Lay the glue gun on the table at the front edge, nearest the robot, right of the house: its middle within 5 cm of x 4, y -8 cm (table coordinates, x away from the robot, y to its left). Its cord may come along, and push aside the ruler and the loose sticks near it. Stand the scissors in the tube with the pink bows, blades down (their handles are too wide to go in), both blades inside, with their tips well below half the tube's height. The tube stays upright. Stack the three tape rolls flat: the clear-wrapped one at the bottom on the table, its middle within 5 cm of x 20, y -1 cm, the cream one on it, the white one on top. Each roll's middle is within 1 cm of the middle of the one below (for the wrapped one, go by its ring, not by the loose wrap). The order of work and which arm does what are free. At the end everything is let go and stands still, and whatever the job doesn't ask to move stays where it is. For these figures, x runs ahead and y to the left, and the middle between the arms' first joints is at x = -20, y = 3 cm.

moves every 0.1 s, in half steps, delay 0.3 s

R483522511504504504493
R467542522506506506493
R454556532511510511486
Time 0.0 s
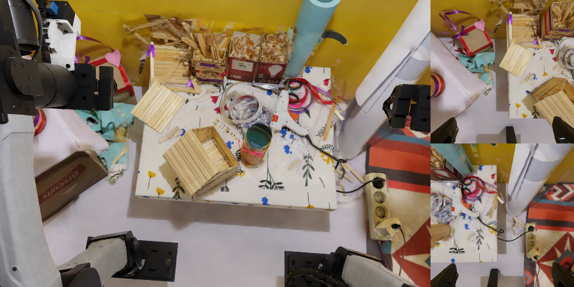C571 R581623313504589545600499493093 L444624321506588547600496495093

R452548544519514511489
R460540548524516509494
R459536554526518509489
R459538558525520511490
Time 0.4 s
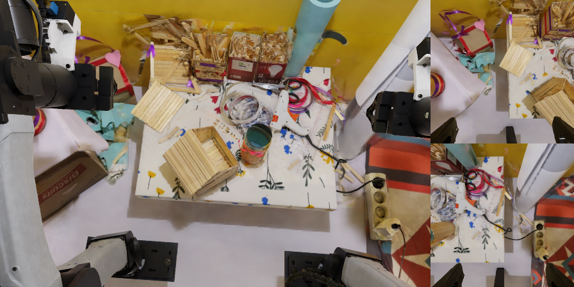C571 R575633314500591542600503493079 L444624321506588547600496495093

R459538558525520511495
R461536560525520511492
R463534564527518511492
R463532566527518511500
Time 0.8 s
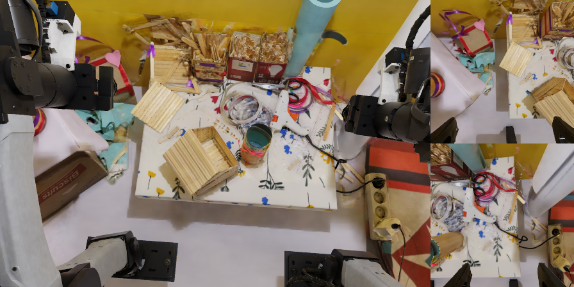C571 R567643319498589546599508488067 L444624321506588547600496495093

R464536570525518511500
R466540576524516509500
R470542579522516509500
R472542581520514509495
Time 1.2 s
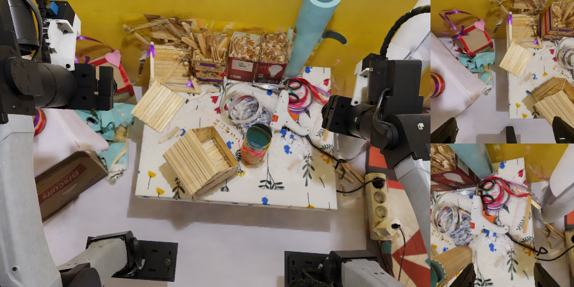C571 R559654325496585552597515482059 L444624321506588547600496495093

R474540583522514509495
R474540581520512507500
R471544569518510507500
R469542557518508505500
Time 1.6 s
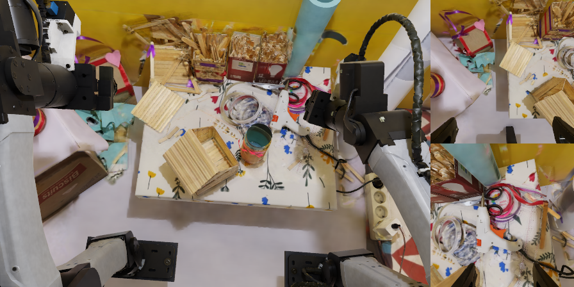C571 R555663333496584555596519478056 L444624321506588547600496495093

R472538545516508505500
R476530539516506503500
R484514535514506503500
R487510527512506501500
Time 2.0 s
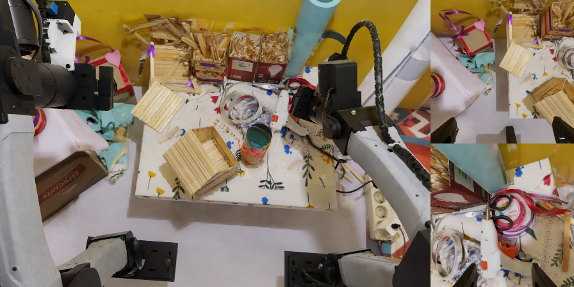C571 R550674341495582557595522476054 L444624321506588547600496495093

R487510521510506501500
R487514515508504500500
R489516511506504500500
R491516512506504500500
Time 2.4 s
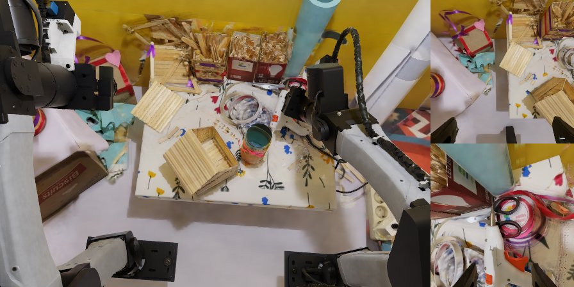C571 R547677344495580560594524476054 L444624321506588547600496495093

R489514511506504498500
R489514511506502498500
R491512512506502498500
R496506510506504500500
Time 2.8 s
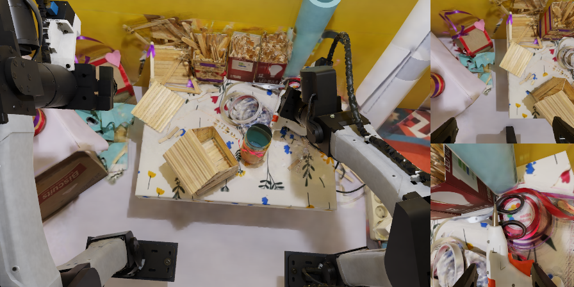C571 R546680344495580560594524475054 L444624321506588547600496495093

R497502510506504500500
R499500510506504500500
R500500508
R500500508
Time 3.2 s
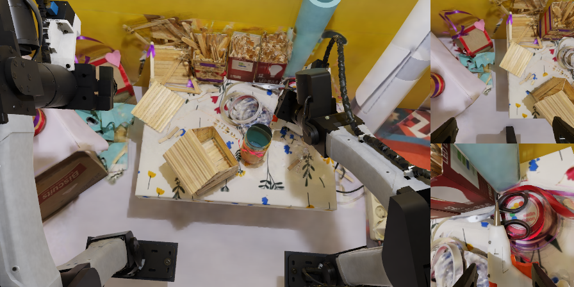C571 R545682344495580560594524476054 L444624321506588547600496495093

R500500506
R500500506
R500502504
hold
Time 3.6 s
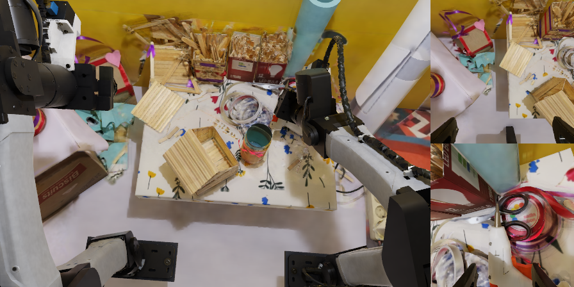C571 R545682345496579562594525475054 L444624321506588547600496495093

hold
hold
hold
R496518508494500498500
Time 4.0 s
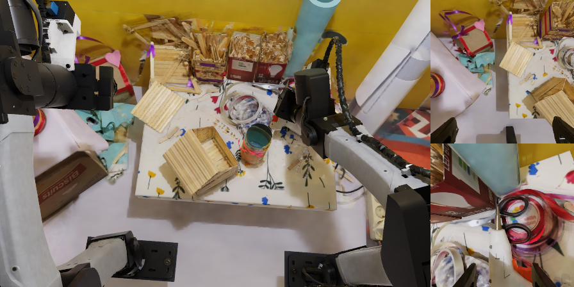C571 R545682346496578562594525475054 L444624321506588547600496495093

R491534516492500498500
R491534520492500498500
R492518530496500500500
R494500536502502500500
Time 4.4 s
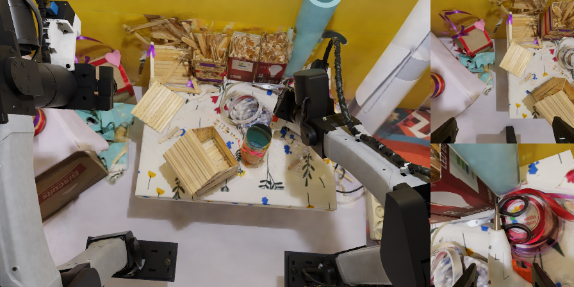C571 R545684345497579561594524474054 L444624321506588547600496495093

R494496538502502502500
R496500530
R499498524
R501494520
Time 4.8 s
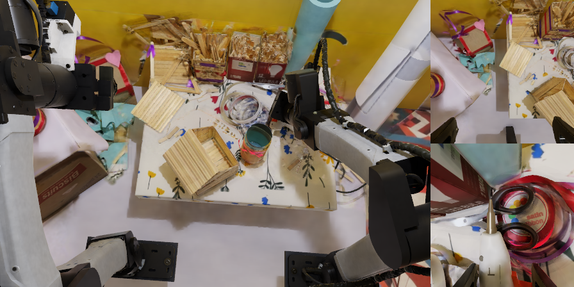C571 R544691348498583556594521473054 L444624321506588547600496495093

R499486518
R499484518
R499482518
R501484518504500500494
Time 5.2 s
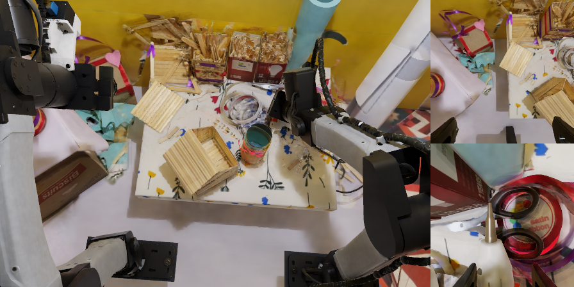C571 R543693348498583555594520472054 L444624321506588547600496495093

R499486514502500500494
R500494506500500500488
R500502498498500500488
R502506494496500500488
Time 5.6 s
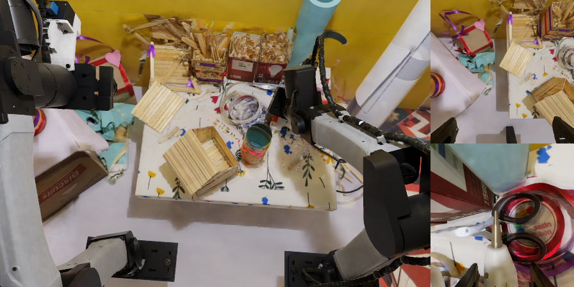C571 R543691351498582557594521473049 L444624321506588547600496495093

R502506494496500500488
R502506494496500500488
R500504496498500500488
R500502498498500500494
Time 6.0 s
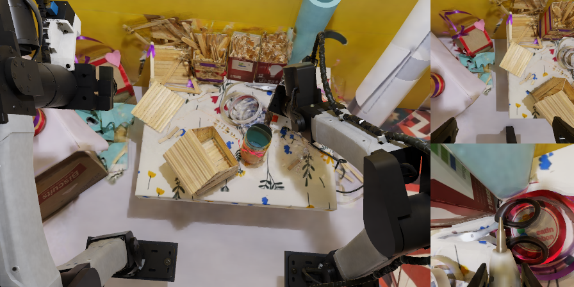C571 R543691351498582557594521473033 L444624321506588547600496495093

R500502498498500500494
R500492498502500500494
R500480500504500502504
R500480500
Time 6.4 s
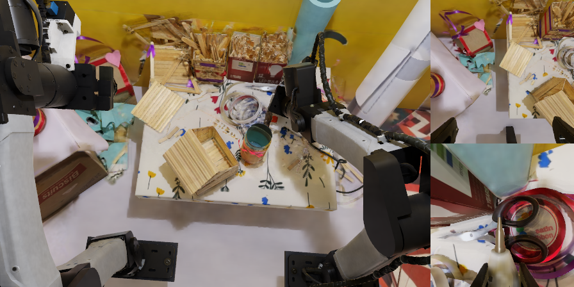C571 R543691351498582557594521473031 L444624321506588547600496495093

R500480500
R500480502506500502500
R500480502506500502500
R500480502506500502500
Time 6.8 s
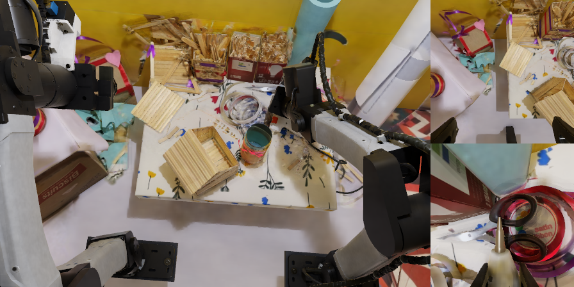C571 R543691350498583556594521473031 L444624321506588547600496495093

R500480502506500502500
R498482502
R498490500
hold
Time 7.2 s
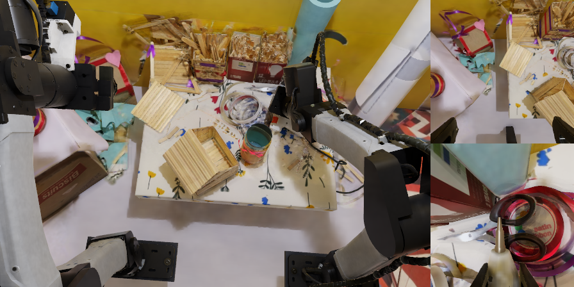C571 R543690350498582557594521473031 L444624321506588547600496495093

hold
hold
hold
R498498504
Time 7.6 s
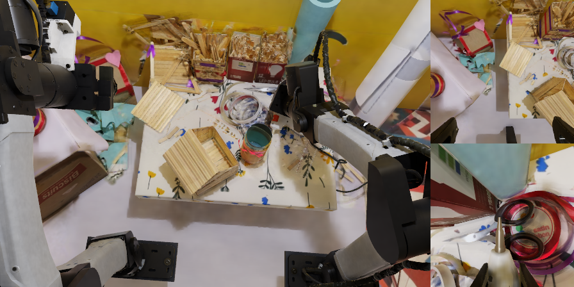C571 R543689350498582558594522473031 L444624321506588547600496495093

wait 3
R508474500508502500500
R516448495514504503500
R532444470510512503500
R542452452504522502500
R545476442494524502500
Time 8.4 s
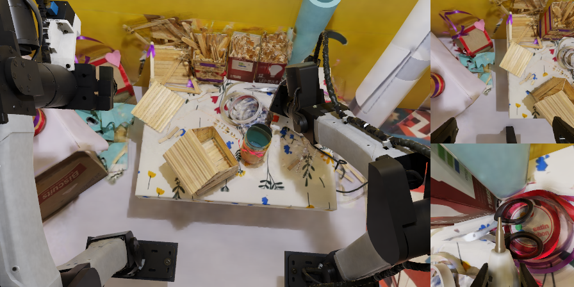C571 R543687349497581559594523473031 L444624321506588547600496495093

R550504426484530497500
R554520417476532497500
R557524409474534495500
R557524405472540497500
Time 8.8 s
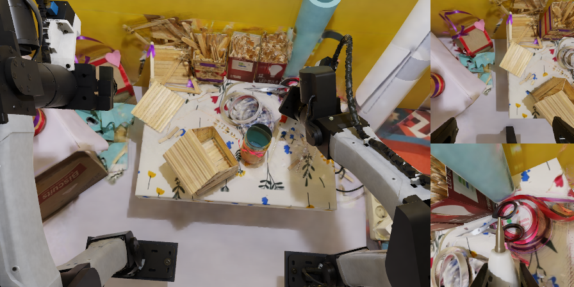C571 R548677343500578563590528466031 L444624321506588547600496495093

R555526403472546499500
R546524422476538497500
R534530430478542499500
R523532435480546501500
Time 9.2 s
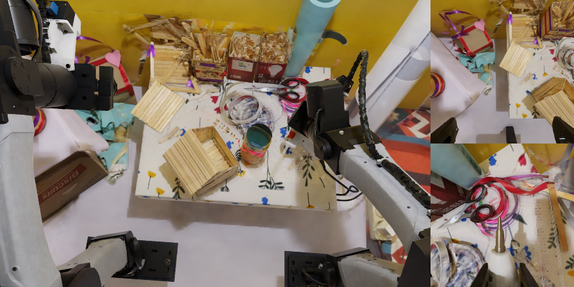C571 R554678331508583555582526450031 L444624321506588547600496495093

R515538439482554503500
R505538444484556503500
R501544450484560503500
R500552454480562501500
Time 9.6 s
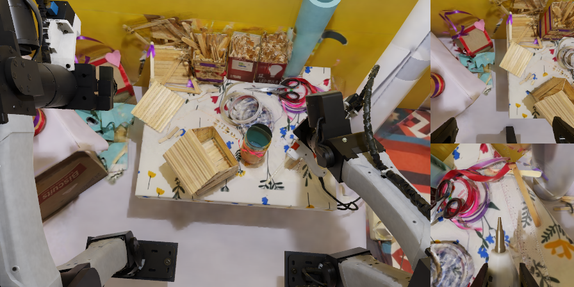C571 R557681324515587547570525433031 L444624321506588547600496495093

R506558462476548497500
R509548474478534491500
R513536485483522489500
R511530489485514489500
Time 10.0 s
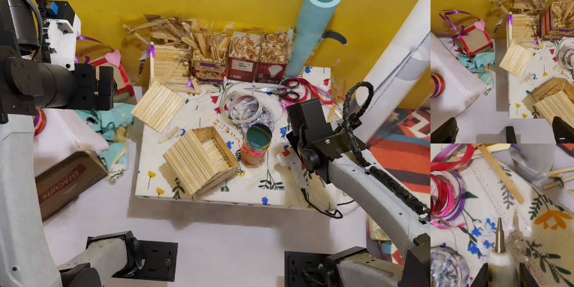C571 R554688319521591536550522416031 L444624321506588547600496495093

R511526489485510489500
R511518489487506489500
R508518490487504487500
R511518489485504487500
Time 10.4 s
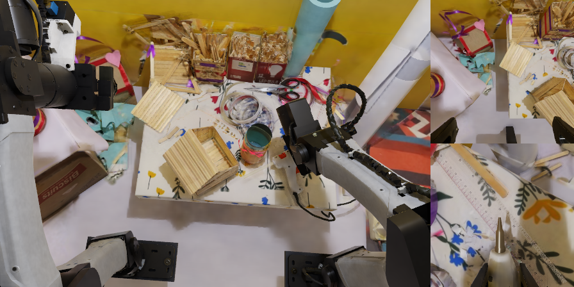C571 R555693318525592529542517411031 L444624321506588547600496495093

R511522489483502487500
R511522487483502487500
R511518485485502487500
R511512485487502489500
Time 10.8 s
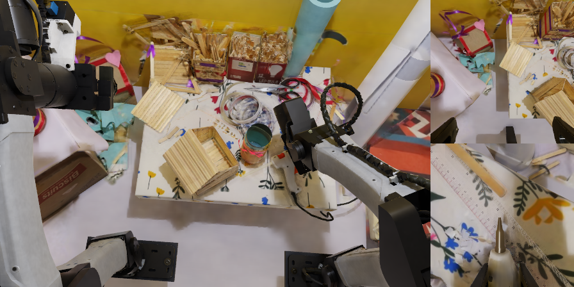C571 R554695318526593527542514410031 L444624321506588547600496495093

R511512483487500489500
R511512483487500489500
R511512483487500489518
R511512483487500489518
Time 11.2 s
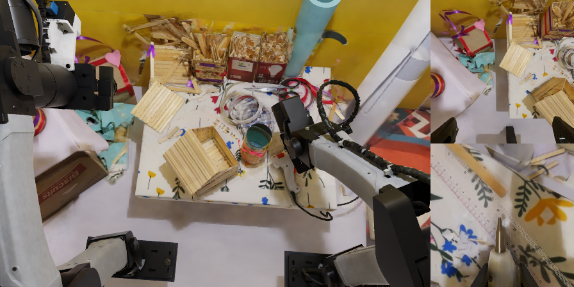C571 R554696319527593526541513410031 L444624321506588547600496495093

R513510483488500491511
R513510481490500494500
R511508481490500494500
R509508482492500496500
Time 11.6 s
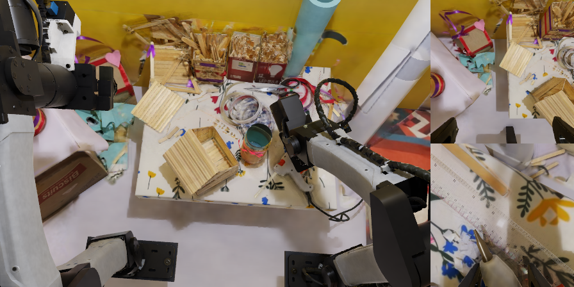C571 R554696319528593525542512410047 L444624321506588547600496495093

R507508486494500496500
R505508488
R503506488
R503506490
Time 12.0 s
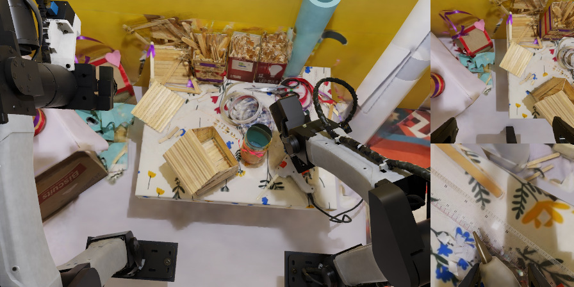C571 R555697318530593523542509410047 L444624321506588547600496495093

R503506490
R503506490
R503506490
R502506492
R502506492
R502506492
R502506492
R502506492
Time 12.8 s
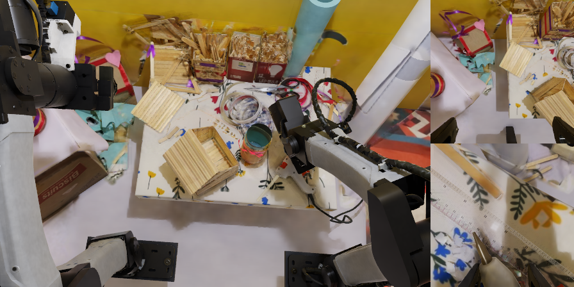C571 R555697318531592523542508410047 L444624321506588547600496495093

R502504492
R502506492
R502506492
R502478492506490506500
R504452494515480511500
R503440490522466509500
R494428510532458508500
R485436523536450500500
R481448527534446496500
R481454527535444490500
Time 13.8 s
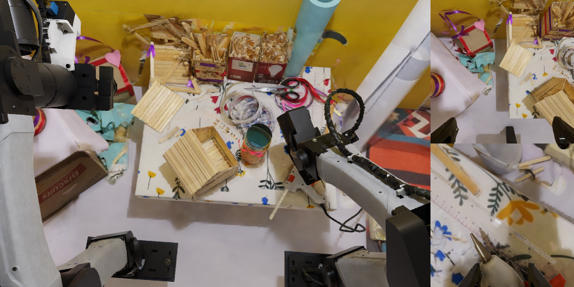C571 R558693310527592527551509415047 L444624321506588547600496495093

R476452533537442490500
R476446535541442488500
R478444537541442488500
R478444535541442486500
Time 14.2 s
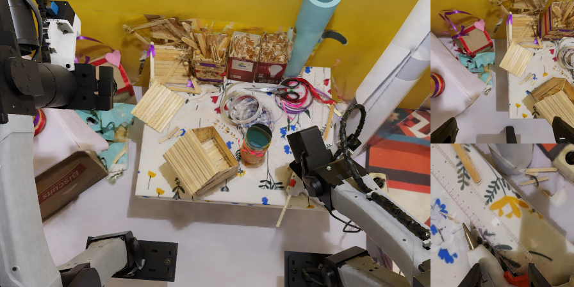C571 R559693305524591535568510428047 L444624321506588547600496495093

R478442535543442486500
R476444533543442486500
R474444531541442486500
R472444531541442488500
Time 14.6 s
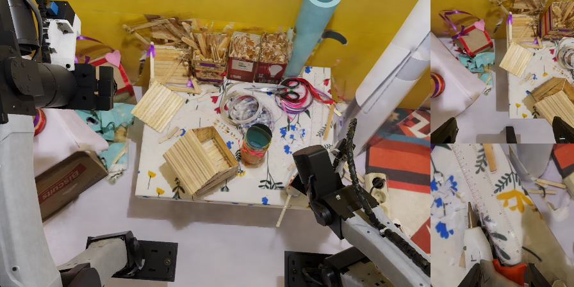C571 R558692300518586548587508452047 L444624321506588547600496495093

R471446527539442488500
R471448525539440490500
R471448521539440490500
R473450517537440488500
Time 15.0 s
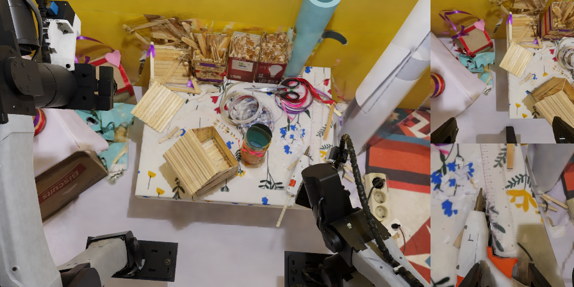C571 R559692296512581557596504474047 L444624321506588547600496495093

R471454513535440486500
R473456517529454489500
R475454523524466495495
R479464519518478499495
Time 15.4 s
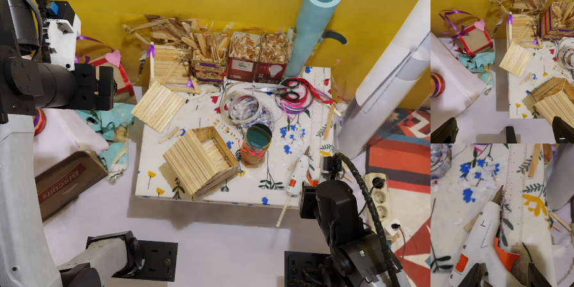C571 R558691294500574567600498502047 L444624321506588547600496495093

R481466519516486503500
R483464521518490505500
R485464521518492505500
R487466521518494505500
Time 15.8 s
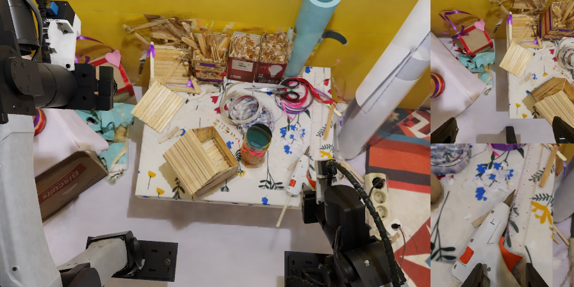C571 R557690294495572569599494513043 L444624321506588547600496495093

R489470519514496505500
R493474518512498505500
R495476516512500503500
R497478514510500503500
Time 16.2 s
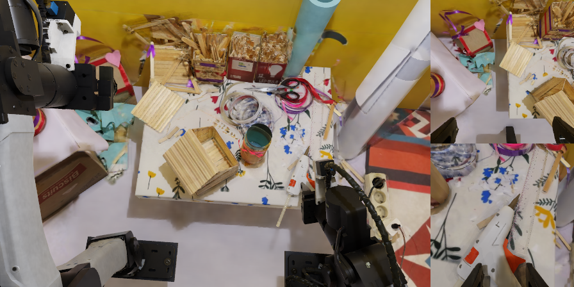C571 R555689294492570571599494516043 L444624321506588547600496495093

R497480512508502502500
R500486508
R500490506
R502492504
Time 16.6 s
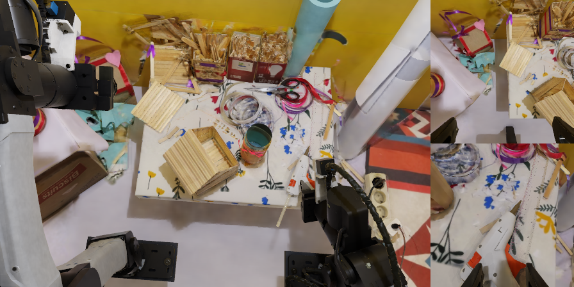C571 R555687295491568573598495517043 L444624321506588547600496495093

R502494502
R500496502
hold
hold
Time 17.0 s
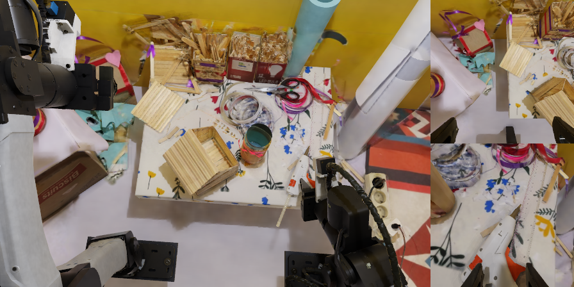C571 R555686296491566574598495517043 L444624321506588547600496495093

hold
hold
hold
hold
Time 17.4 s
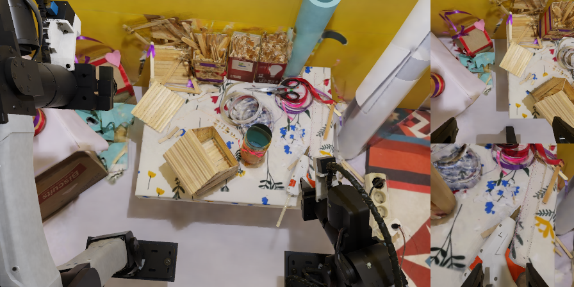C571 R555686296491567574599495516043 L444624321506588547600496495093

hold
hold
hold
hold
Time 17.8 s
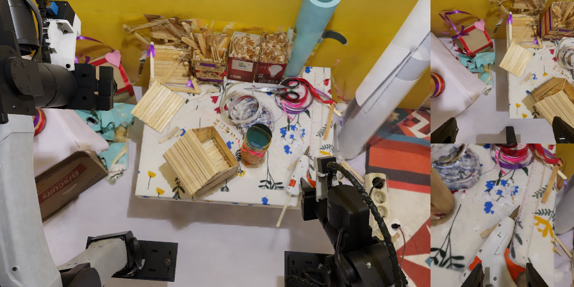C571 R555686296491567574599495516043 L444624321506588547600496495093

R504502492492488496500
R509504486484476493500
R509510478476466491500
R500518470470452490500
R488524463468444490500
R484522461470440492500
R484520459470440494500
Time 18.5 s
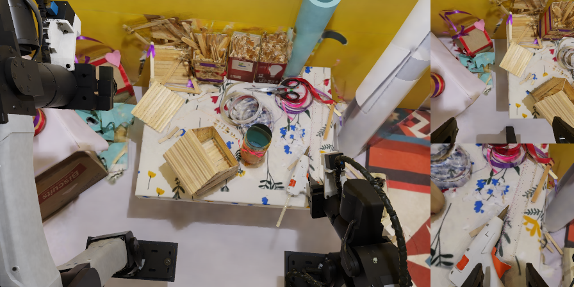C571 R560684297492571570598493518043 L444624321506588547600496495093

R484518459472440495500
R480514465480452499500
R480514465482456499500
R484512465482460501500
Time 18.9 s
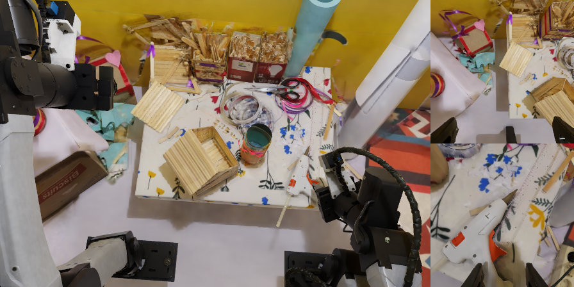C571 R562687293484583554591492540043 L444624321506588547600496495093

R488510467480464501500
R490512465478464501500
R488512463478462501500
R488510463480466503500
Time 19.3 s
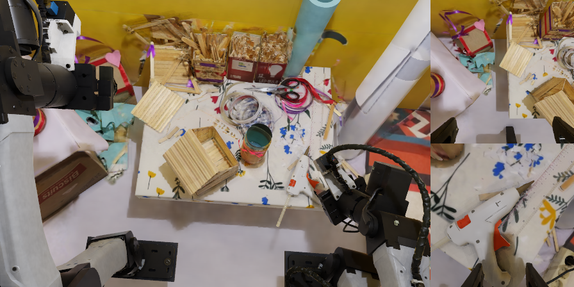C571 R563688291479587544583492555043 L444624321506588547600496495093

R484508467484474505500
R482506469490482507500
R479504471492488510500
R481502475494492510500
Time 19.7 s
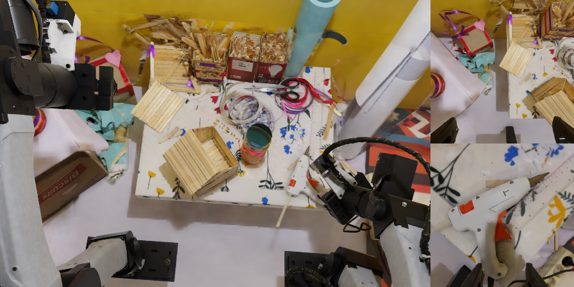C571 R564689289477591534576495565043 L444624321506588547600496495093

R481502477494494510500
R481502477494494510500
R483502481496496510500
R487502485496496508500
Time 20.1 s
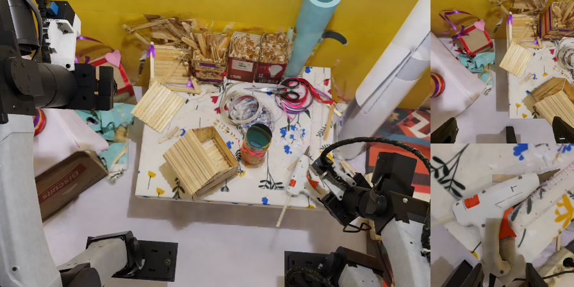C571 R564689288476592531573496568043 L444624321506588547600496495093

R493504490
R496504494
R498504496
R500504498
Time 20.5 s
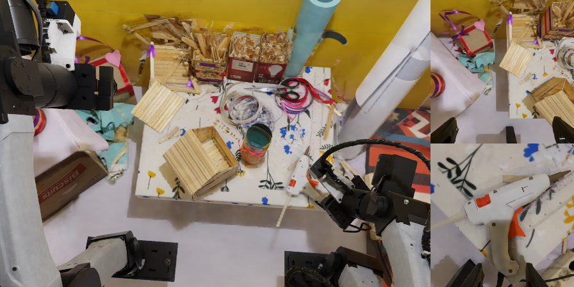C571 R562689286472591529572500570043 L444624321506588547600496495093

R500504498
R500504498
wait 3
R498516500
R494528502
R494536506
R495532512
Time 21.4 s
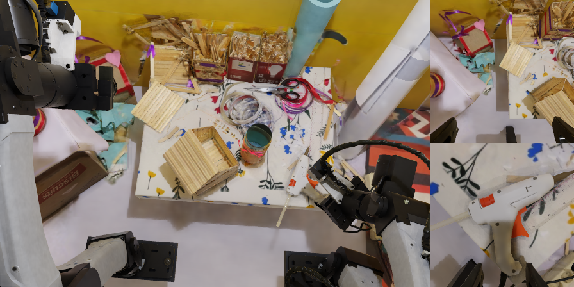C571 R562689285471591529571500570043 L444624321506588547600496495093

R499522516504502496500
R501516520506504496500
R501514518506504496500
R501516516504504496500
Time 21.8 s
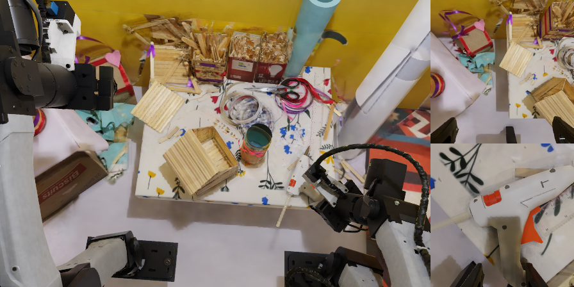C571 R560695284470592527570502571043 L444624321506588547600496495093

R503510512
R505506510
R508502508
R506502504
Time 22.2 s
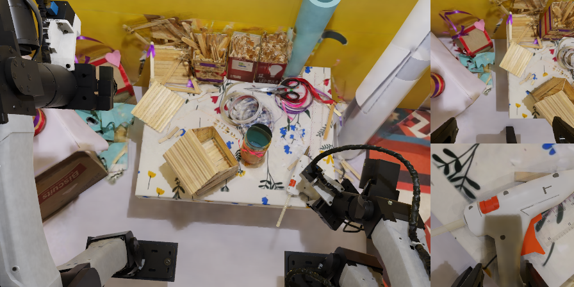C571 R559697286470591529570501571043 L444624321506588547600496495093

R506504500498504496492
R506502500498504496492
R504502500498504496484
R504502498498502498484
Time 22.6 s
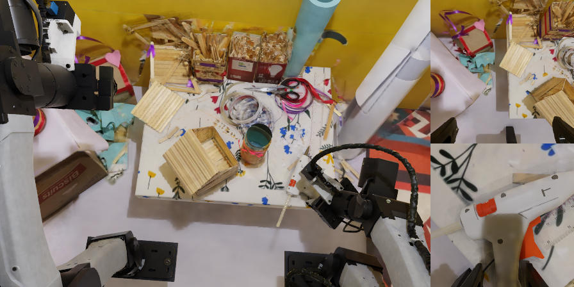C571 R560697287470591529571501571039 L444624321506588547600496495093

R502502496498502498484
R502502496498502500486
R502502496498500500486
R502502496498500500492
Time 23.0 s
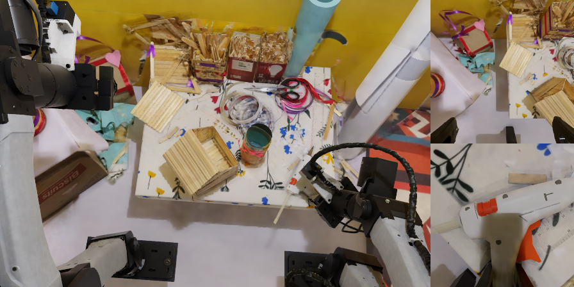C571 R560697287472591530571499570023 L444624321506588547600496495093

R500502496498500500492
R500494496498500500492
R500484496
R500484498
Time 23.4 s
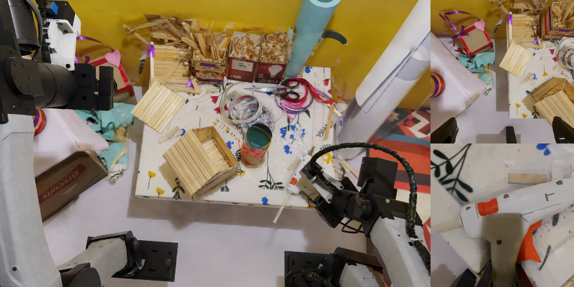C571 R560697287472591530571500570023 L444624321506588547600496495093

R500484500
R500486506
R501486510
R501486514
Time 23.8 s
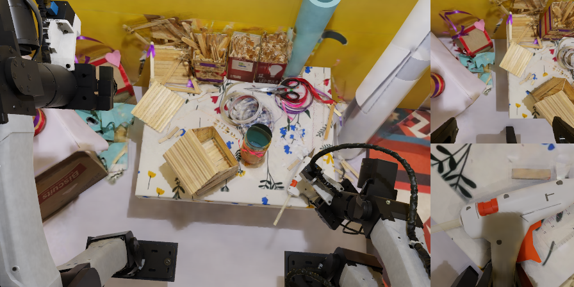C571 R560697285472592527572501570023 L444624321506588547600496495093

R501486514
R499486514
R499488514506498500490
R499490514
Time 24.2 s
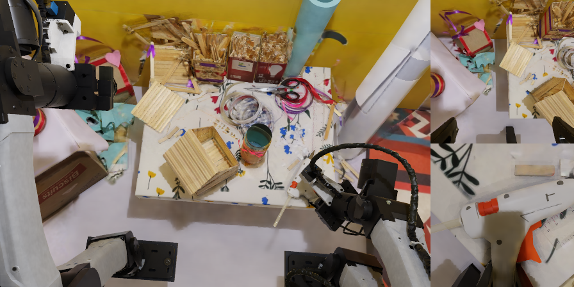C571 R560697285472592526572502570023 L444624321506588547600496495093

R499494510
R500496506
R500498506
R498498506
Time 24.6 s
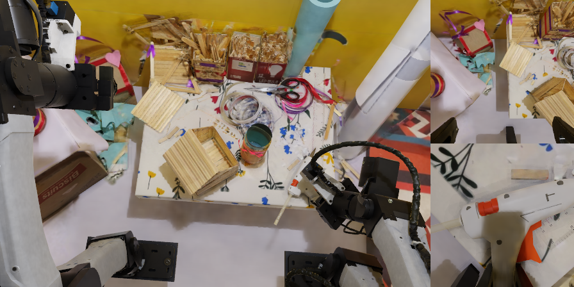C571 R560696286472592527572501570023 L444624321506588547600496495093

R498498506
R498498504
hold
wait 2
R485492517500492502490
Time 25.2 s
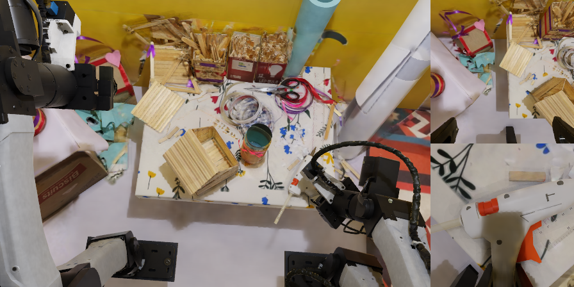C571 R560696286473592528572500570023 L444624321506588547600496495093

R472486533500484500490
R460488548500478500490
R459496550500478500490
R470504539498486500490
R476504535500490498490
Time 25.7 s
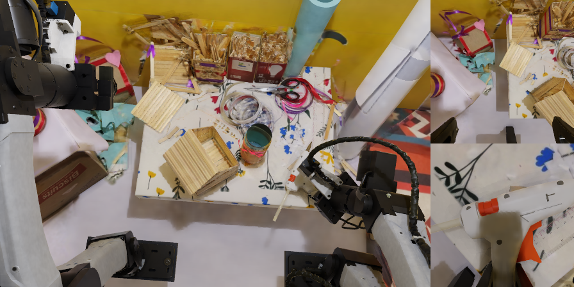C571 R557693291470591527565499576023 L444624321506588547600496495093

R480504531502492498490
R483506525500492498490
R487508521500494498490
R489508517
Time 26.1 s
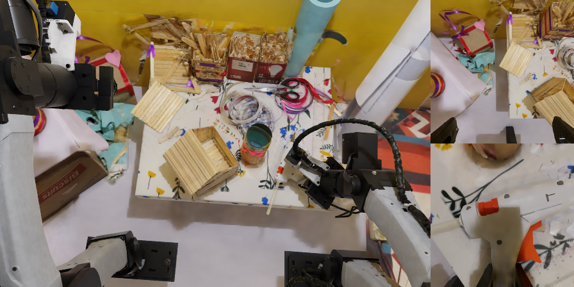C571 R552694297467592523557500582023 L444624321506588547600496495093

R493512512500498498490
R498518506
R500522502
R500522498
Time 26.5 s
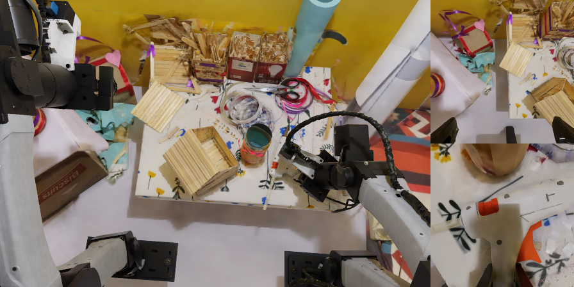C571 R550695299466592522554500584023 L444624321506588547600496495093

R500518494
R501518490
R501518486494500498490
R501518484492500498490
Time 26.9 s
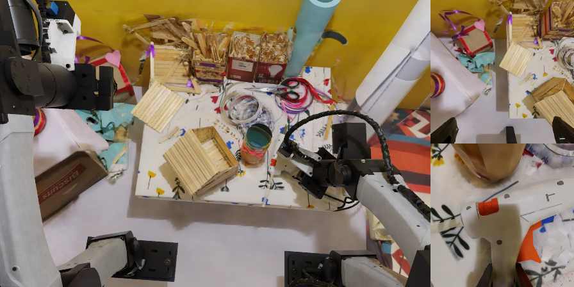C571 R550696302466591524554498584023 L444624321506588547600496495093

R501516482492500498520
R501516484494500498521
R503514484494502498514
R503512486494502498500
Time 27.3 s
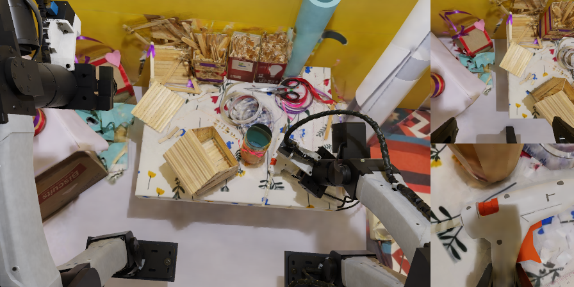C571 R549696302466591523554498584028 L444624321506588547600496495093

R504510490
R504506494
R504506494
R504504494
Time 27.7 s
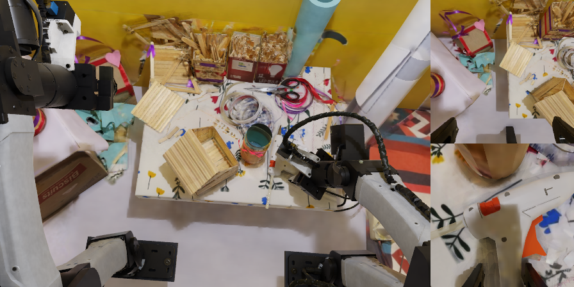C571 R549697301466591522554499584042 L444624321506588547600496495093

R504504494
R504504494
R504504494
R502504494
R502504494
R502502494
R502502494
R502502494
R502502496
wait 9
R502480498 L524518505494488496494
R506458498 L546536510486476491494
R515438513500502502500 L563552515481466487490
R522422539508506506500 L559560519477456485493
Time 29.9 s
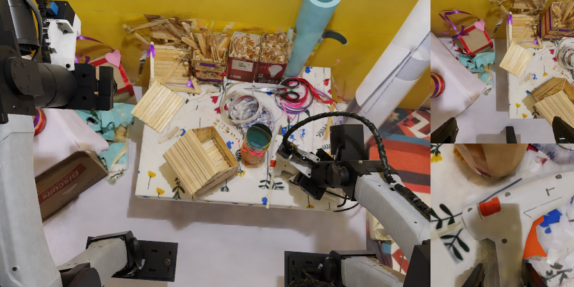C571 R550697300467592522554499584042 L445624321506588546600496496091

R519426551514504509500 L537550518483456489500
R523432563517506511492 L533546516484456491493
R528436572517508515492 L533542514484458491493
R532434584519510517495 L541546514484460491500
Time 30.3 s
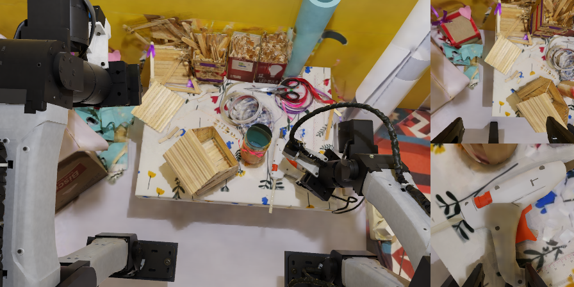C571 R554692299470594517558504581042 L457630323508592538599490505081

R530436588521510517500 L547554516480456491493
R526438583521508517500 L553558515479454489493
R515444569521504515500 L541548512482458491500
R503454554521498513500 L541550512482458491493
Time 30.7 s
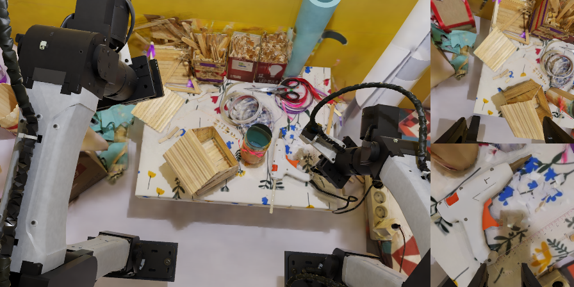C571 R562686307469593521567505574034 L466637325507595531596485524071

R492462542519494511500 L547552512480456491493
R488466537520494509500 L542548510482462493500
R490466540520494509500 L550550511480460491493
R492466542522494509500 L553546513481458489493
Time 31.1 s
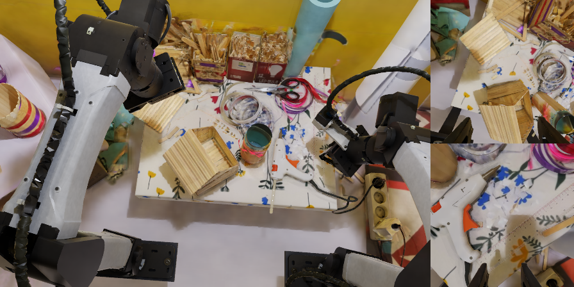C571 R565683310468592523570507571034 L475644327508597524589482542062

R492466542522494509500 L550538509483464489500
R492470538520494507500 L556542511481462487493
R495480528514496505500 L560542511481460487493
R497490516508498502500 L552534511485464489500
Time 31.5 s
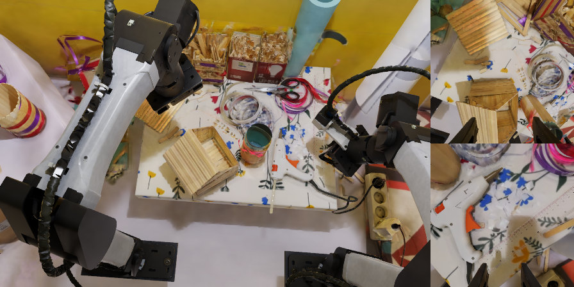C571 R564682312465590525569506572034 L484653329508599515580484557055

R500496508 L558540511483464487493
L560542511481460487493
L554534511483466489500
L558542509479464489493
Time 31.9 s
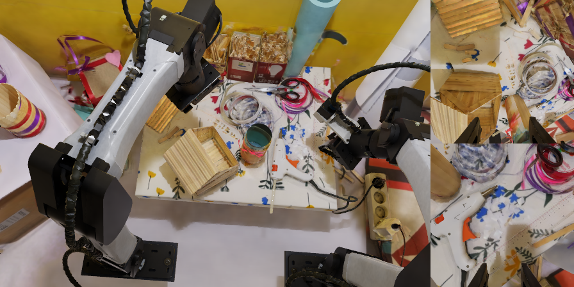C571 R563679315463588530568504573034 L492659331512599509569485570045

L562544509477462487493
L552538505479466489500
L552550501481468489494
L546552498482472491494
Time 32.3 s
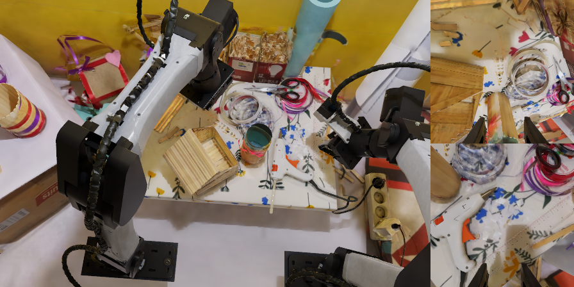C571 R563679316463588530568503574034 L502665334517598503556487582035

L544556498482474493500
L536560494482478495500
L523556487484484499500
L511550485488488499500
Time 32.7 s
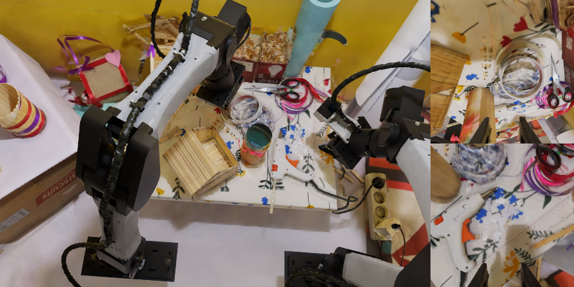C571 R563679316463588530568503574034 L510671337523597501544488589030

L505544482490492501500
L501542484490494503500
L501536484490496503500
L501536484490498503500
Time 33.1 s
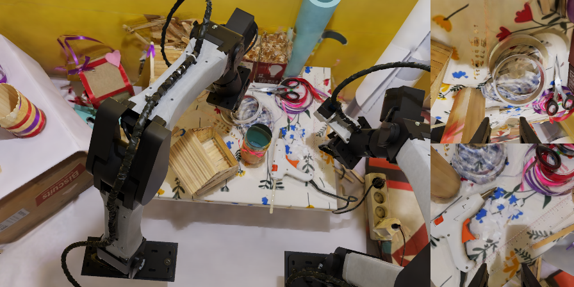C571 R563679316463588530568503574034 L514677337525597500539490592030

L499540480488498505500
L497542478488498505500
L497536478488498505500
L495530478490498505500
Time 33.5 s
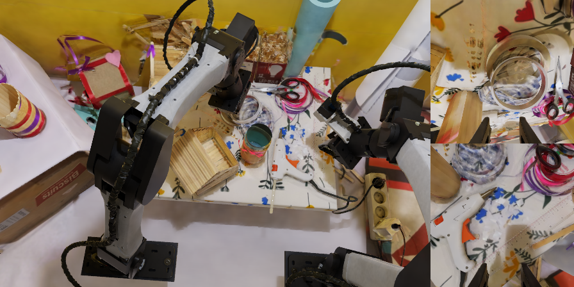C571 R563679316463588530568503574034 L515680337526597501538489592030

L495524480490498505500
L493522480490498505500
L491520480490498505500
L491520480488498505500
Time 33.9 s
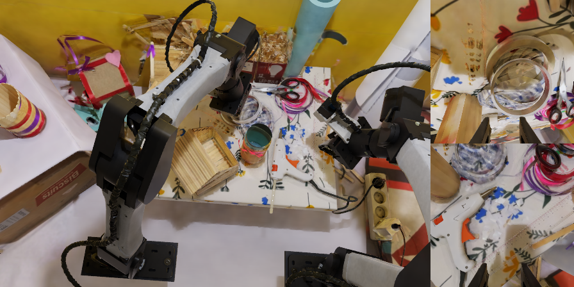C571 R564679316463588530568503573034 L516682337526597501538489592030

L491518482490500505500
L495512486492500504500
L495506488494500502500
L496502492
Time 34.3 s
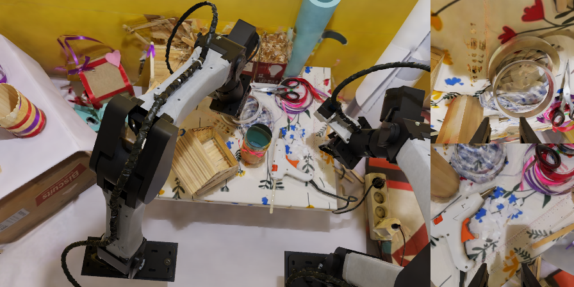C571 R564679316463588530568503573034 L515683336525597499537491592030

L498502494
hold
hold
hold
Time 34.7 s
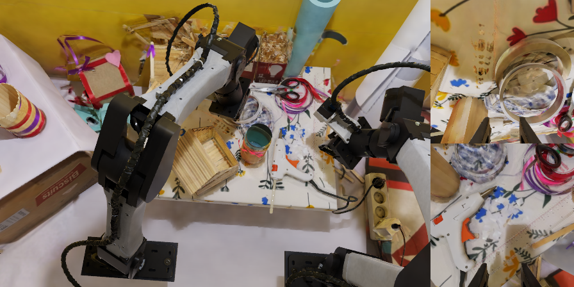C571 R564679316463588530568503573034 L515684334524597496538494592030

hold
L504516500498502502500
L508530498496502504500
L512540499496502504500
L512538501496502504500
L512528507
L510520508500502502500
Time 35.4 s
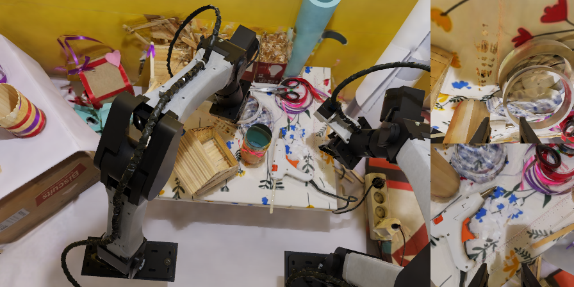C571 R564679316463588530568503573034 L515688333522597493538498592030

L509516510
L507508510
L507498514
L507494514506500498500
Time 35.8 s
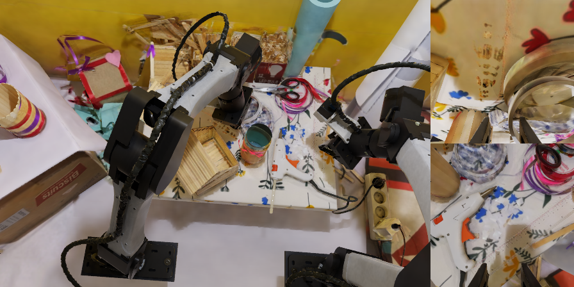C571 R564679316463588530568503573034 L516693332520597489539502592030

L507494514506500498500
L507494516506500498495
L507494516506500498495
L507494514506500498492
L507496512504500498492
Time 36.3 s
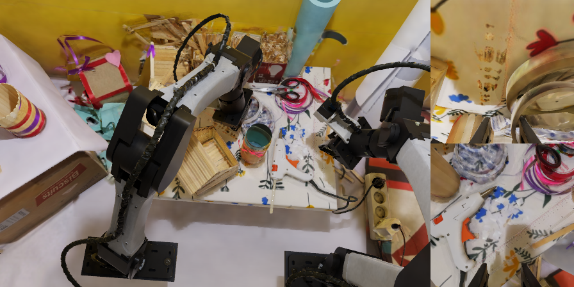C571 R564679316463588530568503573034 L516694331519597489539503592029

L504498506502500498492
L502500504502500500492
L500500500500500500493
L500500500500500500494
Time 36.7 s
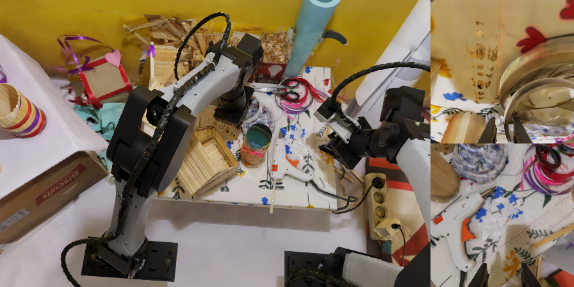C571 R564679316463588530568503573034 L517693333521597491539500592016

L498500500500500500495
L498500500500500500495
L498500500500500500495
L498500500500500500495
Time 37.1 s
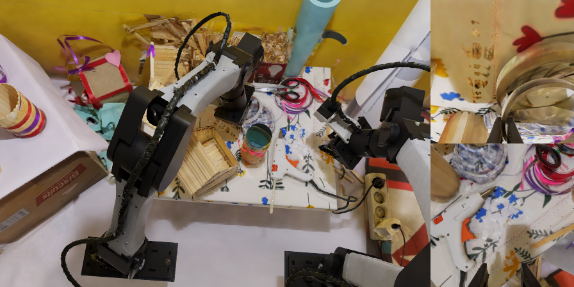C571 R564679316463588530568503573034 L517693333521597491539500592007

L498500500500500500495
L498490500502500500506
L500480500504500498500
L500480500
L500480500
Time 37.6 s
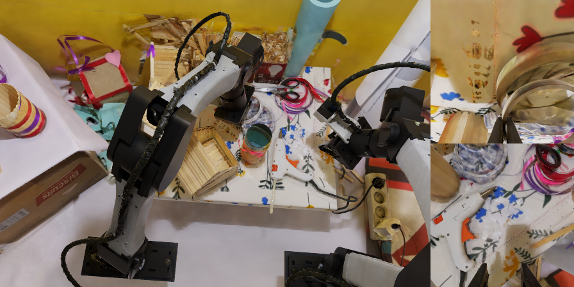C571 R564679316463588530568503573034 L517693333521597491539500592006

L498482500
L500482500
L500482500
L498484500
L498490498
L496498496
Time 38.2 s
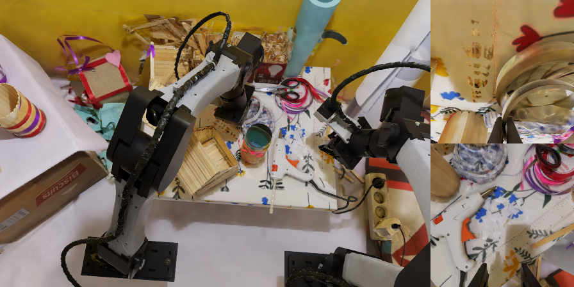C571 R564679316463588530568503573034 L517692334521597492539499592006

L496504496
L496506496
L498504498
hold
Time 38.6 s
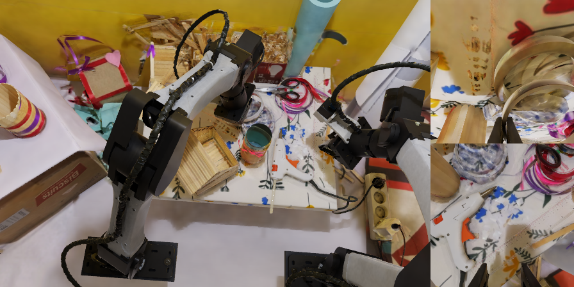C571 R564679316463588530568503573034 L517690334522597493539498592006

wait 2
R479500523502502500500 L496478502504500498500
R460500546504504502500 L492456504510500495500
R459500550506504502500 L490450503510500495500
R455498560508508502500 L468450504512502503500
R455496568510512503500 L446464503511508511500
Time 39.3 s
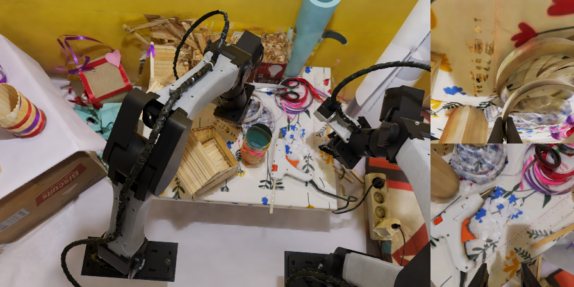C571 R561680317463588529568504573034 L517689333522597494539497592006

R446494579512512503500 L422474500511510519500
R459494566510512503500 L430482500507510518500
R459500566510512503500 L426482502509512520500
R455506568512512503500 L422482502509516524500
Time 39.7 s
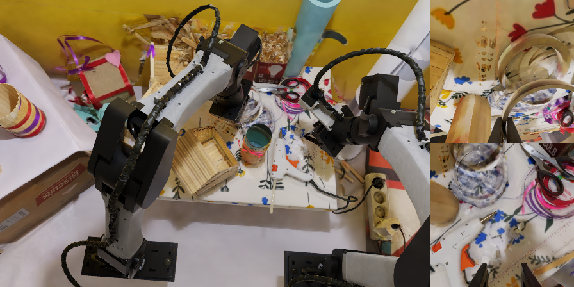C571 R553680325462587531568504573034 L512682333520598500541492591006

R442514575512510503500 L406482499511516529500
R455508560510510501500 L424484502509514522500
R466514548510510501500 L420484500509514524500
R474518535510508501500 L424484502507516524500
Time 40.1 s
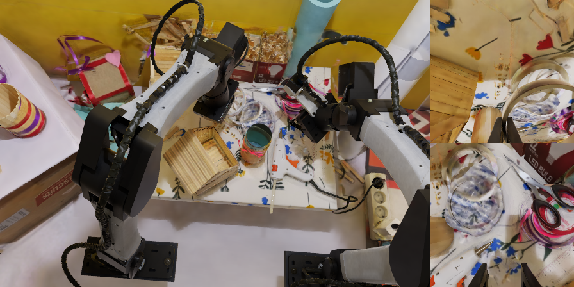C571 R545683334462586534571503571034 L501679333510599503545493589006

R475526529510506501500 L420486500507516524500
R475530523508504500500 L426484502507514522500
R481524515506504500500 L444488503505512518500
R490518507 L454490504505512516500
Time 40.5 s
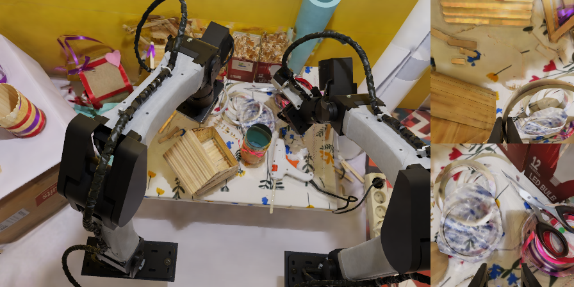C571 R540686339463585537572502569034 L490677332500600507550494586006

R496512504 L460494504503510514500
R496510500 L460494502503510512500
R496510498 L462492504503508510500
R496512496 L466492504503508510500
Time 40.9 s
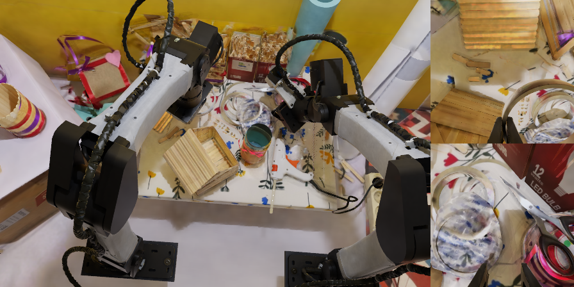C571 R539688341463585539573501568034 L484676332494599509554496584006

R496510496 L468492506503506510500
R498504500 L470494504503506510500
L470494504503506510500
L476494505504506508500
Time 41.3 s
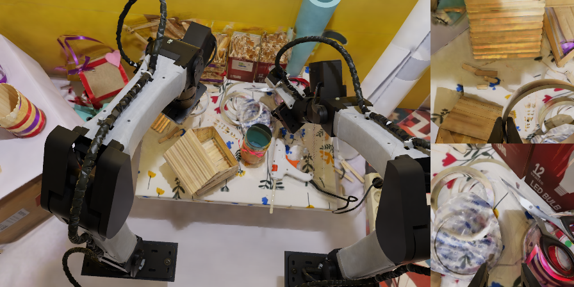C571 R538689340464584539574500568034 L480675332490599511556497583006

L482494507504504506500
L486496507
L486498505
L488498505
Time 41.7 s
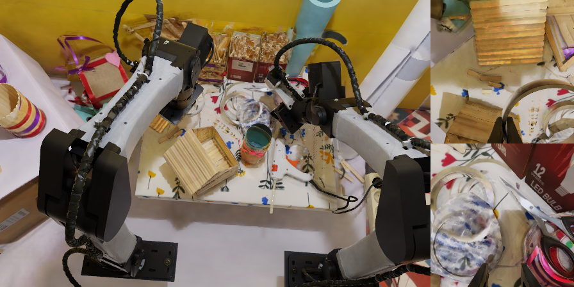C571 R538689341464584540574500568034 L477674332488599512557497582006

L488498505
L492498508
L494498506
L498498504
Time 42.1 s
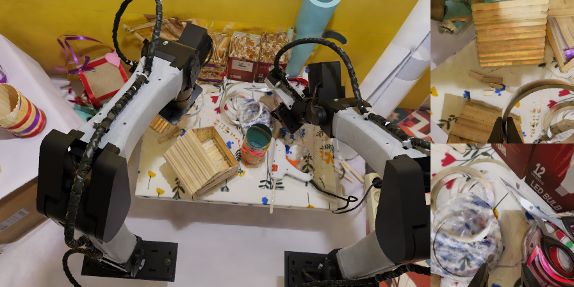C571 R538689341464584540574500568034 L476674332487598512558498582006

L500498504
hold
hold
hold
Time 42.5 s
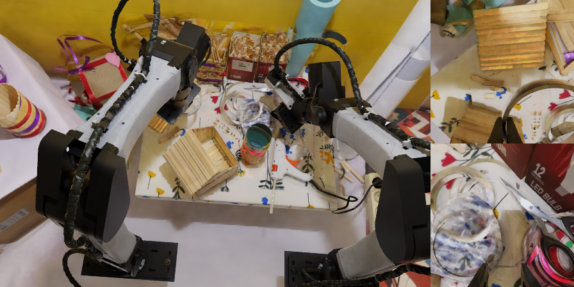C571 R538689341464584540574500568034 L476674332486598512558498581006

R492516504496496500500
R486528507492494500500
R481532511492494500500
R481520517496494500500
R483508519500496502500
R485502521500496502500
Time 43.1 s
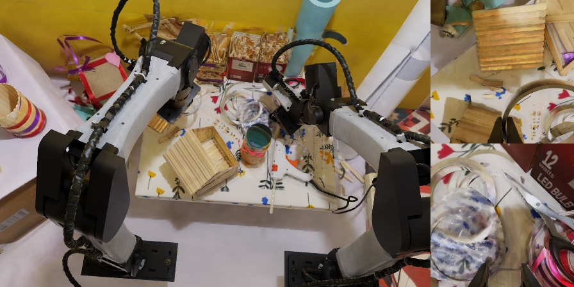C571 R537693340464586536573502568034 L476674332486598513559498581006

R487502519
R491496516
R493492512
R493488512
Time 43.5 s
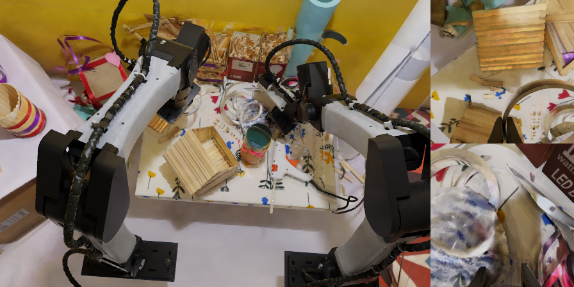C571 R536697341464587532572504569034 L476674332486598513559498581006

R493488512
R493488512504498502495
R493488512504498502495
R496490508502498502492
R496494504500498502492
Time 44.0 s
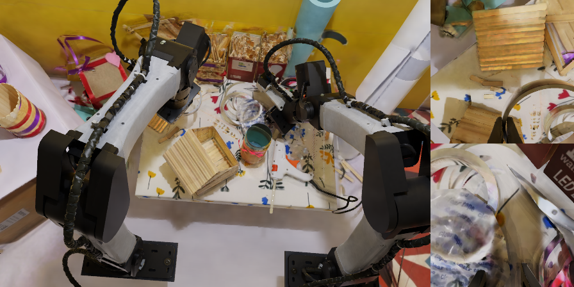C571 R535698342464588532572504569032 L476674332486598513558498581006

R496498500500498502492
R498500496500498500492
R498502496498498500492
R500502496498498500493
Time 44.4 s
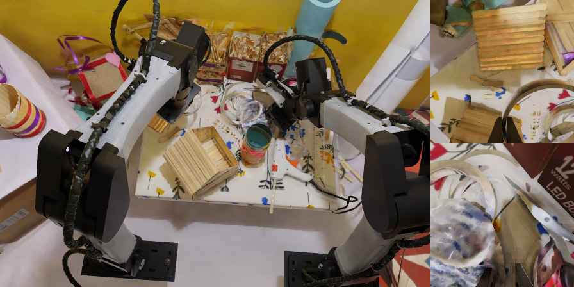C571 R535696344463587533572504570021 L475674332486598513558498581006

R500502496500498500494
R500500500500500500495
R500500500500500500495
R502500500500500500495
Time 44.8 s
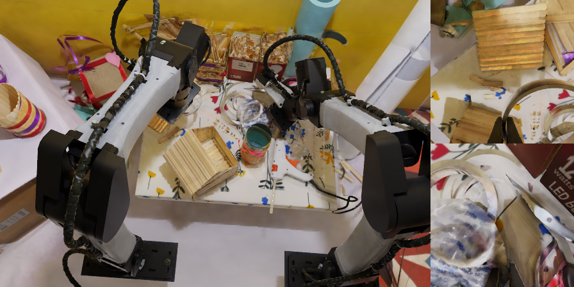C571 R534696343463587532571505570008 L475674332486598513558498581006

R500500500500500500495
R500500500500500500495
R500500500500500500506
R502490500504500500500
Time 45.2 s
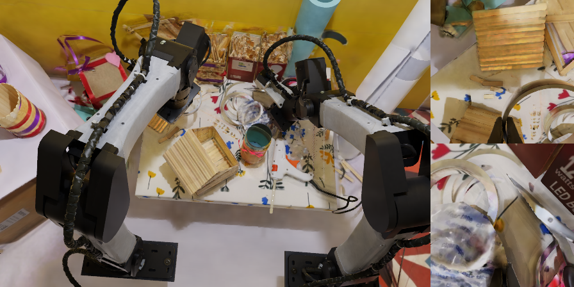C571 R534696343463587532571504570006 L476674332486598513558498581006

R502480500506500500500
R502480500
R500482500
R500482500
R502482500
R500482500
R500482500
R502484500
R502490500
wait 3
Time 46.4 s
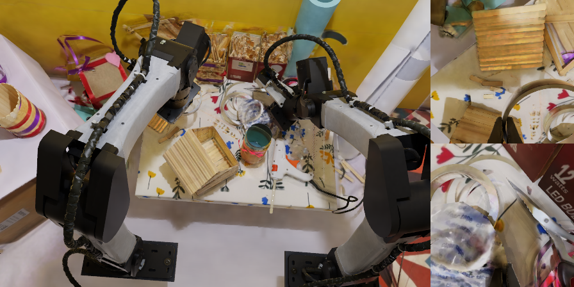C571 R534694343462586534571503570006 L476674332486598513558498581006

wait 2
R502472502508504500500
R506444500514506503500
R514436501508522500500
R522444505498536498500
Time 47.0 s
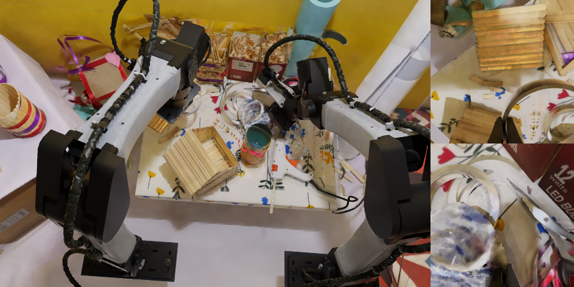C571 R535694343462586534571503570006 L476674332486598513558498581006

R530472502484548495500 L528506503500500498500
R532490498476554493500 L554512507502500494500
R534490494476552493500 L578518508504500492500
R536488492480550493500 L596532507502500492500
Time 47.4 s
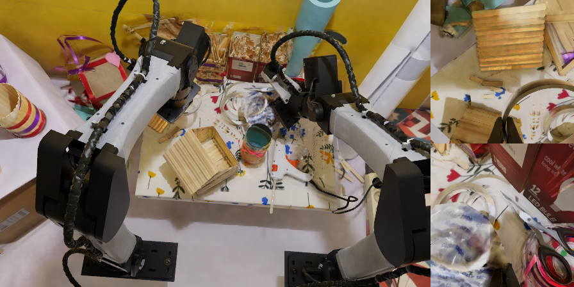C571 R536685343466584542578500563006 L476674333486598513558497581006

R535488490482546493500 L592536507500498492500
R539486480484546493500 L592534511502496492500
R543484472486546493500 L592532511502496492500
R544484468488542493500 L588530508504496492500
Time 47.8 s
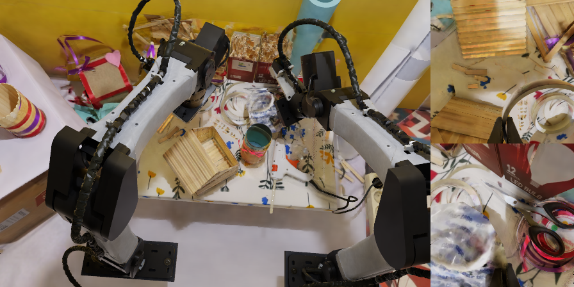C571 R540684341478590538590504544006 L488675334490598517560493580006

R552490453488542493500 L582538506500496492500
R559504439486542493500 L572542504498496494500
R559510433484538493500 L562542505498496496500
R555508445488534493500 L554540501
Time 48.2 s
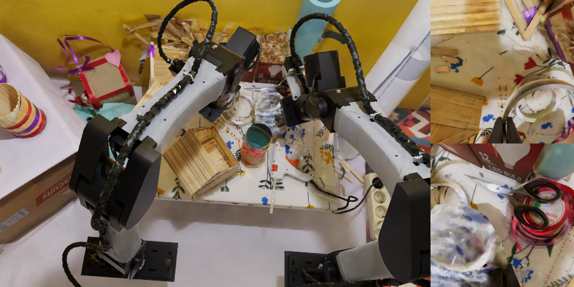C571 R544681338485591538596504528006 L501677336493598520560488579006

R546506458490530494500 L536540498496496500500
R538506464492524494500 L522540497494498502500
R536506470492522494500 L512540497492498504500
R531506474492520494500 L510538495492498504500
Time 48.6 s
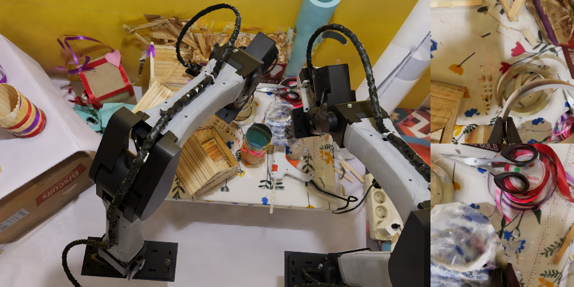C571 R551681329492593535599504514006 L509681337495598520559486580006

R529504477492518494500 L508536494492500504500
R527506477494516496500 L508534490492500504500
R527506477494514496500 L508534492492500504500
R527506477494514494500 L508534492492500504500
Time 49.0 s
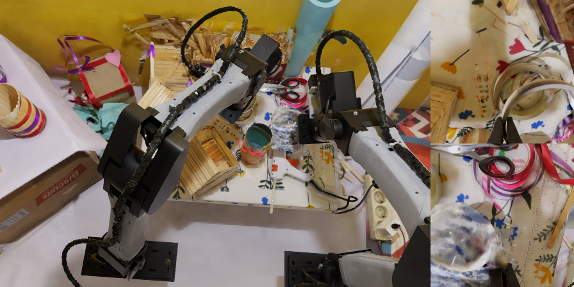C571 R553681325495594534600503508006 L509684338494598519558488581006

R523504483494512494500 L506532490492500504500
R521504487494512494500 L507528488494500504500
R519504489494510496500 L507524488494500502500
R516506491496510496500 L507524488494500502500
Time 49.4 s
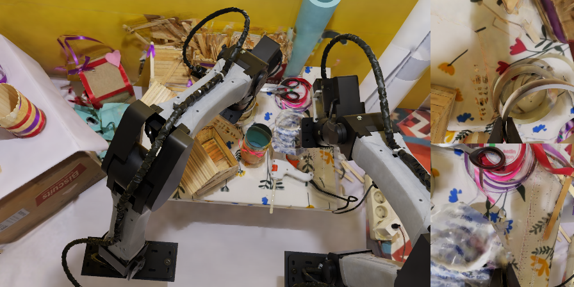C571 R555681323496594534600503504006 L509686338493598518558490581006

R514504493496508496500 L507524488494500502500
R514504493496508496500 L507524488494500502500
R514504495496508496500 L506522490
R512502497496506496500 L504516492
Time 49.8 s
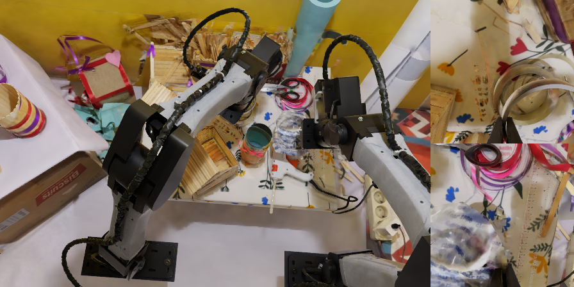C571 R556681322497594533600502503006 L509686338493598517558490581006

R508502498 L502508494
R504502500 L498504498
hold
L498502498
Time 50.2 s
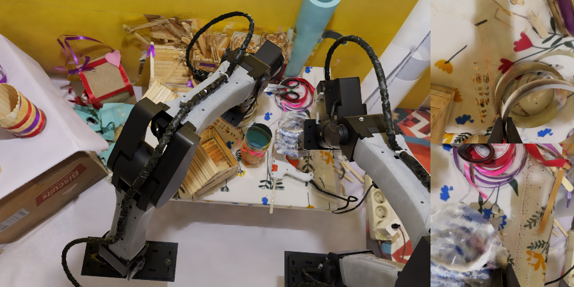C571 R557682322499595532600501500006 L510688337492599515558492581006

L496502498
L496502498
L496502498
L498502498
hold
R500498504
R500498502
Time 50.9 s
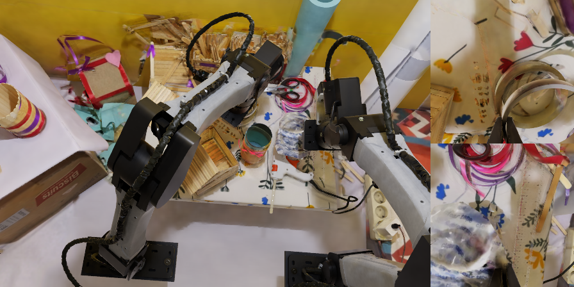C571 R557682321500595531600500500006 L510689337492599515558492581006

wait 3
L498510500498500504500
L498518500496500506500
L498524502496500508500
L500520504496500508500
L502506506
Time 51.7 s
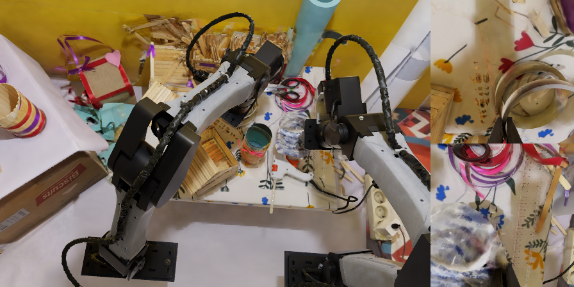C571 R557682322500595531600500500006 L510690336491599514558493581006

L504500508
L504500508502500502500
L504506508500500504500
L504506508
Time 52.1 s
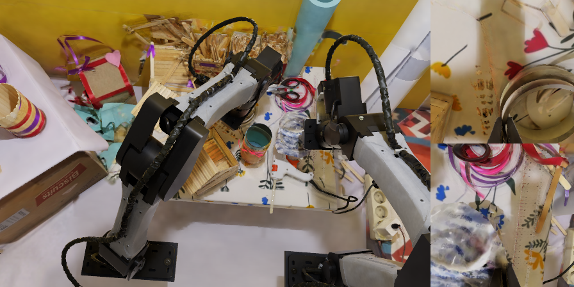C571 R557682322500595531600500500006 L510694336489599511558498582006

L504500508
L502498508
L502498508
L502498506
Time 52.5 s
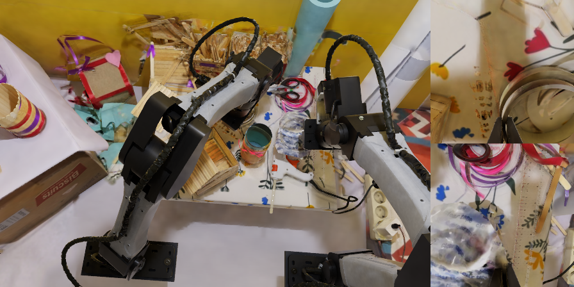C571 R557682322500595531600500500006 L510695336488599510558499582006

L500498504
hold
hold
hold
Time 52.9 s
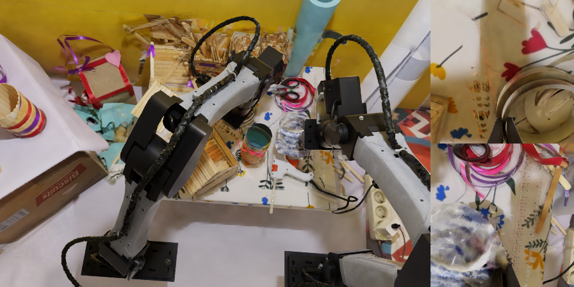C571 R557682322500595531600500500006 L510695337487599510558499581006

L500498502502500500524
L500498500502500500524
L500498500500500500514
hold
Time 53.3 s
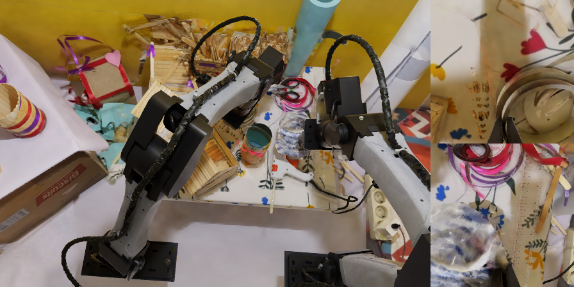C571 R557682322500595531600500500006 L510695337487599510558499581015

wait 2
L500506498
L498514496496500502500
L498522496
L496526494494500504500
L498522496494500504500
L498514498
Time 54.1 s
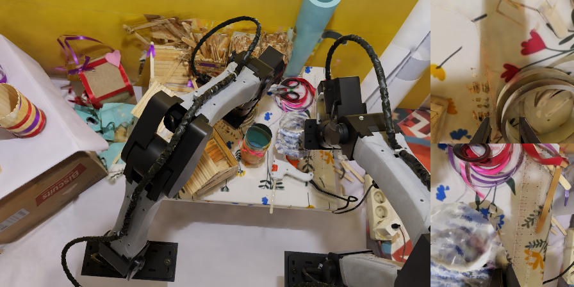C571 R557682322500595531600500500006 L510696337486599510558500581029

L500506498
hold
hold
L500500498500500500494
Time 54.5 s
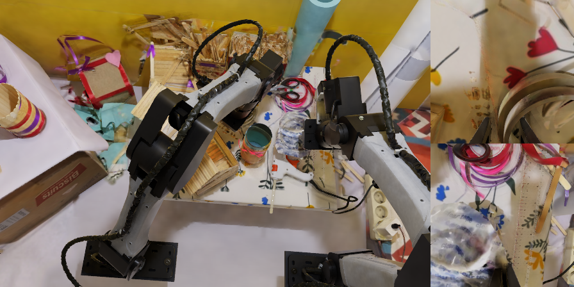C571 R557682322500595531600500500006 L510699336485599508558503581029

L500502498500500500494
L500500498500500500488
L500500498500500500488
L498500498500500500489
L498500498500500500492
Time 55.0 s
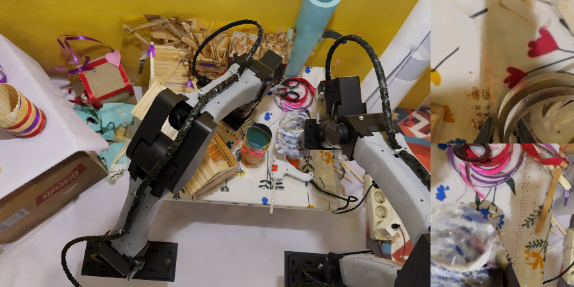C571 R557682322500595531600500500006 L510699336485599508558503581020

L498502498500500500494
L498502498500500500495
L500500498500500500495
L498502498500500500495
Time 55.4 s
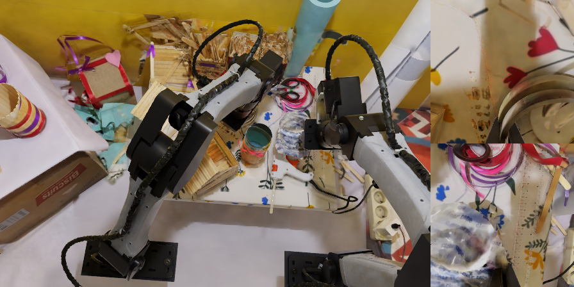C571 R557682322500595531600500500006 L510699336485598508558503581009

L500492498502500498504
L500482498
L500482500
L500482498
L500482498
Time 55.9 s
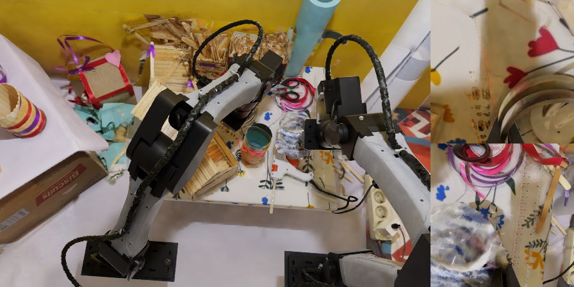C571 R557682322500595531600500500006 L510699336485598508558502581008

L500482498
L500482498
L500482498
L500482500
L500484500
L500488502
L500494502
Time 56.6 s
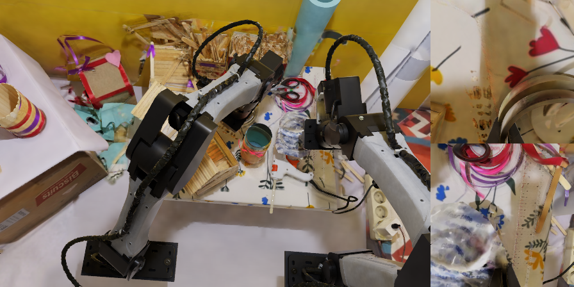C571 R557682322500595531600500500006 L509698336484598508558503581008

hold
hold
hold
L500478502506500494500
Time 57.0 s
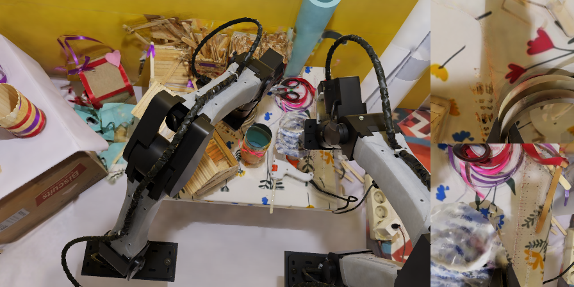C571 R557682322500595531600500500006 L509696336485599509558502581008

L500454502510502493500
L494428500510510493500
L488412499508518494500
L484428495502520498500
R488488509502508502500 L475434489496526504500
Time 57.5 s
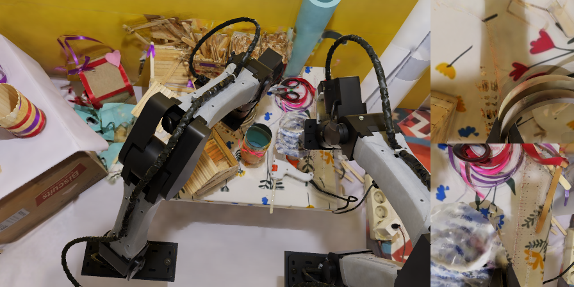C571 R557682322500595531600500500006 L509693335487599511558499581008

R475478517502514504500 L469434488494532508500
R471474521502518504500 L468432494494532506500
R467472522500522504500 L456426498496536506500
R467476518498528504500 L444428501496540506500
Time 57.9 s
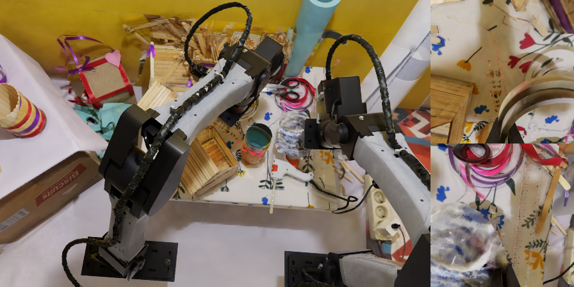C571 R556680323499594533600501498006 L506680333489599513567498575008

R475482513496526504500 L448444501496536506500
R475484513496526504500 L437460511496536504500
R477484513496528502500 L431476517498536504500
R475486515496526502500 L429484520498536502500
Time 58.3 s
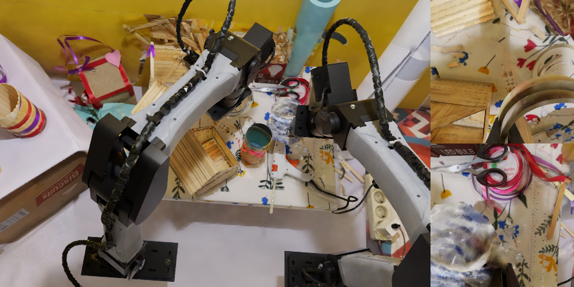C571 R549674329498593536599505490006 L498669332489599513577501564008

R469490520498530502500 L427494518498534502500
R467494522498534504500 L435500521498536500500
R465518526498536504500 L461504518500528500500
R465538526498536504500 L485504517502520498500
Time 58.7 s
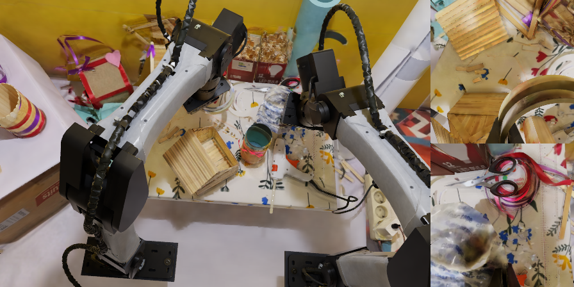C571 R545671332499593536598508482006 L488665333488598513584503555008

R475560521498532502500 L505504516502514496500
R479566523500528500500 L509504514502510496500
R487564521500522498500 L509504512504508494500
R493570516496518496500 L511502513504506494500
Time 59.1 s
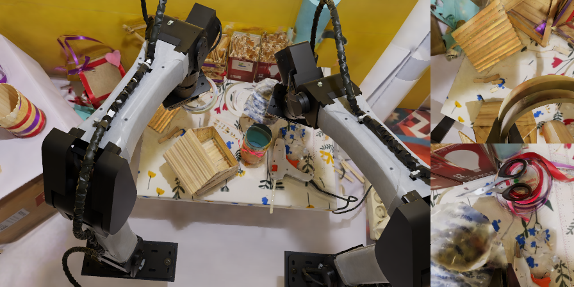C571 R537675336501594534594511467006 L479665334488599512589506546008

R500572506490512494500 L509502510502504496500
R504568500488510491500 L506500508
R506550498490506492500 L504500506
R504540498492504492500 L502500506
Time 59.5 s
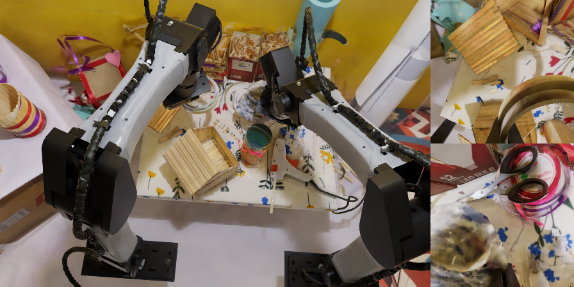C571 R534684339503595532591510460006 L480665335489599513590504543008

R504534500494504492500 L502500504
R504532500494504492500 L502500504
R504530500494504492500 L502500504
R504522502496504492500
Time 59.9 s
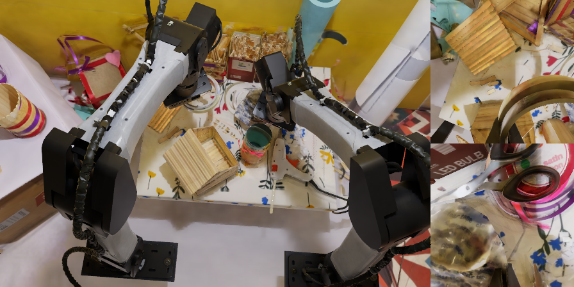C571 R535691339505596527591507458006 L481665335490599513590504543008

R504520502496502492500
R504522502496502492500 L500506500
R504526500494502492500 L500506498
R506524498494502492500 L500504498
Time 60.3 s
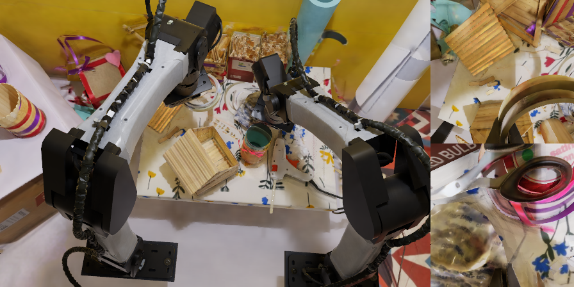C571 R535694339507597525591504458006 L481665336490599514590503543008

R506518498496502492500 L498502500
R506510498498502494500
R504508498498502494500
R504508498498502494500
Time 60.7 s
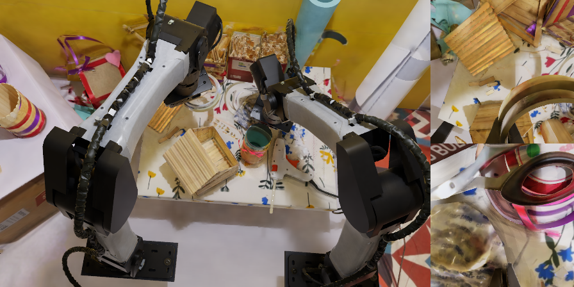C571 R535697339508597522591503458006 L481665336490599513590503543008

R504508498498502494500
R506508496498502494500
R504506496
R504504496
R504504496
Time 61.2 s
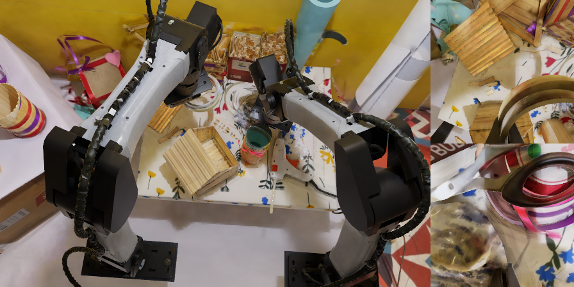C571 R535697339509597523591502458006 L481665336490599513590503543008

R502504496
R502504496
R502502496
R502502496
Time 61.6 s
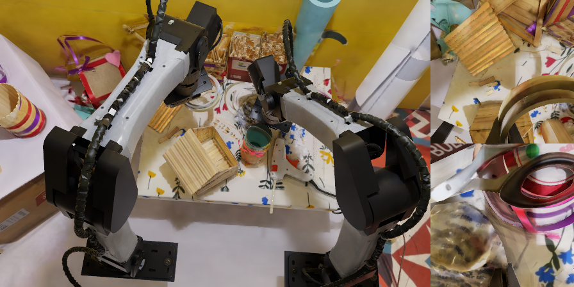C571 R535698339510597523590501457006 L481665336490599513590503543008

R502502496
R502502496
R502502496
R502502496
R502502496498500500525
R502502496498500500525
R500500500500500500514
R498496504
R498496504
R498496504
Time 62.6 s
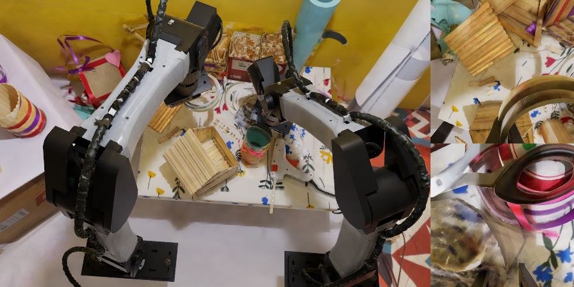C571 R535698338511597521590499457030 L481665336490599513590503543008

R500468506510502504500
R502440508518502509500
R509426510519514517500
R515420515519526523500
R519442515511536529500
R522466509502542532500
R518476507498544536500
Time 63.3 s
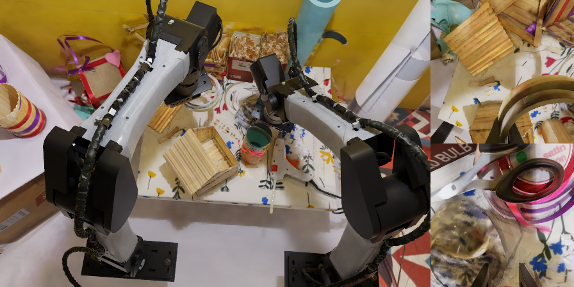C571 R536690340508596528588506453030 L481665336490599513590503543008

R513472511500544538500
R509466514502544540500
R507462516502546540500
R507458518504546540495
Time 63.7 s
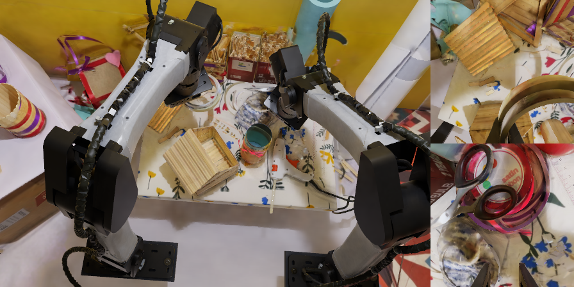C571 R542689341503597525574515434030 L481665336490599513590503543008

R507456518504546540495
R509458518504546538500
R509458518504544538500
R509456518504544538500
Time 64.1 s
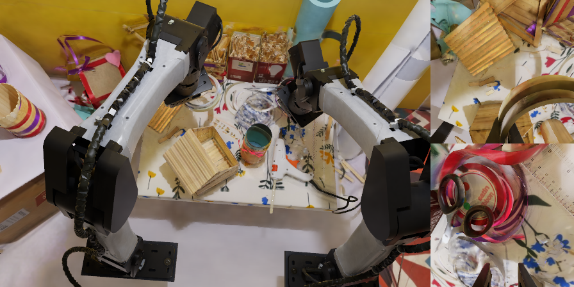C571 R546688343494597524552523418026 L481665336490599513590503543008

R509456518504546540500
R507458522506546540500
R507462524506546540500
R497474526506532530500
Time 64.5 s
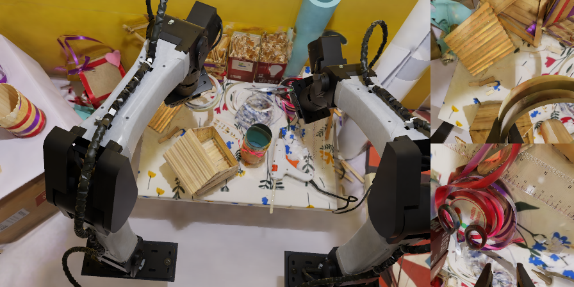C571 R551686345486596524527527408026 L481665336490599513590503543008

R489484523509520522500
R483492521509510514500
R483500519507504512500
R485508513505502510500
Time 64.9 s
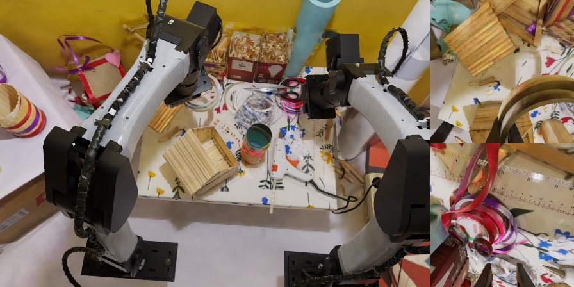C571 R554685347480594527504528404026 L481665336490599513590503543008

R484514509503500510500
R486520507502500508500
R486518503500500508500
R486514501500498506500
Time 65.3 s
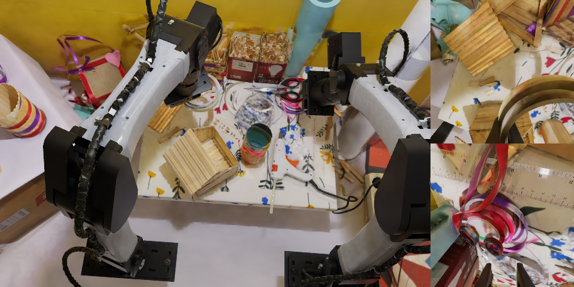C571 R553685349479593531501531405026 L481665336490599513590503543008

R486508499502498506500
R486506497502498506500
R486506497502496506500
R486504497500496506500
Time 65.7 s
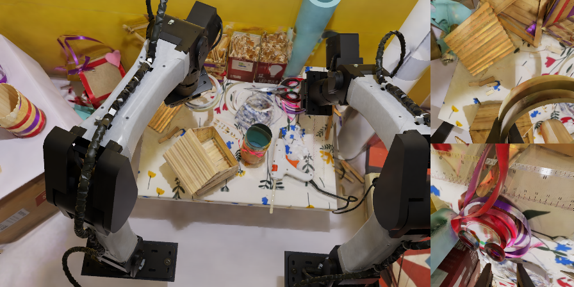C571 R553686350479593531499531405026 L481665336490599513590503543008

R488502497500496506500
R492502500
R496502500
hold
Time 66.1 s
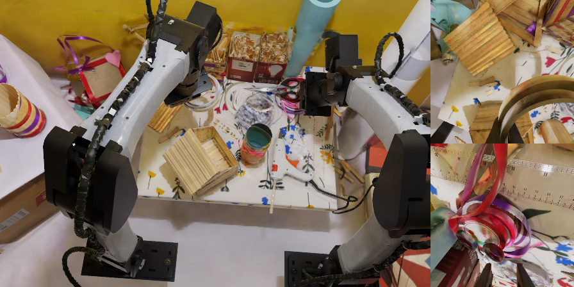C571 R552687350477592531499532405026 L481665336490599513590503543008

R500504498
R502504498
hold
hold
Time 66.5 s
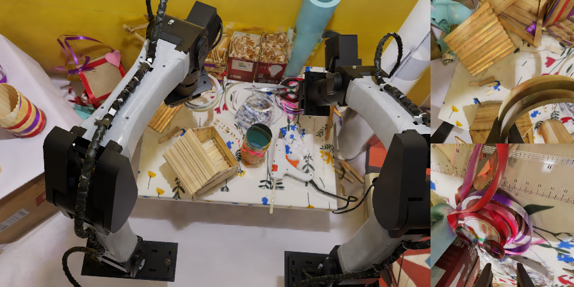C571 R551687350475592531499532405026 L481665336490599513590503543008

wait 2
L524512499502500498500
L550524501504500496500
L572536502504500496500
L586546498504500494500
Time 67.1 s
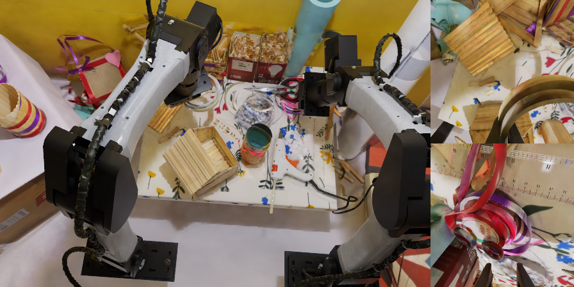C571 R551687350475592531499531405026 L481665336490599513590503543008

L578546500504498496500
L576544502506496494500
L576544502506494494500
L574542504506494494500
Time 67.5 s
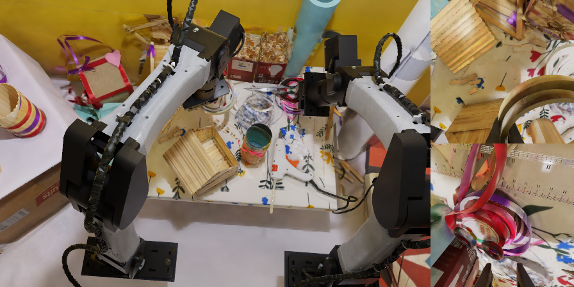C571 R551687350475592531499531405026 L493671336492598516591501541008

L576540504506494494500
L580538508508494494500
L576532510508496492500
L564540507506496496500
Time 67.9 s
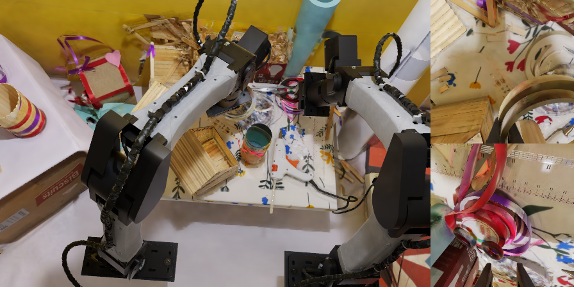C571 R551687350475592531499531405026 L505678335494598517591499541008

L546544506502496500500
L532544506
L518540505498496504500
L510532503496496504500
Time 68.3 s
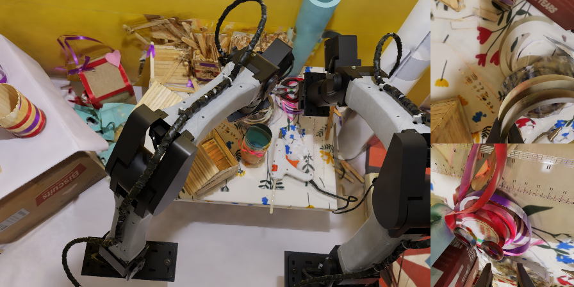C571 R551687350475592531499531405026 L515685336495598519591497541008

L506526502
L504524498496498504500
L502520496
L502522496496500504500
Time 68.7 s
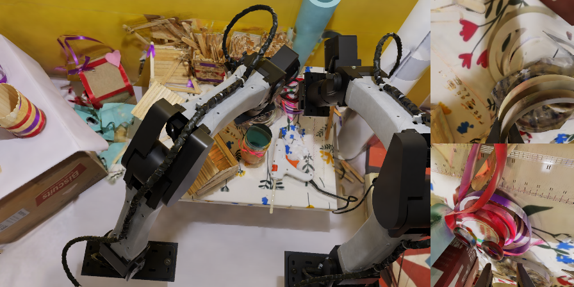C571 R551687350475592531499531405026 L518691337493598517590499543008

L500522496
L502522496496500504500
L502516496
L502512496
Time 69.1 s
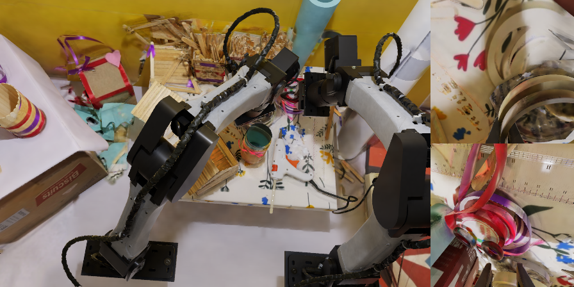C571 R551687350475592531499531405026 L517694337492598515590501543008

L500506496
L500504496
L500504496
L500504496
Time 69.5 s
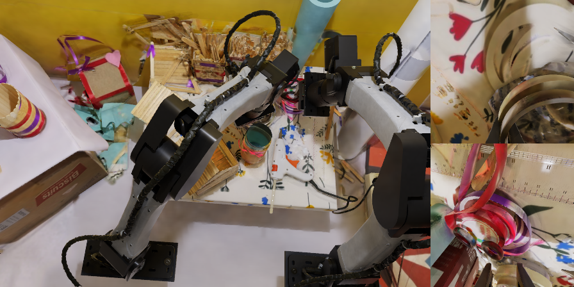C571 R551687350475592531499531405026 L518695337491599514590502543008

L500504496
L500504496
L500504496
L500502496
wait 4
L498500498500500500522
L498500498500500500522
L498500498500500500514
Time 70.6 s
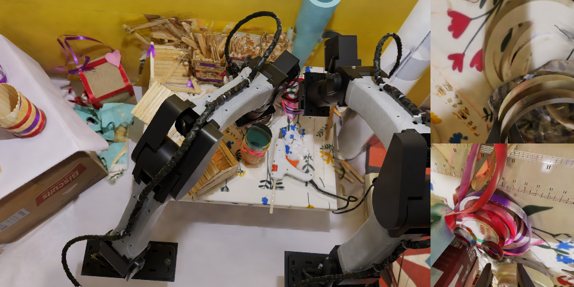C571 R551687350475592531499531405026 L518696337491599514590502543008

hold
hold
hold
L498478500504500498500
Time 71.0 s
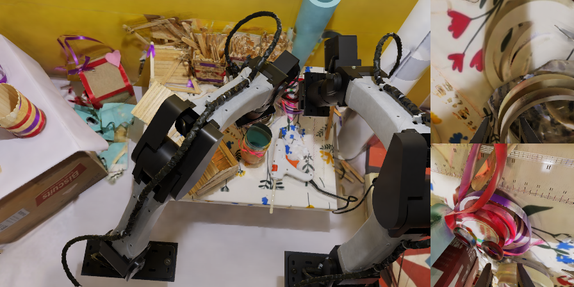C571 R551687350475592531499531405026 L518696337491599514590502543029

L498454500508500492500
L494424500513500489500
L490396499517502483500
L472376491519504481500
L451374478517508481500
L435378469513512483500
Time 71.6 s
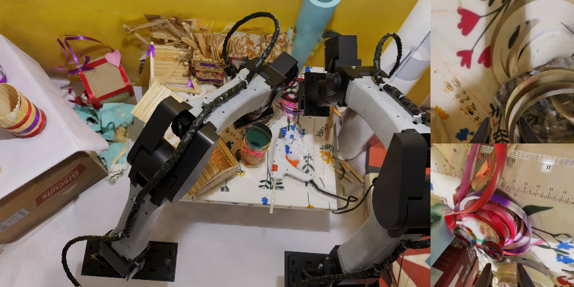C571 R551687350475592531499531405026 L517691335493598517590499543029

L430384468511514483500
L430388464509516482500
L432392457507518482500
L434394453507520482500
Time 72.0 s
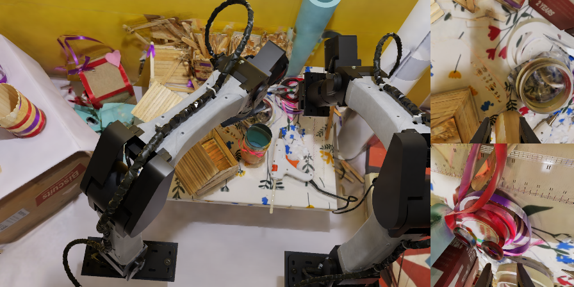C571 R551687350475592531499531405026 L508672331501597526591488541029

L434396451507522482500
L442410455505520486500
L452424458503520488500
L476454469498518492500
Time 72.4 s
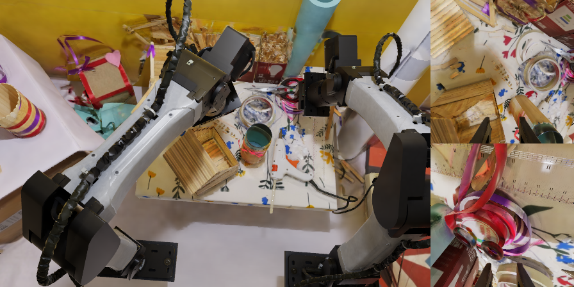C571 R551687350475592531499531405026 L496655326510594532591478535029

L493470482498514492500
L504476492502512492500
L506476500504508492500
L506476502506506492500
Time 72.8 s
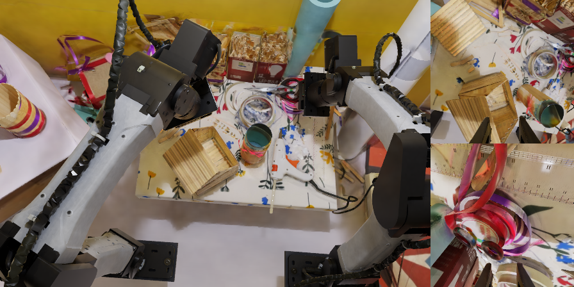C571 R551687350475592531499531405026 L489648321514594530592477531029

L506476502506506492500
L506476502506504492500
L504480504504504494500
L504488502
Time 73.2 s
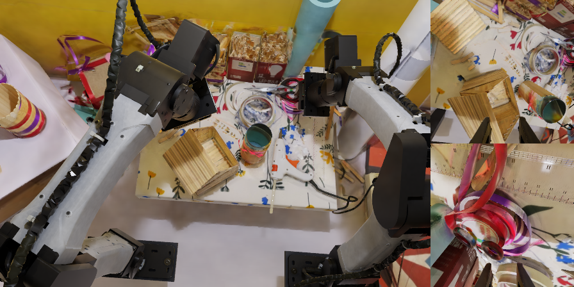C571 R551687350475592531499531405026 L489648320515594529593476529029

hold
hold
L500504500
hold
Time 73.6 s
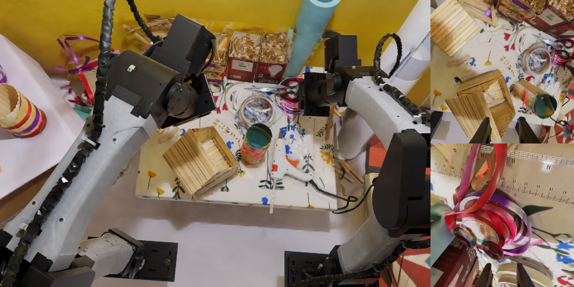C571 R551687350475592531499531405026 L490645321518593531592473527029

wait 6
R496510506506498498500
R493522512510494497500
R493520514510494497500
R491516520508494496500
R491514522506494498500
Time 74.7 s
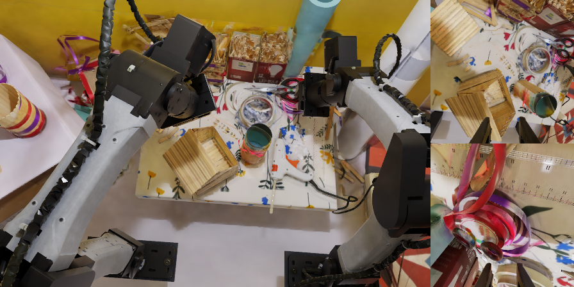C571 R551688350475592531499531405026 L490645321518593531592473527029

R491516520504496498500
R493514520
R493504520504496498500
R495498518506496498500
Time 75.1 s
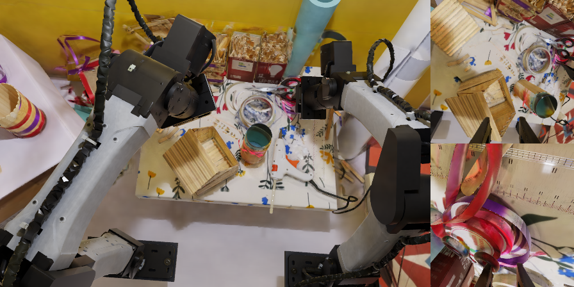C571 R551692350475592531501532405026 L490645321518593531592473527029

R495494516506498498500
R495494516
R495494514
R495496514504498498491
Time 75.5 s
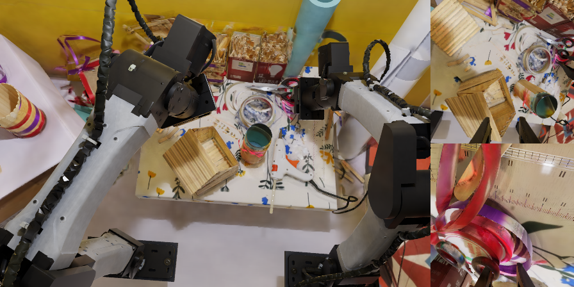C571 R550694351475592530502532405026 L490645321518593531592473527029

R497496514504498498491
R497496510502498498486
R500498504502500498488
R502500500500500498491
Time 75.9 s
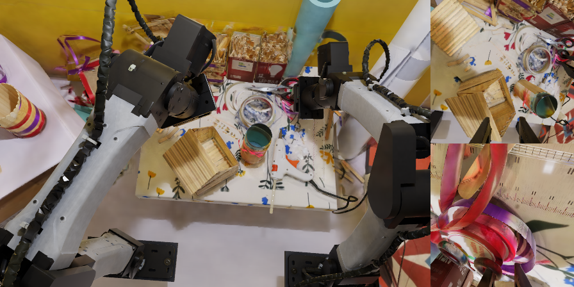C571 R550693352475591531502533406017 L490645321518593531592473527029

R502502498498500500492
R502500498500500500495
R502500498500500500495
R502488498502500500493
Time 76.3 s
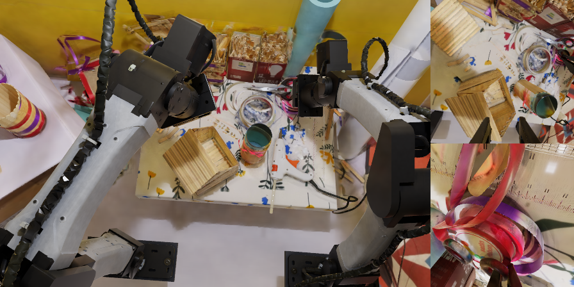C571 R549693353475591532503534406008 L490645321518593531592473527029

R502476498506500500493
R502476498
R502478498
R502478498
R502478498
R502478498
R502478498
R502480498
R502484500
R502494500
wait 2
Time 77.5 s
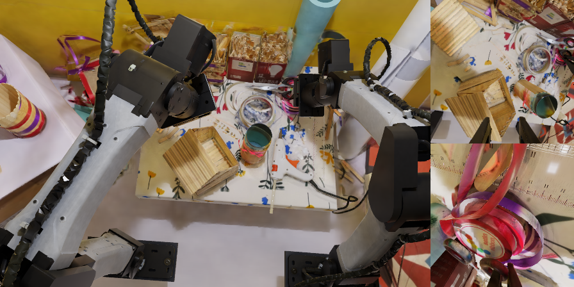C571 R549690353475591534503536407008 L490645321518593531592473527029

hold
hold
hold
R498476498506500506493
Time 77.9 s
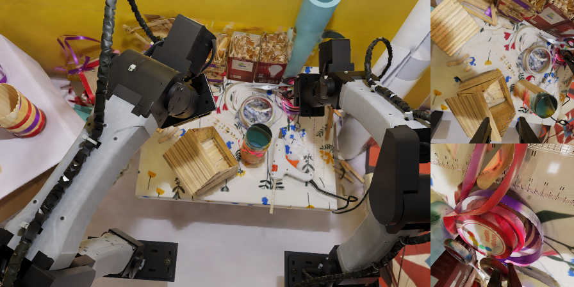C571 R549690352475591534503536407008 L490645321518593531592473527029

R498452494513500511493
R496432492519500525493
R496420498524502537493
R494420504532502544493
R490426499534500544493
R486430499542498534493
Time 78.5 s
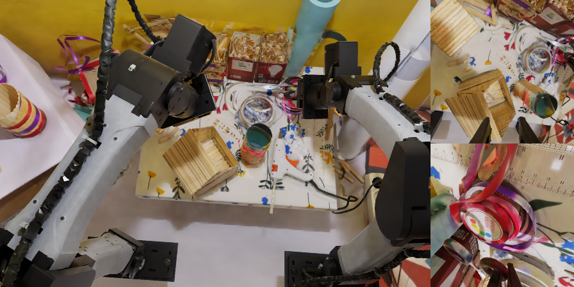C571 R550684350471588539501540409008 L490645321518593531592473527029

R488426505551496525493
R490424509559496517493
R495422514563498513493
R499420514566500509493
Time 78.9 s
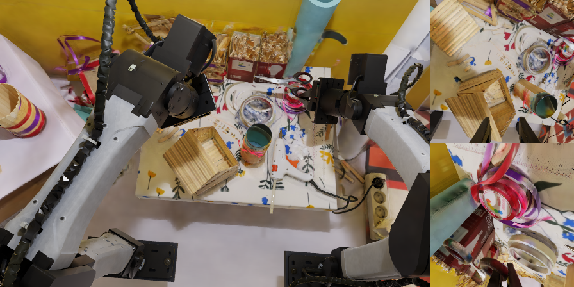C571 R551675346458574553491555417008 L490645321518593531592473527029

R501416516566500507493
R501410516568498505493
R501406514570496504493
R499406510566488497493
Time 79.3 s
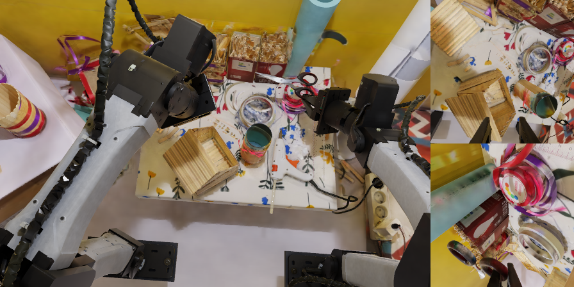C571 R552669343457557570489574433008 L490645321518593531592473527029

R496406508565482489493
R490408505559476479493
R486414499554470471493
R484424493550468466493
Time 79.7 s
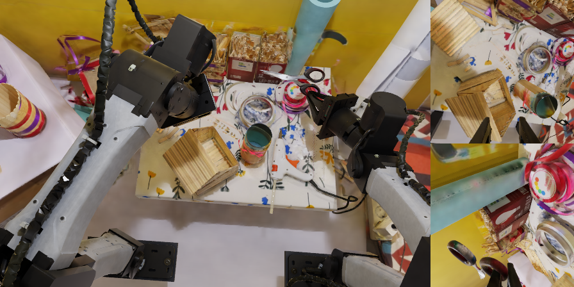C571 R553661342456538581491588454008 L490645321518593531592473527029

R484430491546468464493
R482432491544466462493
R482432491544466462493
R482430493544466460493
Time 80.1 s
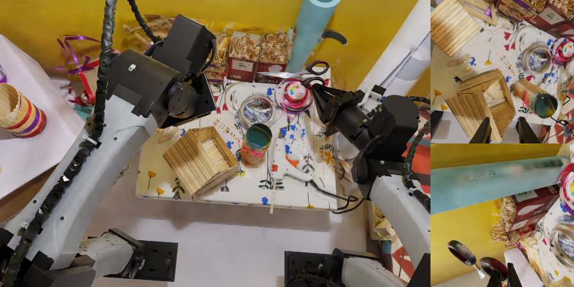C571 R552653341451529583506595470008 L490645321518593531592473527029

R482432491544466460493
R483434489542466460493
R483434489542466462493
R483436487540466462493
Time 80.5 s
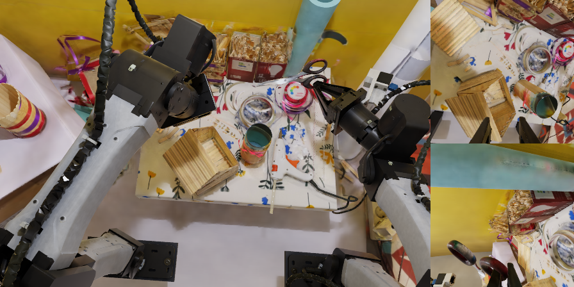C571 R550646338444524579529595491008 L490645321518593531592473527029

R483438487540466462493
R485438485540466462493
R485440483540466462493
R483442483540466462493
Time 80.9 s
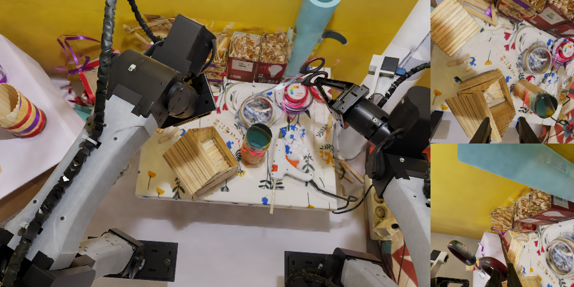C571 R549640337438523575544590509008 L490645321518593531592473527029

R483444481538466462493
R481448479538466462493
R483452479538466464493
R479464477538466464493
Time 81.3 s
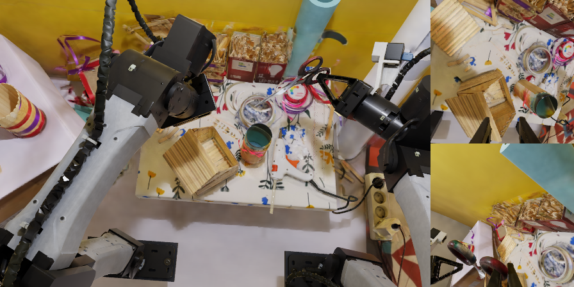C571 R547633334432523569558575532008 L490645321518593531592473527029

R477474475536466464493
R475488475534468466493
R473494477532470470493
R475496479529472475493
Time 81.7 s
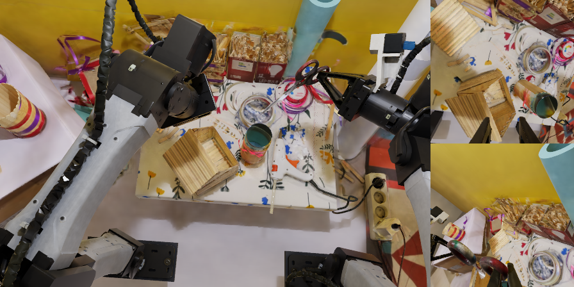C571 R546629332428525565565558549008 L490645321518593531592473527029

R475492483525474479493
R477488485525476483493
R477486487523478485493
R477486487523480487493
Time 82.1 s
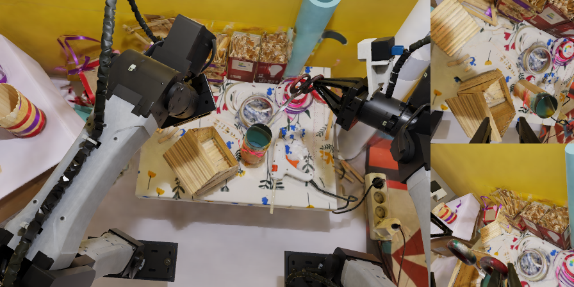C571 R544632328426531559567540563008 L490645321518593531592473527029

R479486489518482491493
R484482493514486495493
R488482495510490499493
R488482497506492502493
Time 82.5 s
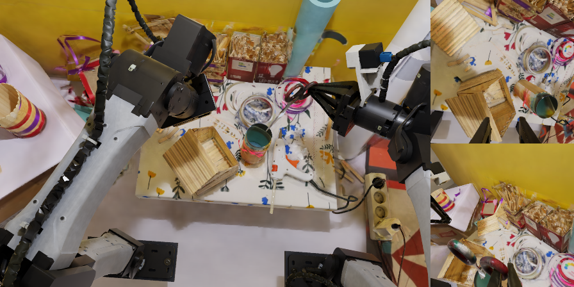C571 R542633327424532557565530570008 L490645321518593531592473527029

R490480497506492502493
R490480499506492502493
R490482499506492502493
R492484500504494504493
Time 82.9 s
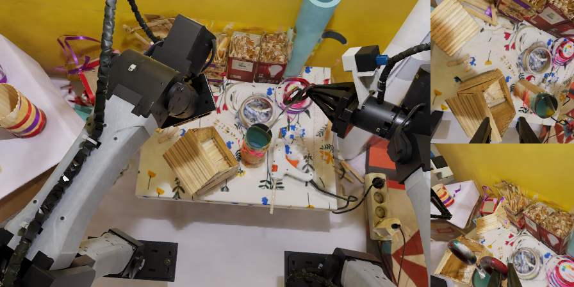C571 R541633326424533556564526572008 L490645321518593531592473527029

R496494500
hold
hold
R502500504
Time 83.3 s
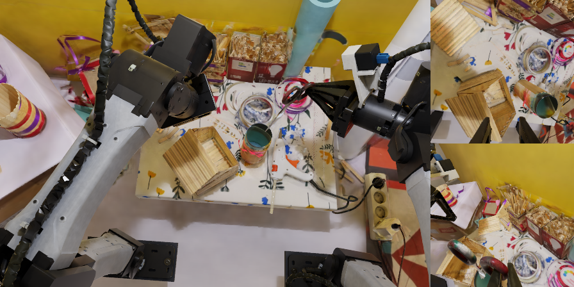C571 R540631326422531555562525574008 L490645321518593531592473527029

R502500504
R502500504
hold
hold
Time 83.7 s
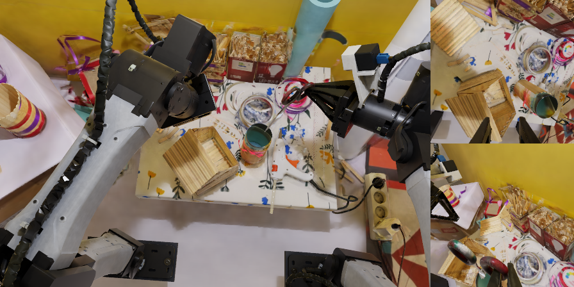C571 R540631326421530554561525575008 L490645321518593531592473527029

hold
hold
R492522498500502496493
R482544495502500494493
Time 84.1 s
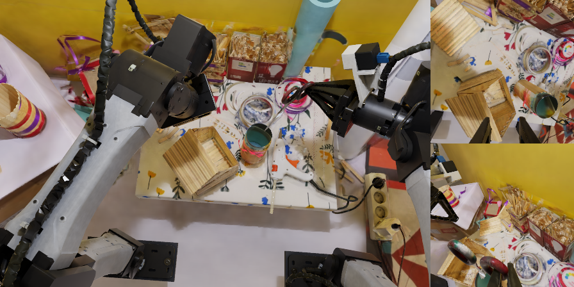C571 R540631326421530554561525575008 L490645321518593531592473527029

R475572489502502492493
R475592485501504490493
R485574489503506490493
R488566493506506490493
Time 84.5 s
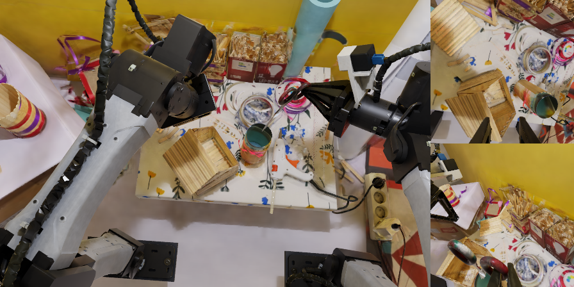C571 R537635325420531552560524576008 L490645321518593531592473527029

R490564496508506490493
R488568491506506490493
R492546496506506492493
R496538498508506490493
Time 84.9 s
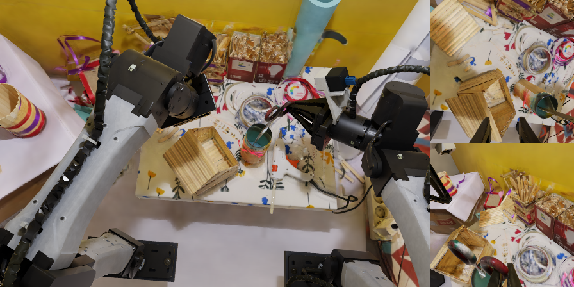C571 R534646323421533552560523576008 L490645321518593531592473527029

R496536498509506488493
R494544494507504488493
R496542494505504488493
R498538496505504488493
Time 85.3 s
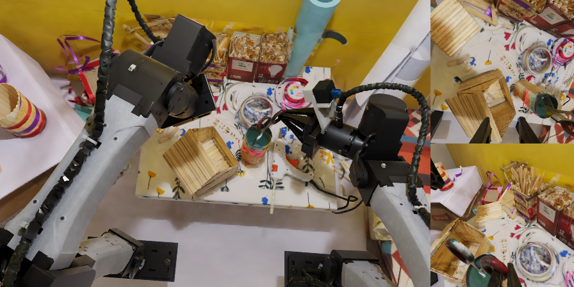C571 R531653322422534553561519577008 L490645321518593531592473527029

R502530498504504490493
R502532496503504490493
R502536496503504490493
R500540494501504490493
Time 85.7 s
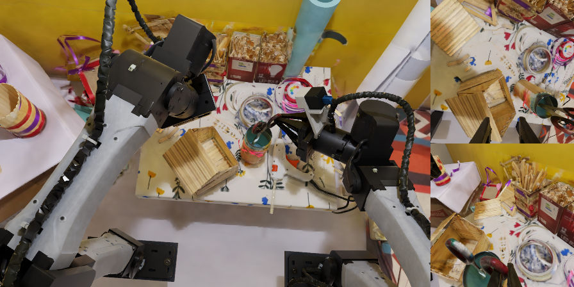C571 R530656321423535554561516577008 L490645321518593531592473527029

R500542494501504490493
R504534494500504492493
R504528496500504492493
R504524496500502494514
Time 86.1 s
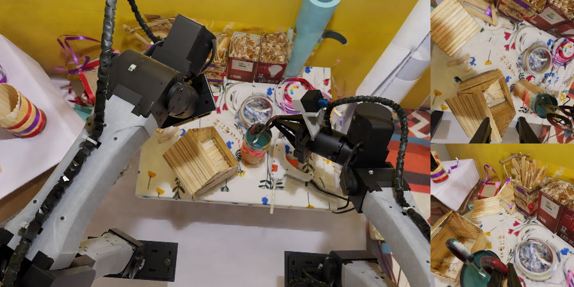C571 R529658321424536554562514577008 L490645321518593531592473527029

R504522496500502494510
R504522494500502494507
R504522492500502494500
R504522494498502494500
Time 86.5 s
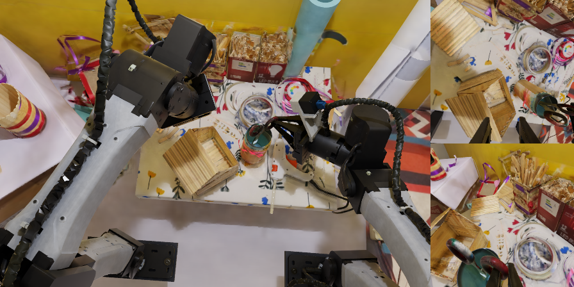C571 R529659321425537555562513577019 L490645321518593531592473527029

R504514496
R502506498
R500504498
R500504498
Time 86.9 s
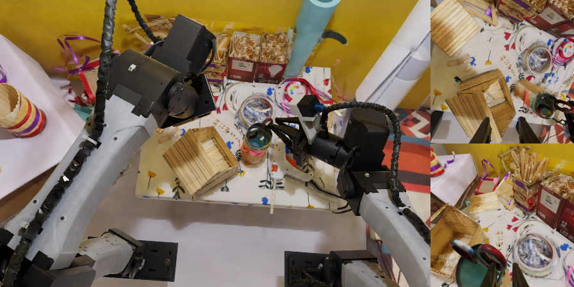C571 R530661320426538555563512577017 L490645321518593531592473527029

hold
hold
R517492485506506500500
R535484474512514501500
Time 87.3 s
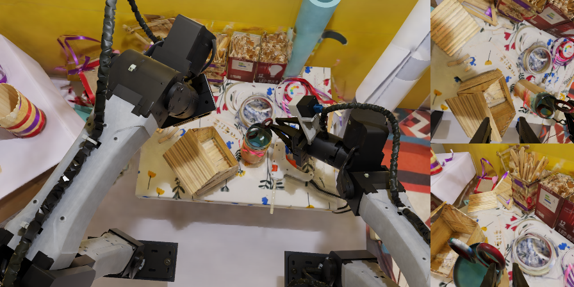C571 R530662321426539556563511577017 L490645321518593531592473527029

R551478477504522494500
R561476491493528488500
R560488503475528481505
R560494509465530478505
R560498511459530476506
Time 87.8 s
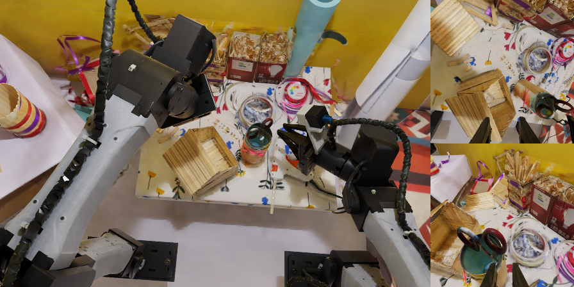C571 R535659316432538563570507571017 L490645321518593531592473527029

R560506505457532476500
R544514500465524482500
R542514496467522482500
R542510498469522484500
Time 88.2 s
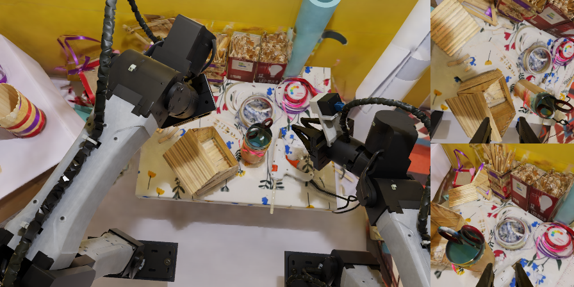C571 R543656319446554564580508560025 L490645321518593531592473527029

R542498504473522485500
R532494504483516487500
R528496501485514489505
R526496501484514491505
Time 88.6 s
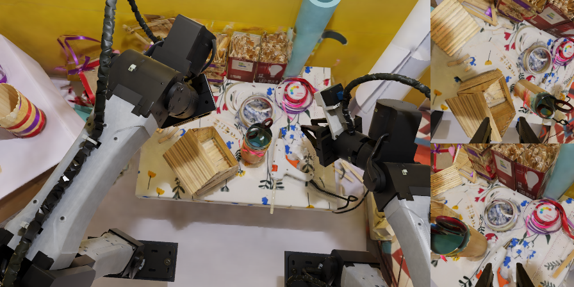C571 R548658319457568560586510551025 L490645321518593531592473527029

R526492505484514491500
R528488507486516491500
R528490507484516493500
R522490505488514495500
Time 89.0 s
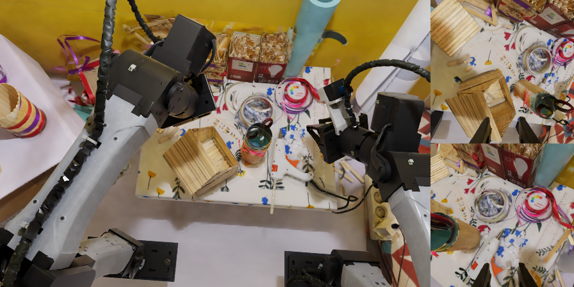C571 R551659319464574556588508546029 L490645321518593531592473527029

R514492503492510498500
R510492503496508500500
R508488504498506502500
R506486506500506502500
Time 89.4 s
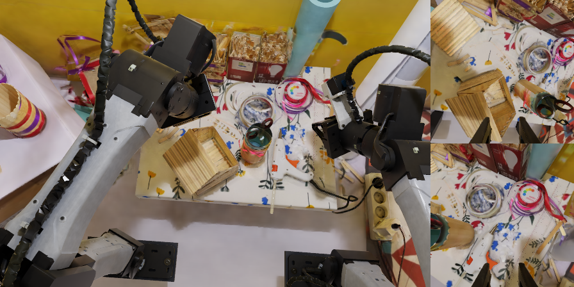C571 R554659320469579553591507542029 L490645321518593531592473527029

R506486508
R504488506
R504494504
hold
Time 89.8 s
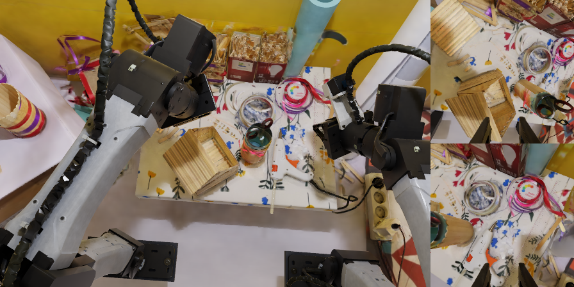C571 R554659319471580552591507540029 L490645321518593531592473527029

hold
hold
hold
hold
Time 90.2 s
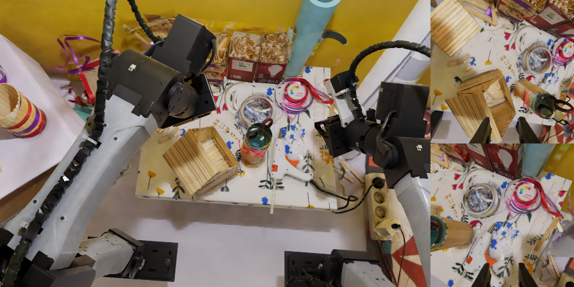C571 R555658320471580553592508539029 L490645321518593531592473527029

hold
hold
hold
hold
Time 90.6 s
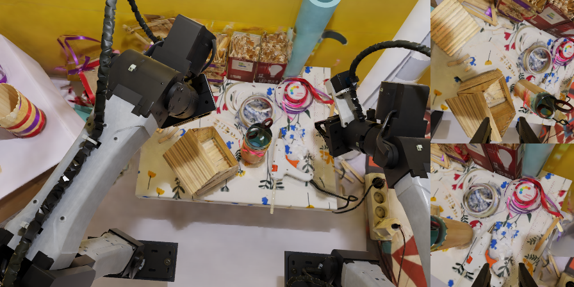C571 R555658320471580553592508539029 L490645321518593531592473527029

hold
hold
hold
hold
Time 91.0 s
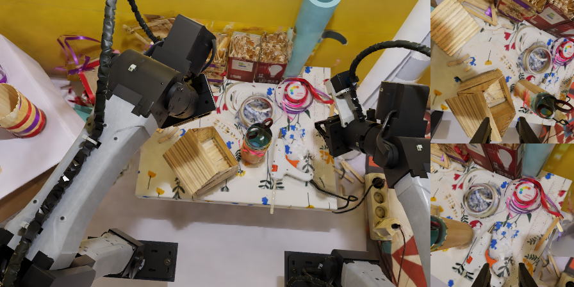C571 R555658320471580553592508539029 L490645321518593531592473527029

hold
hold
hold
hold
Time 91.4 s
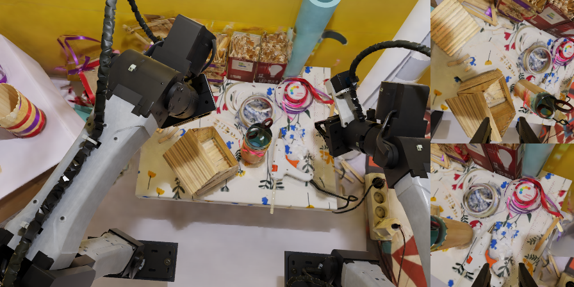C571 R555658320471580553592508539029 L490645321518593531592473527029

done
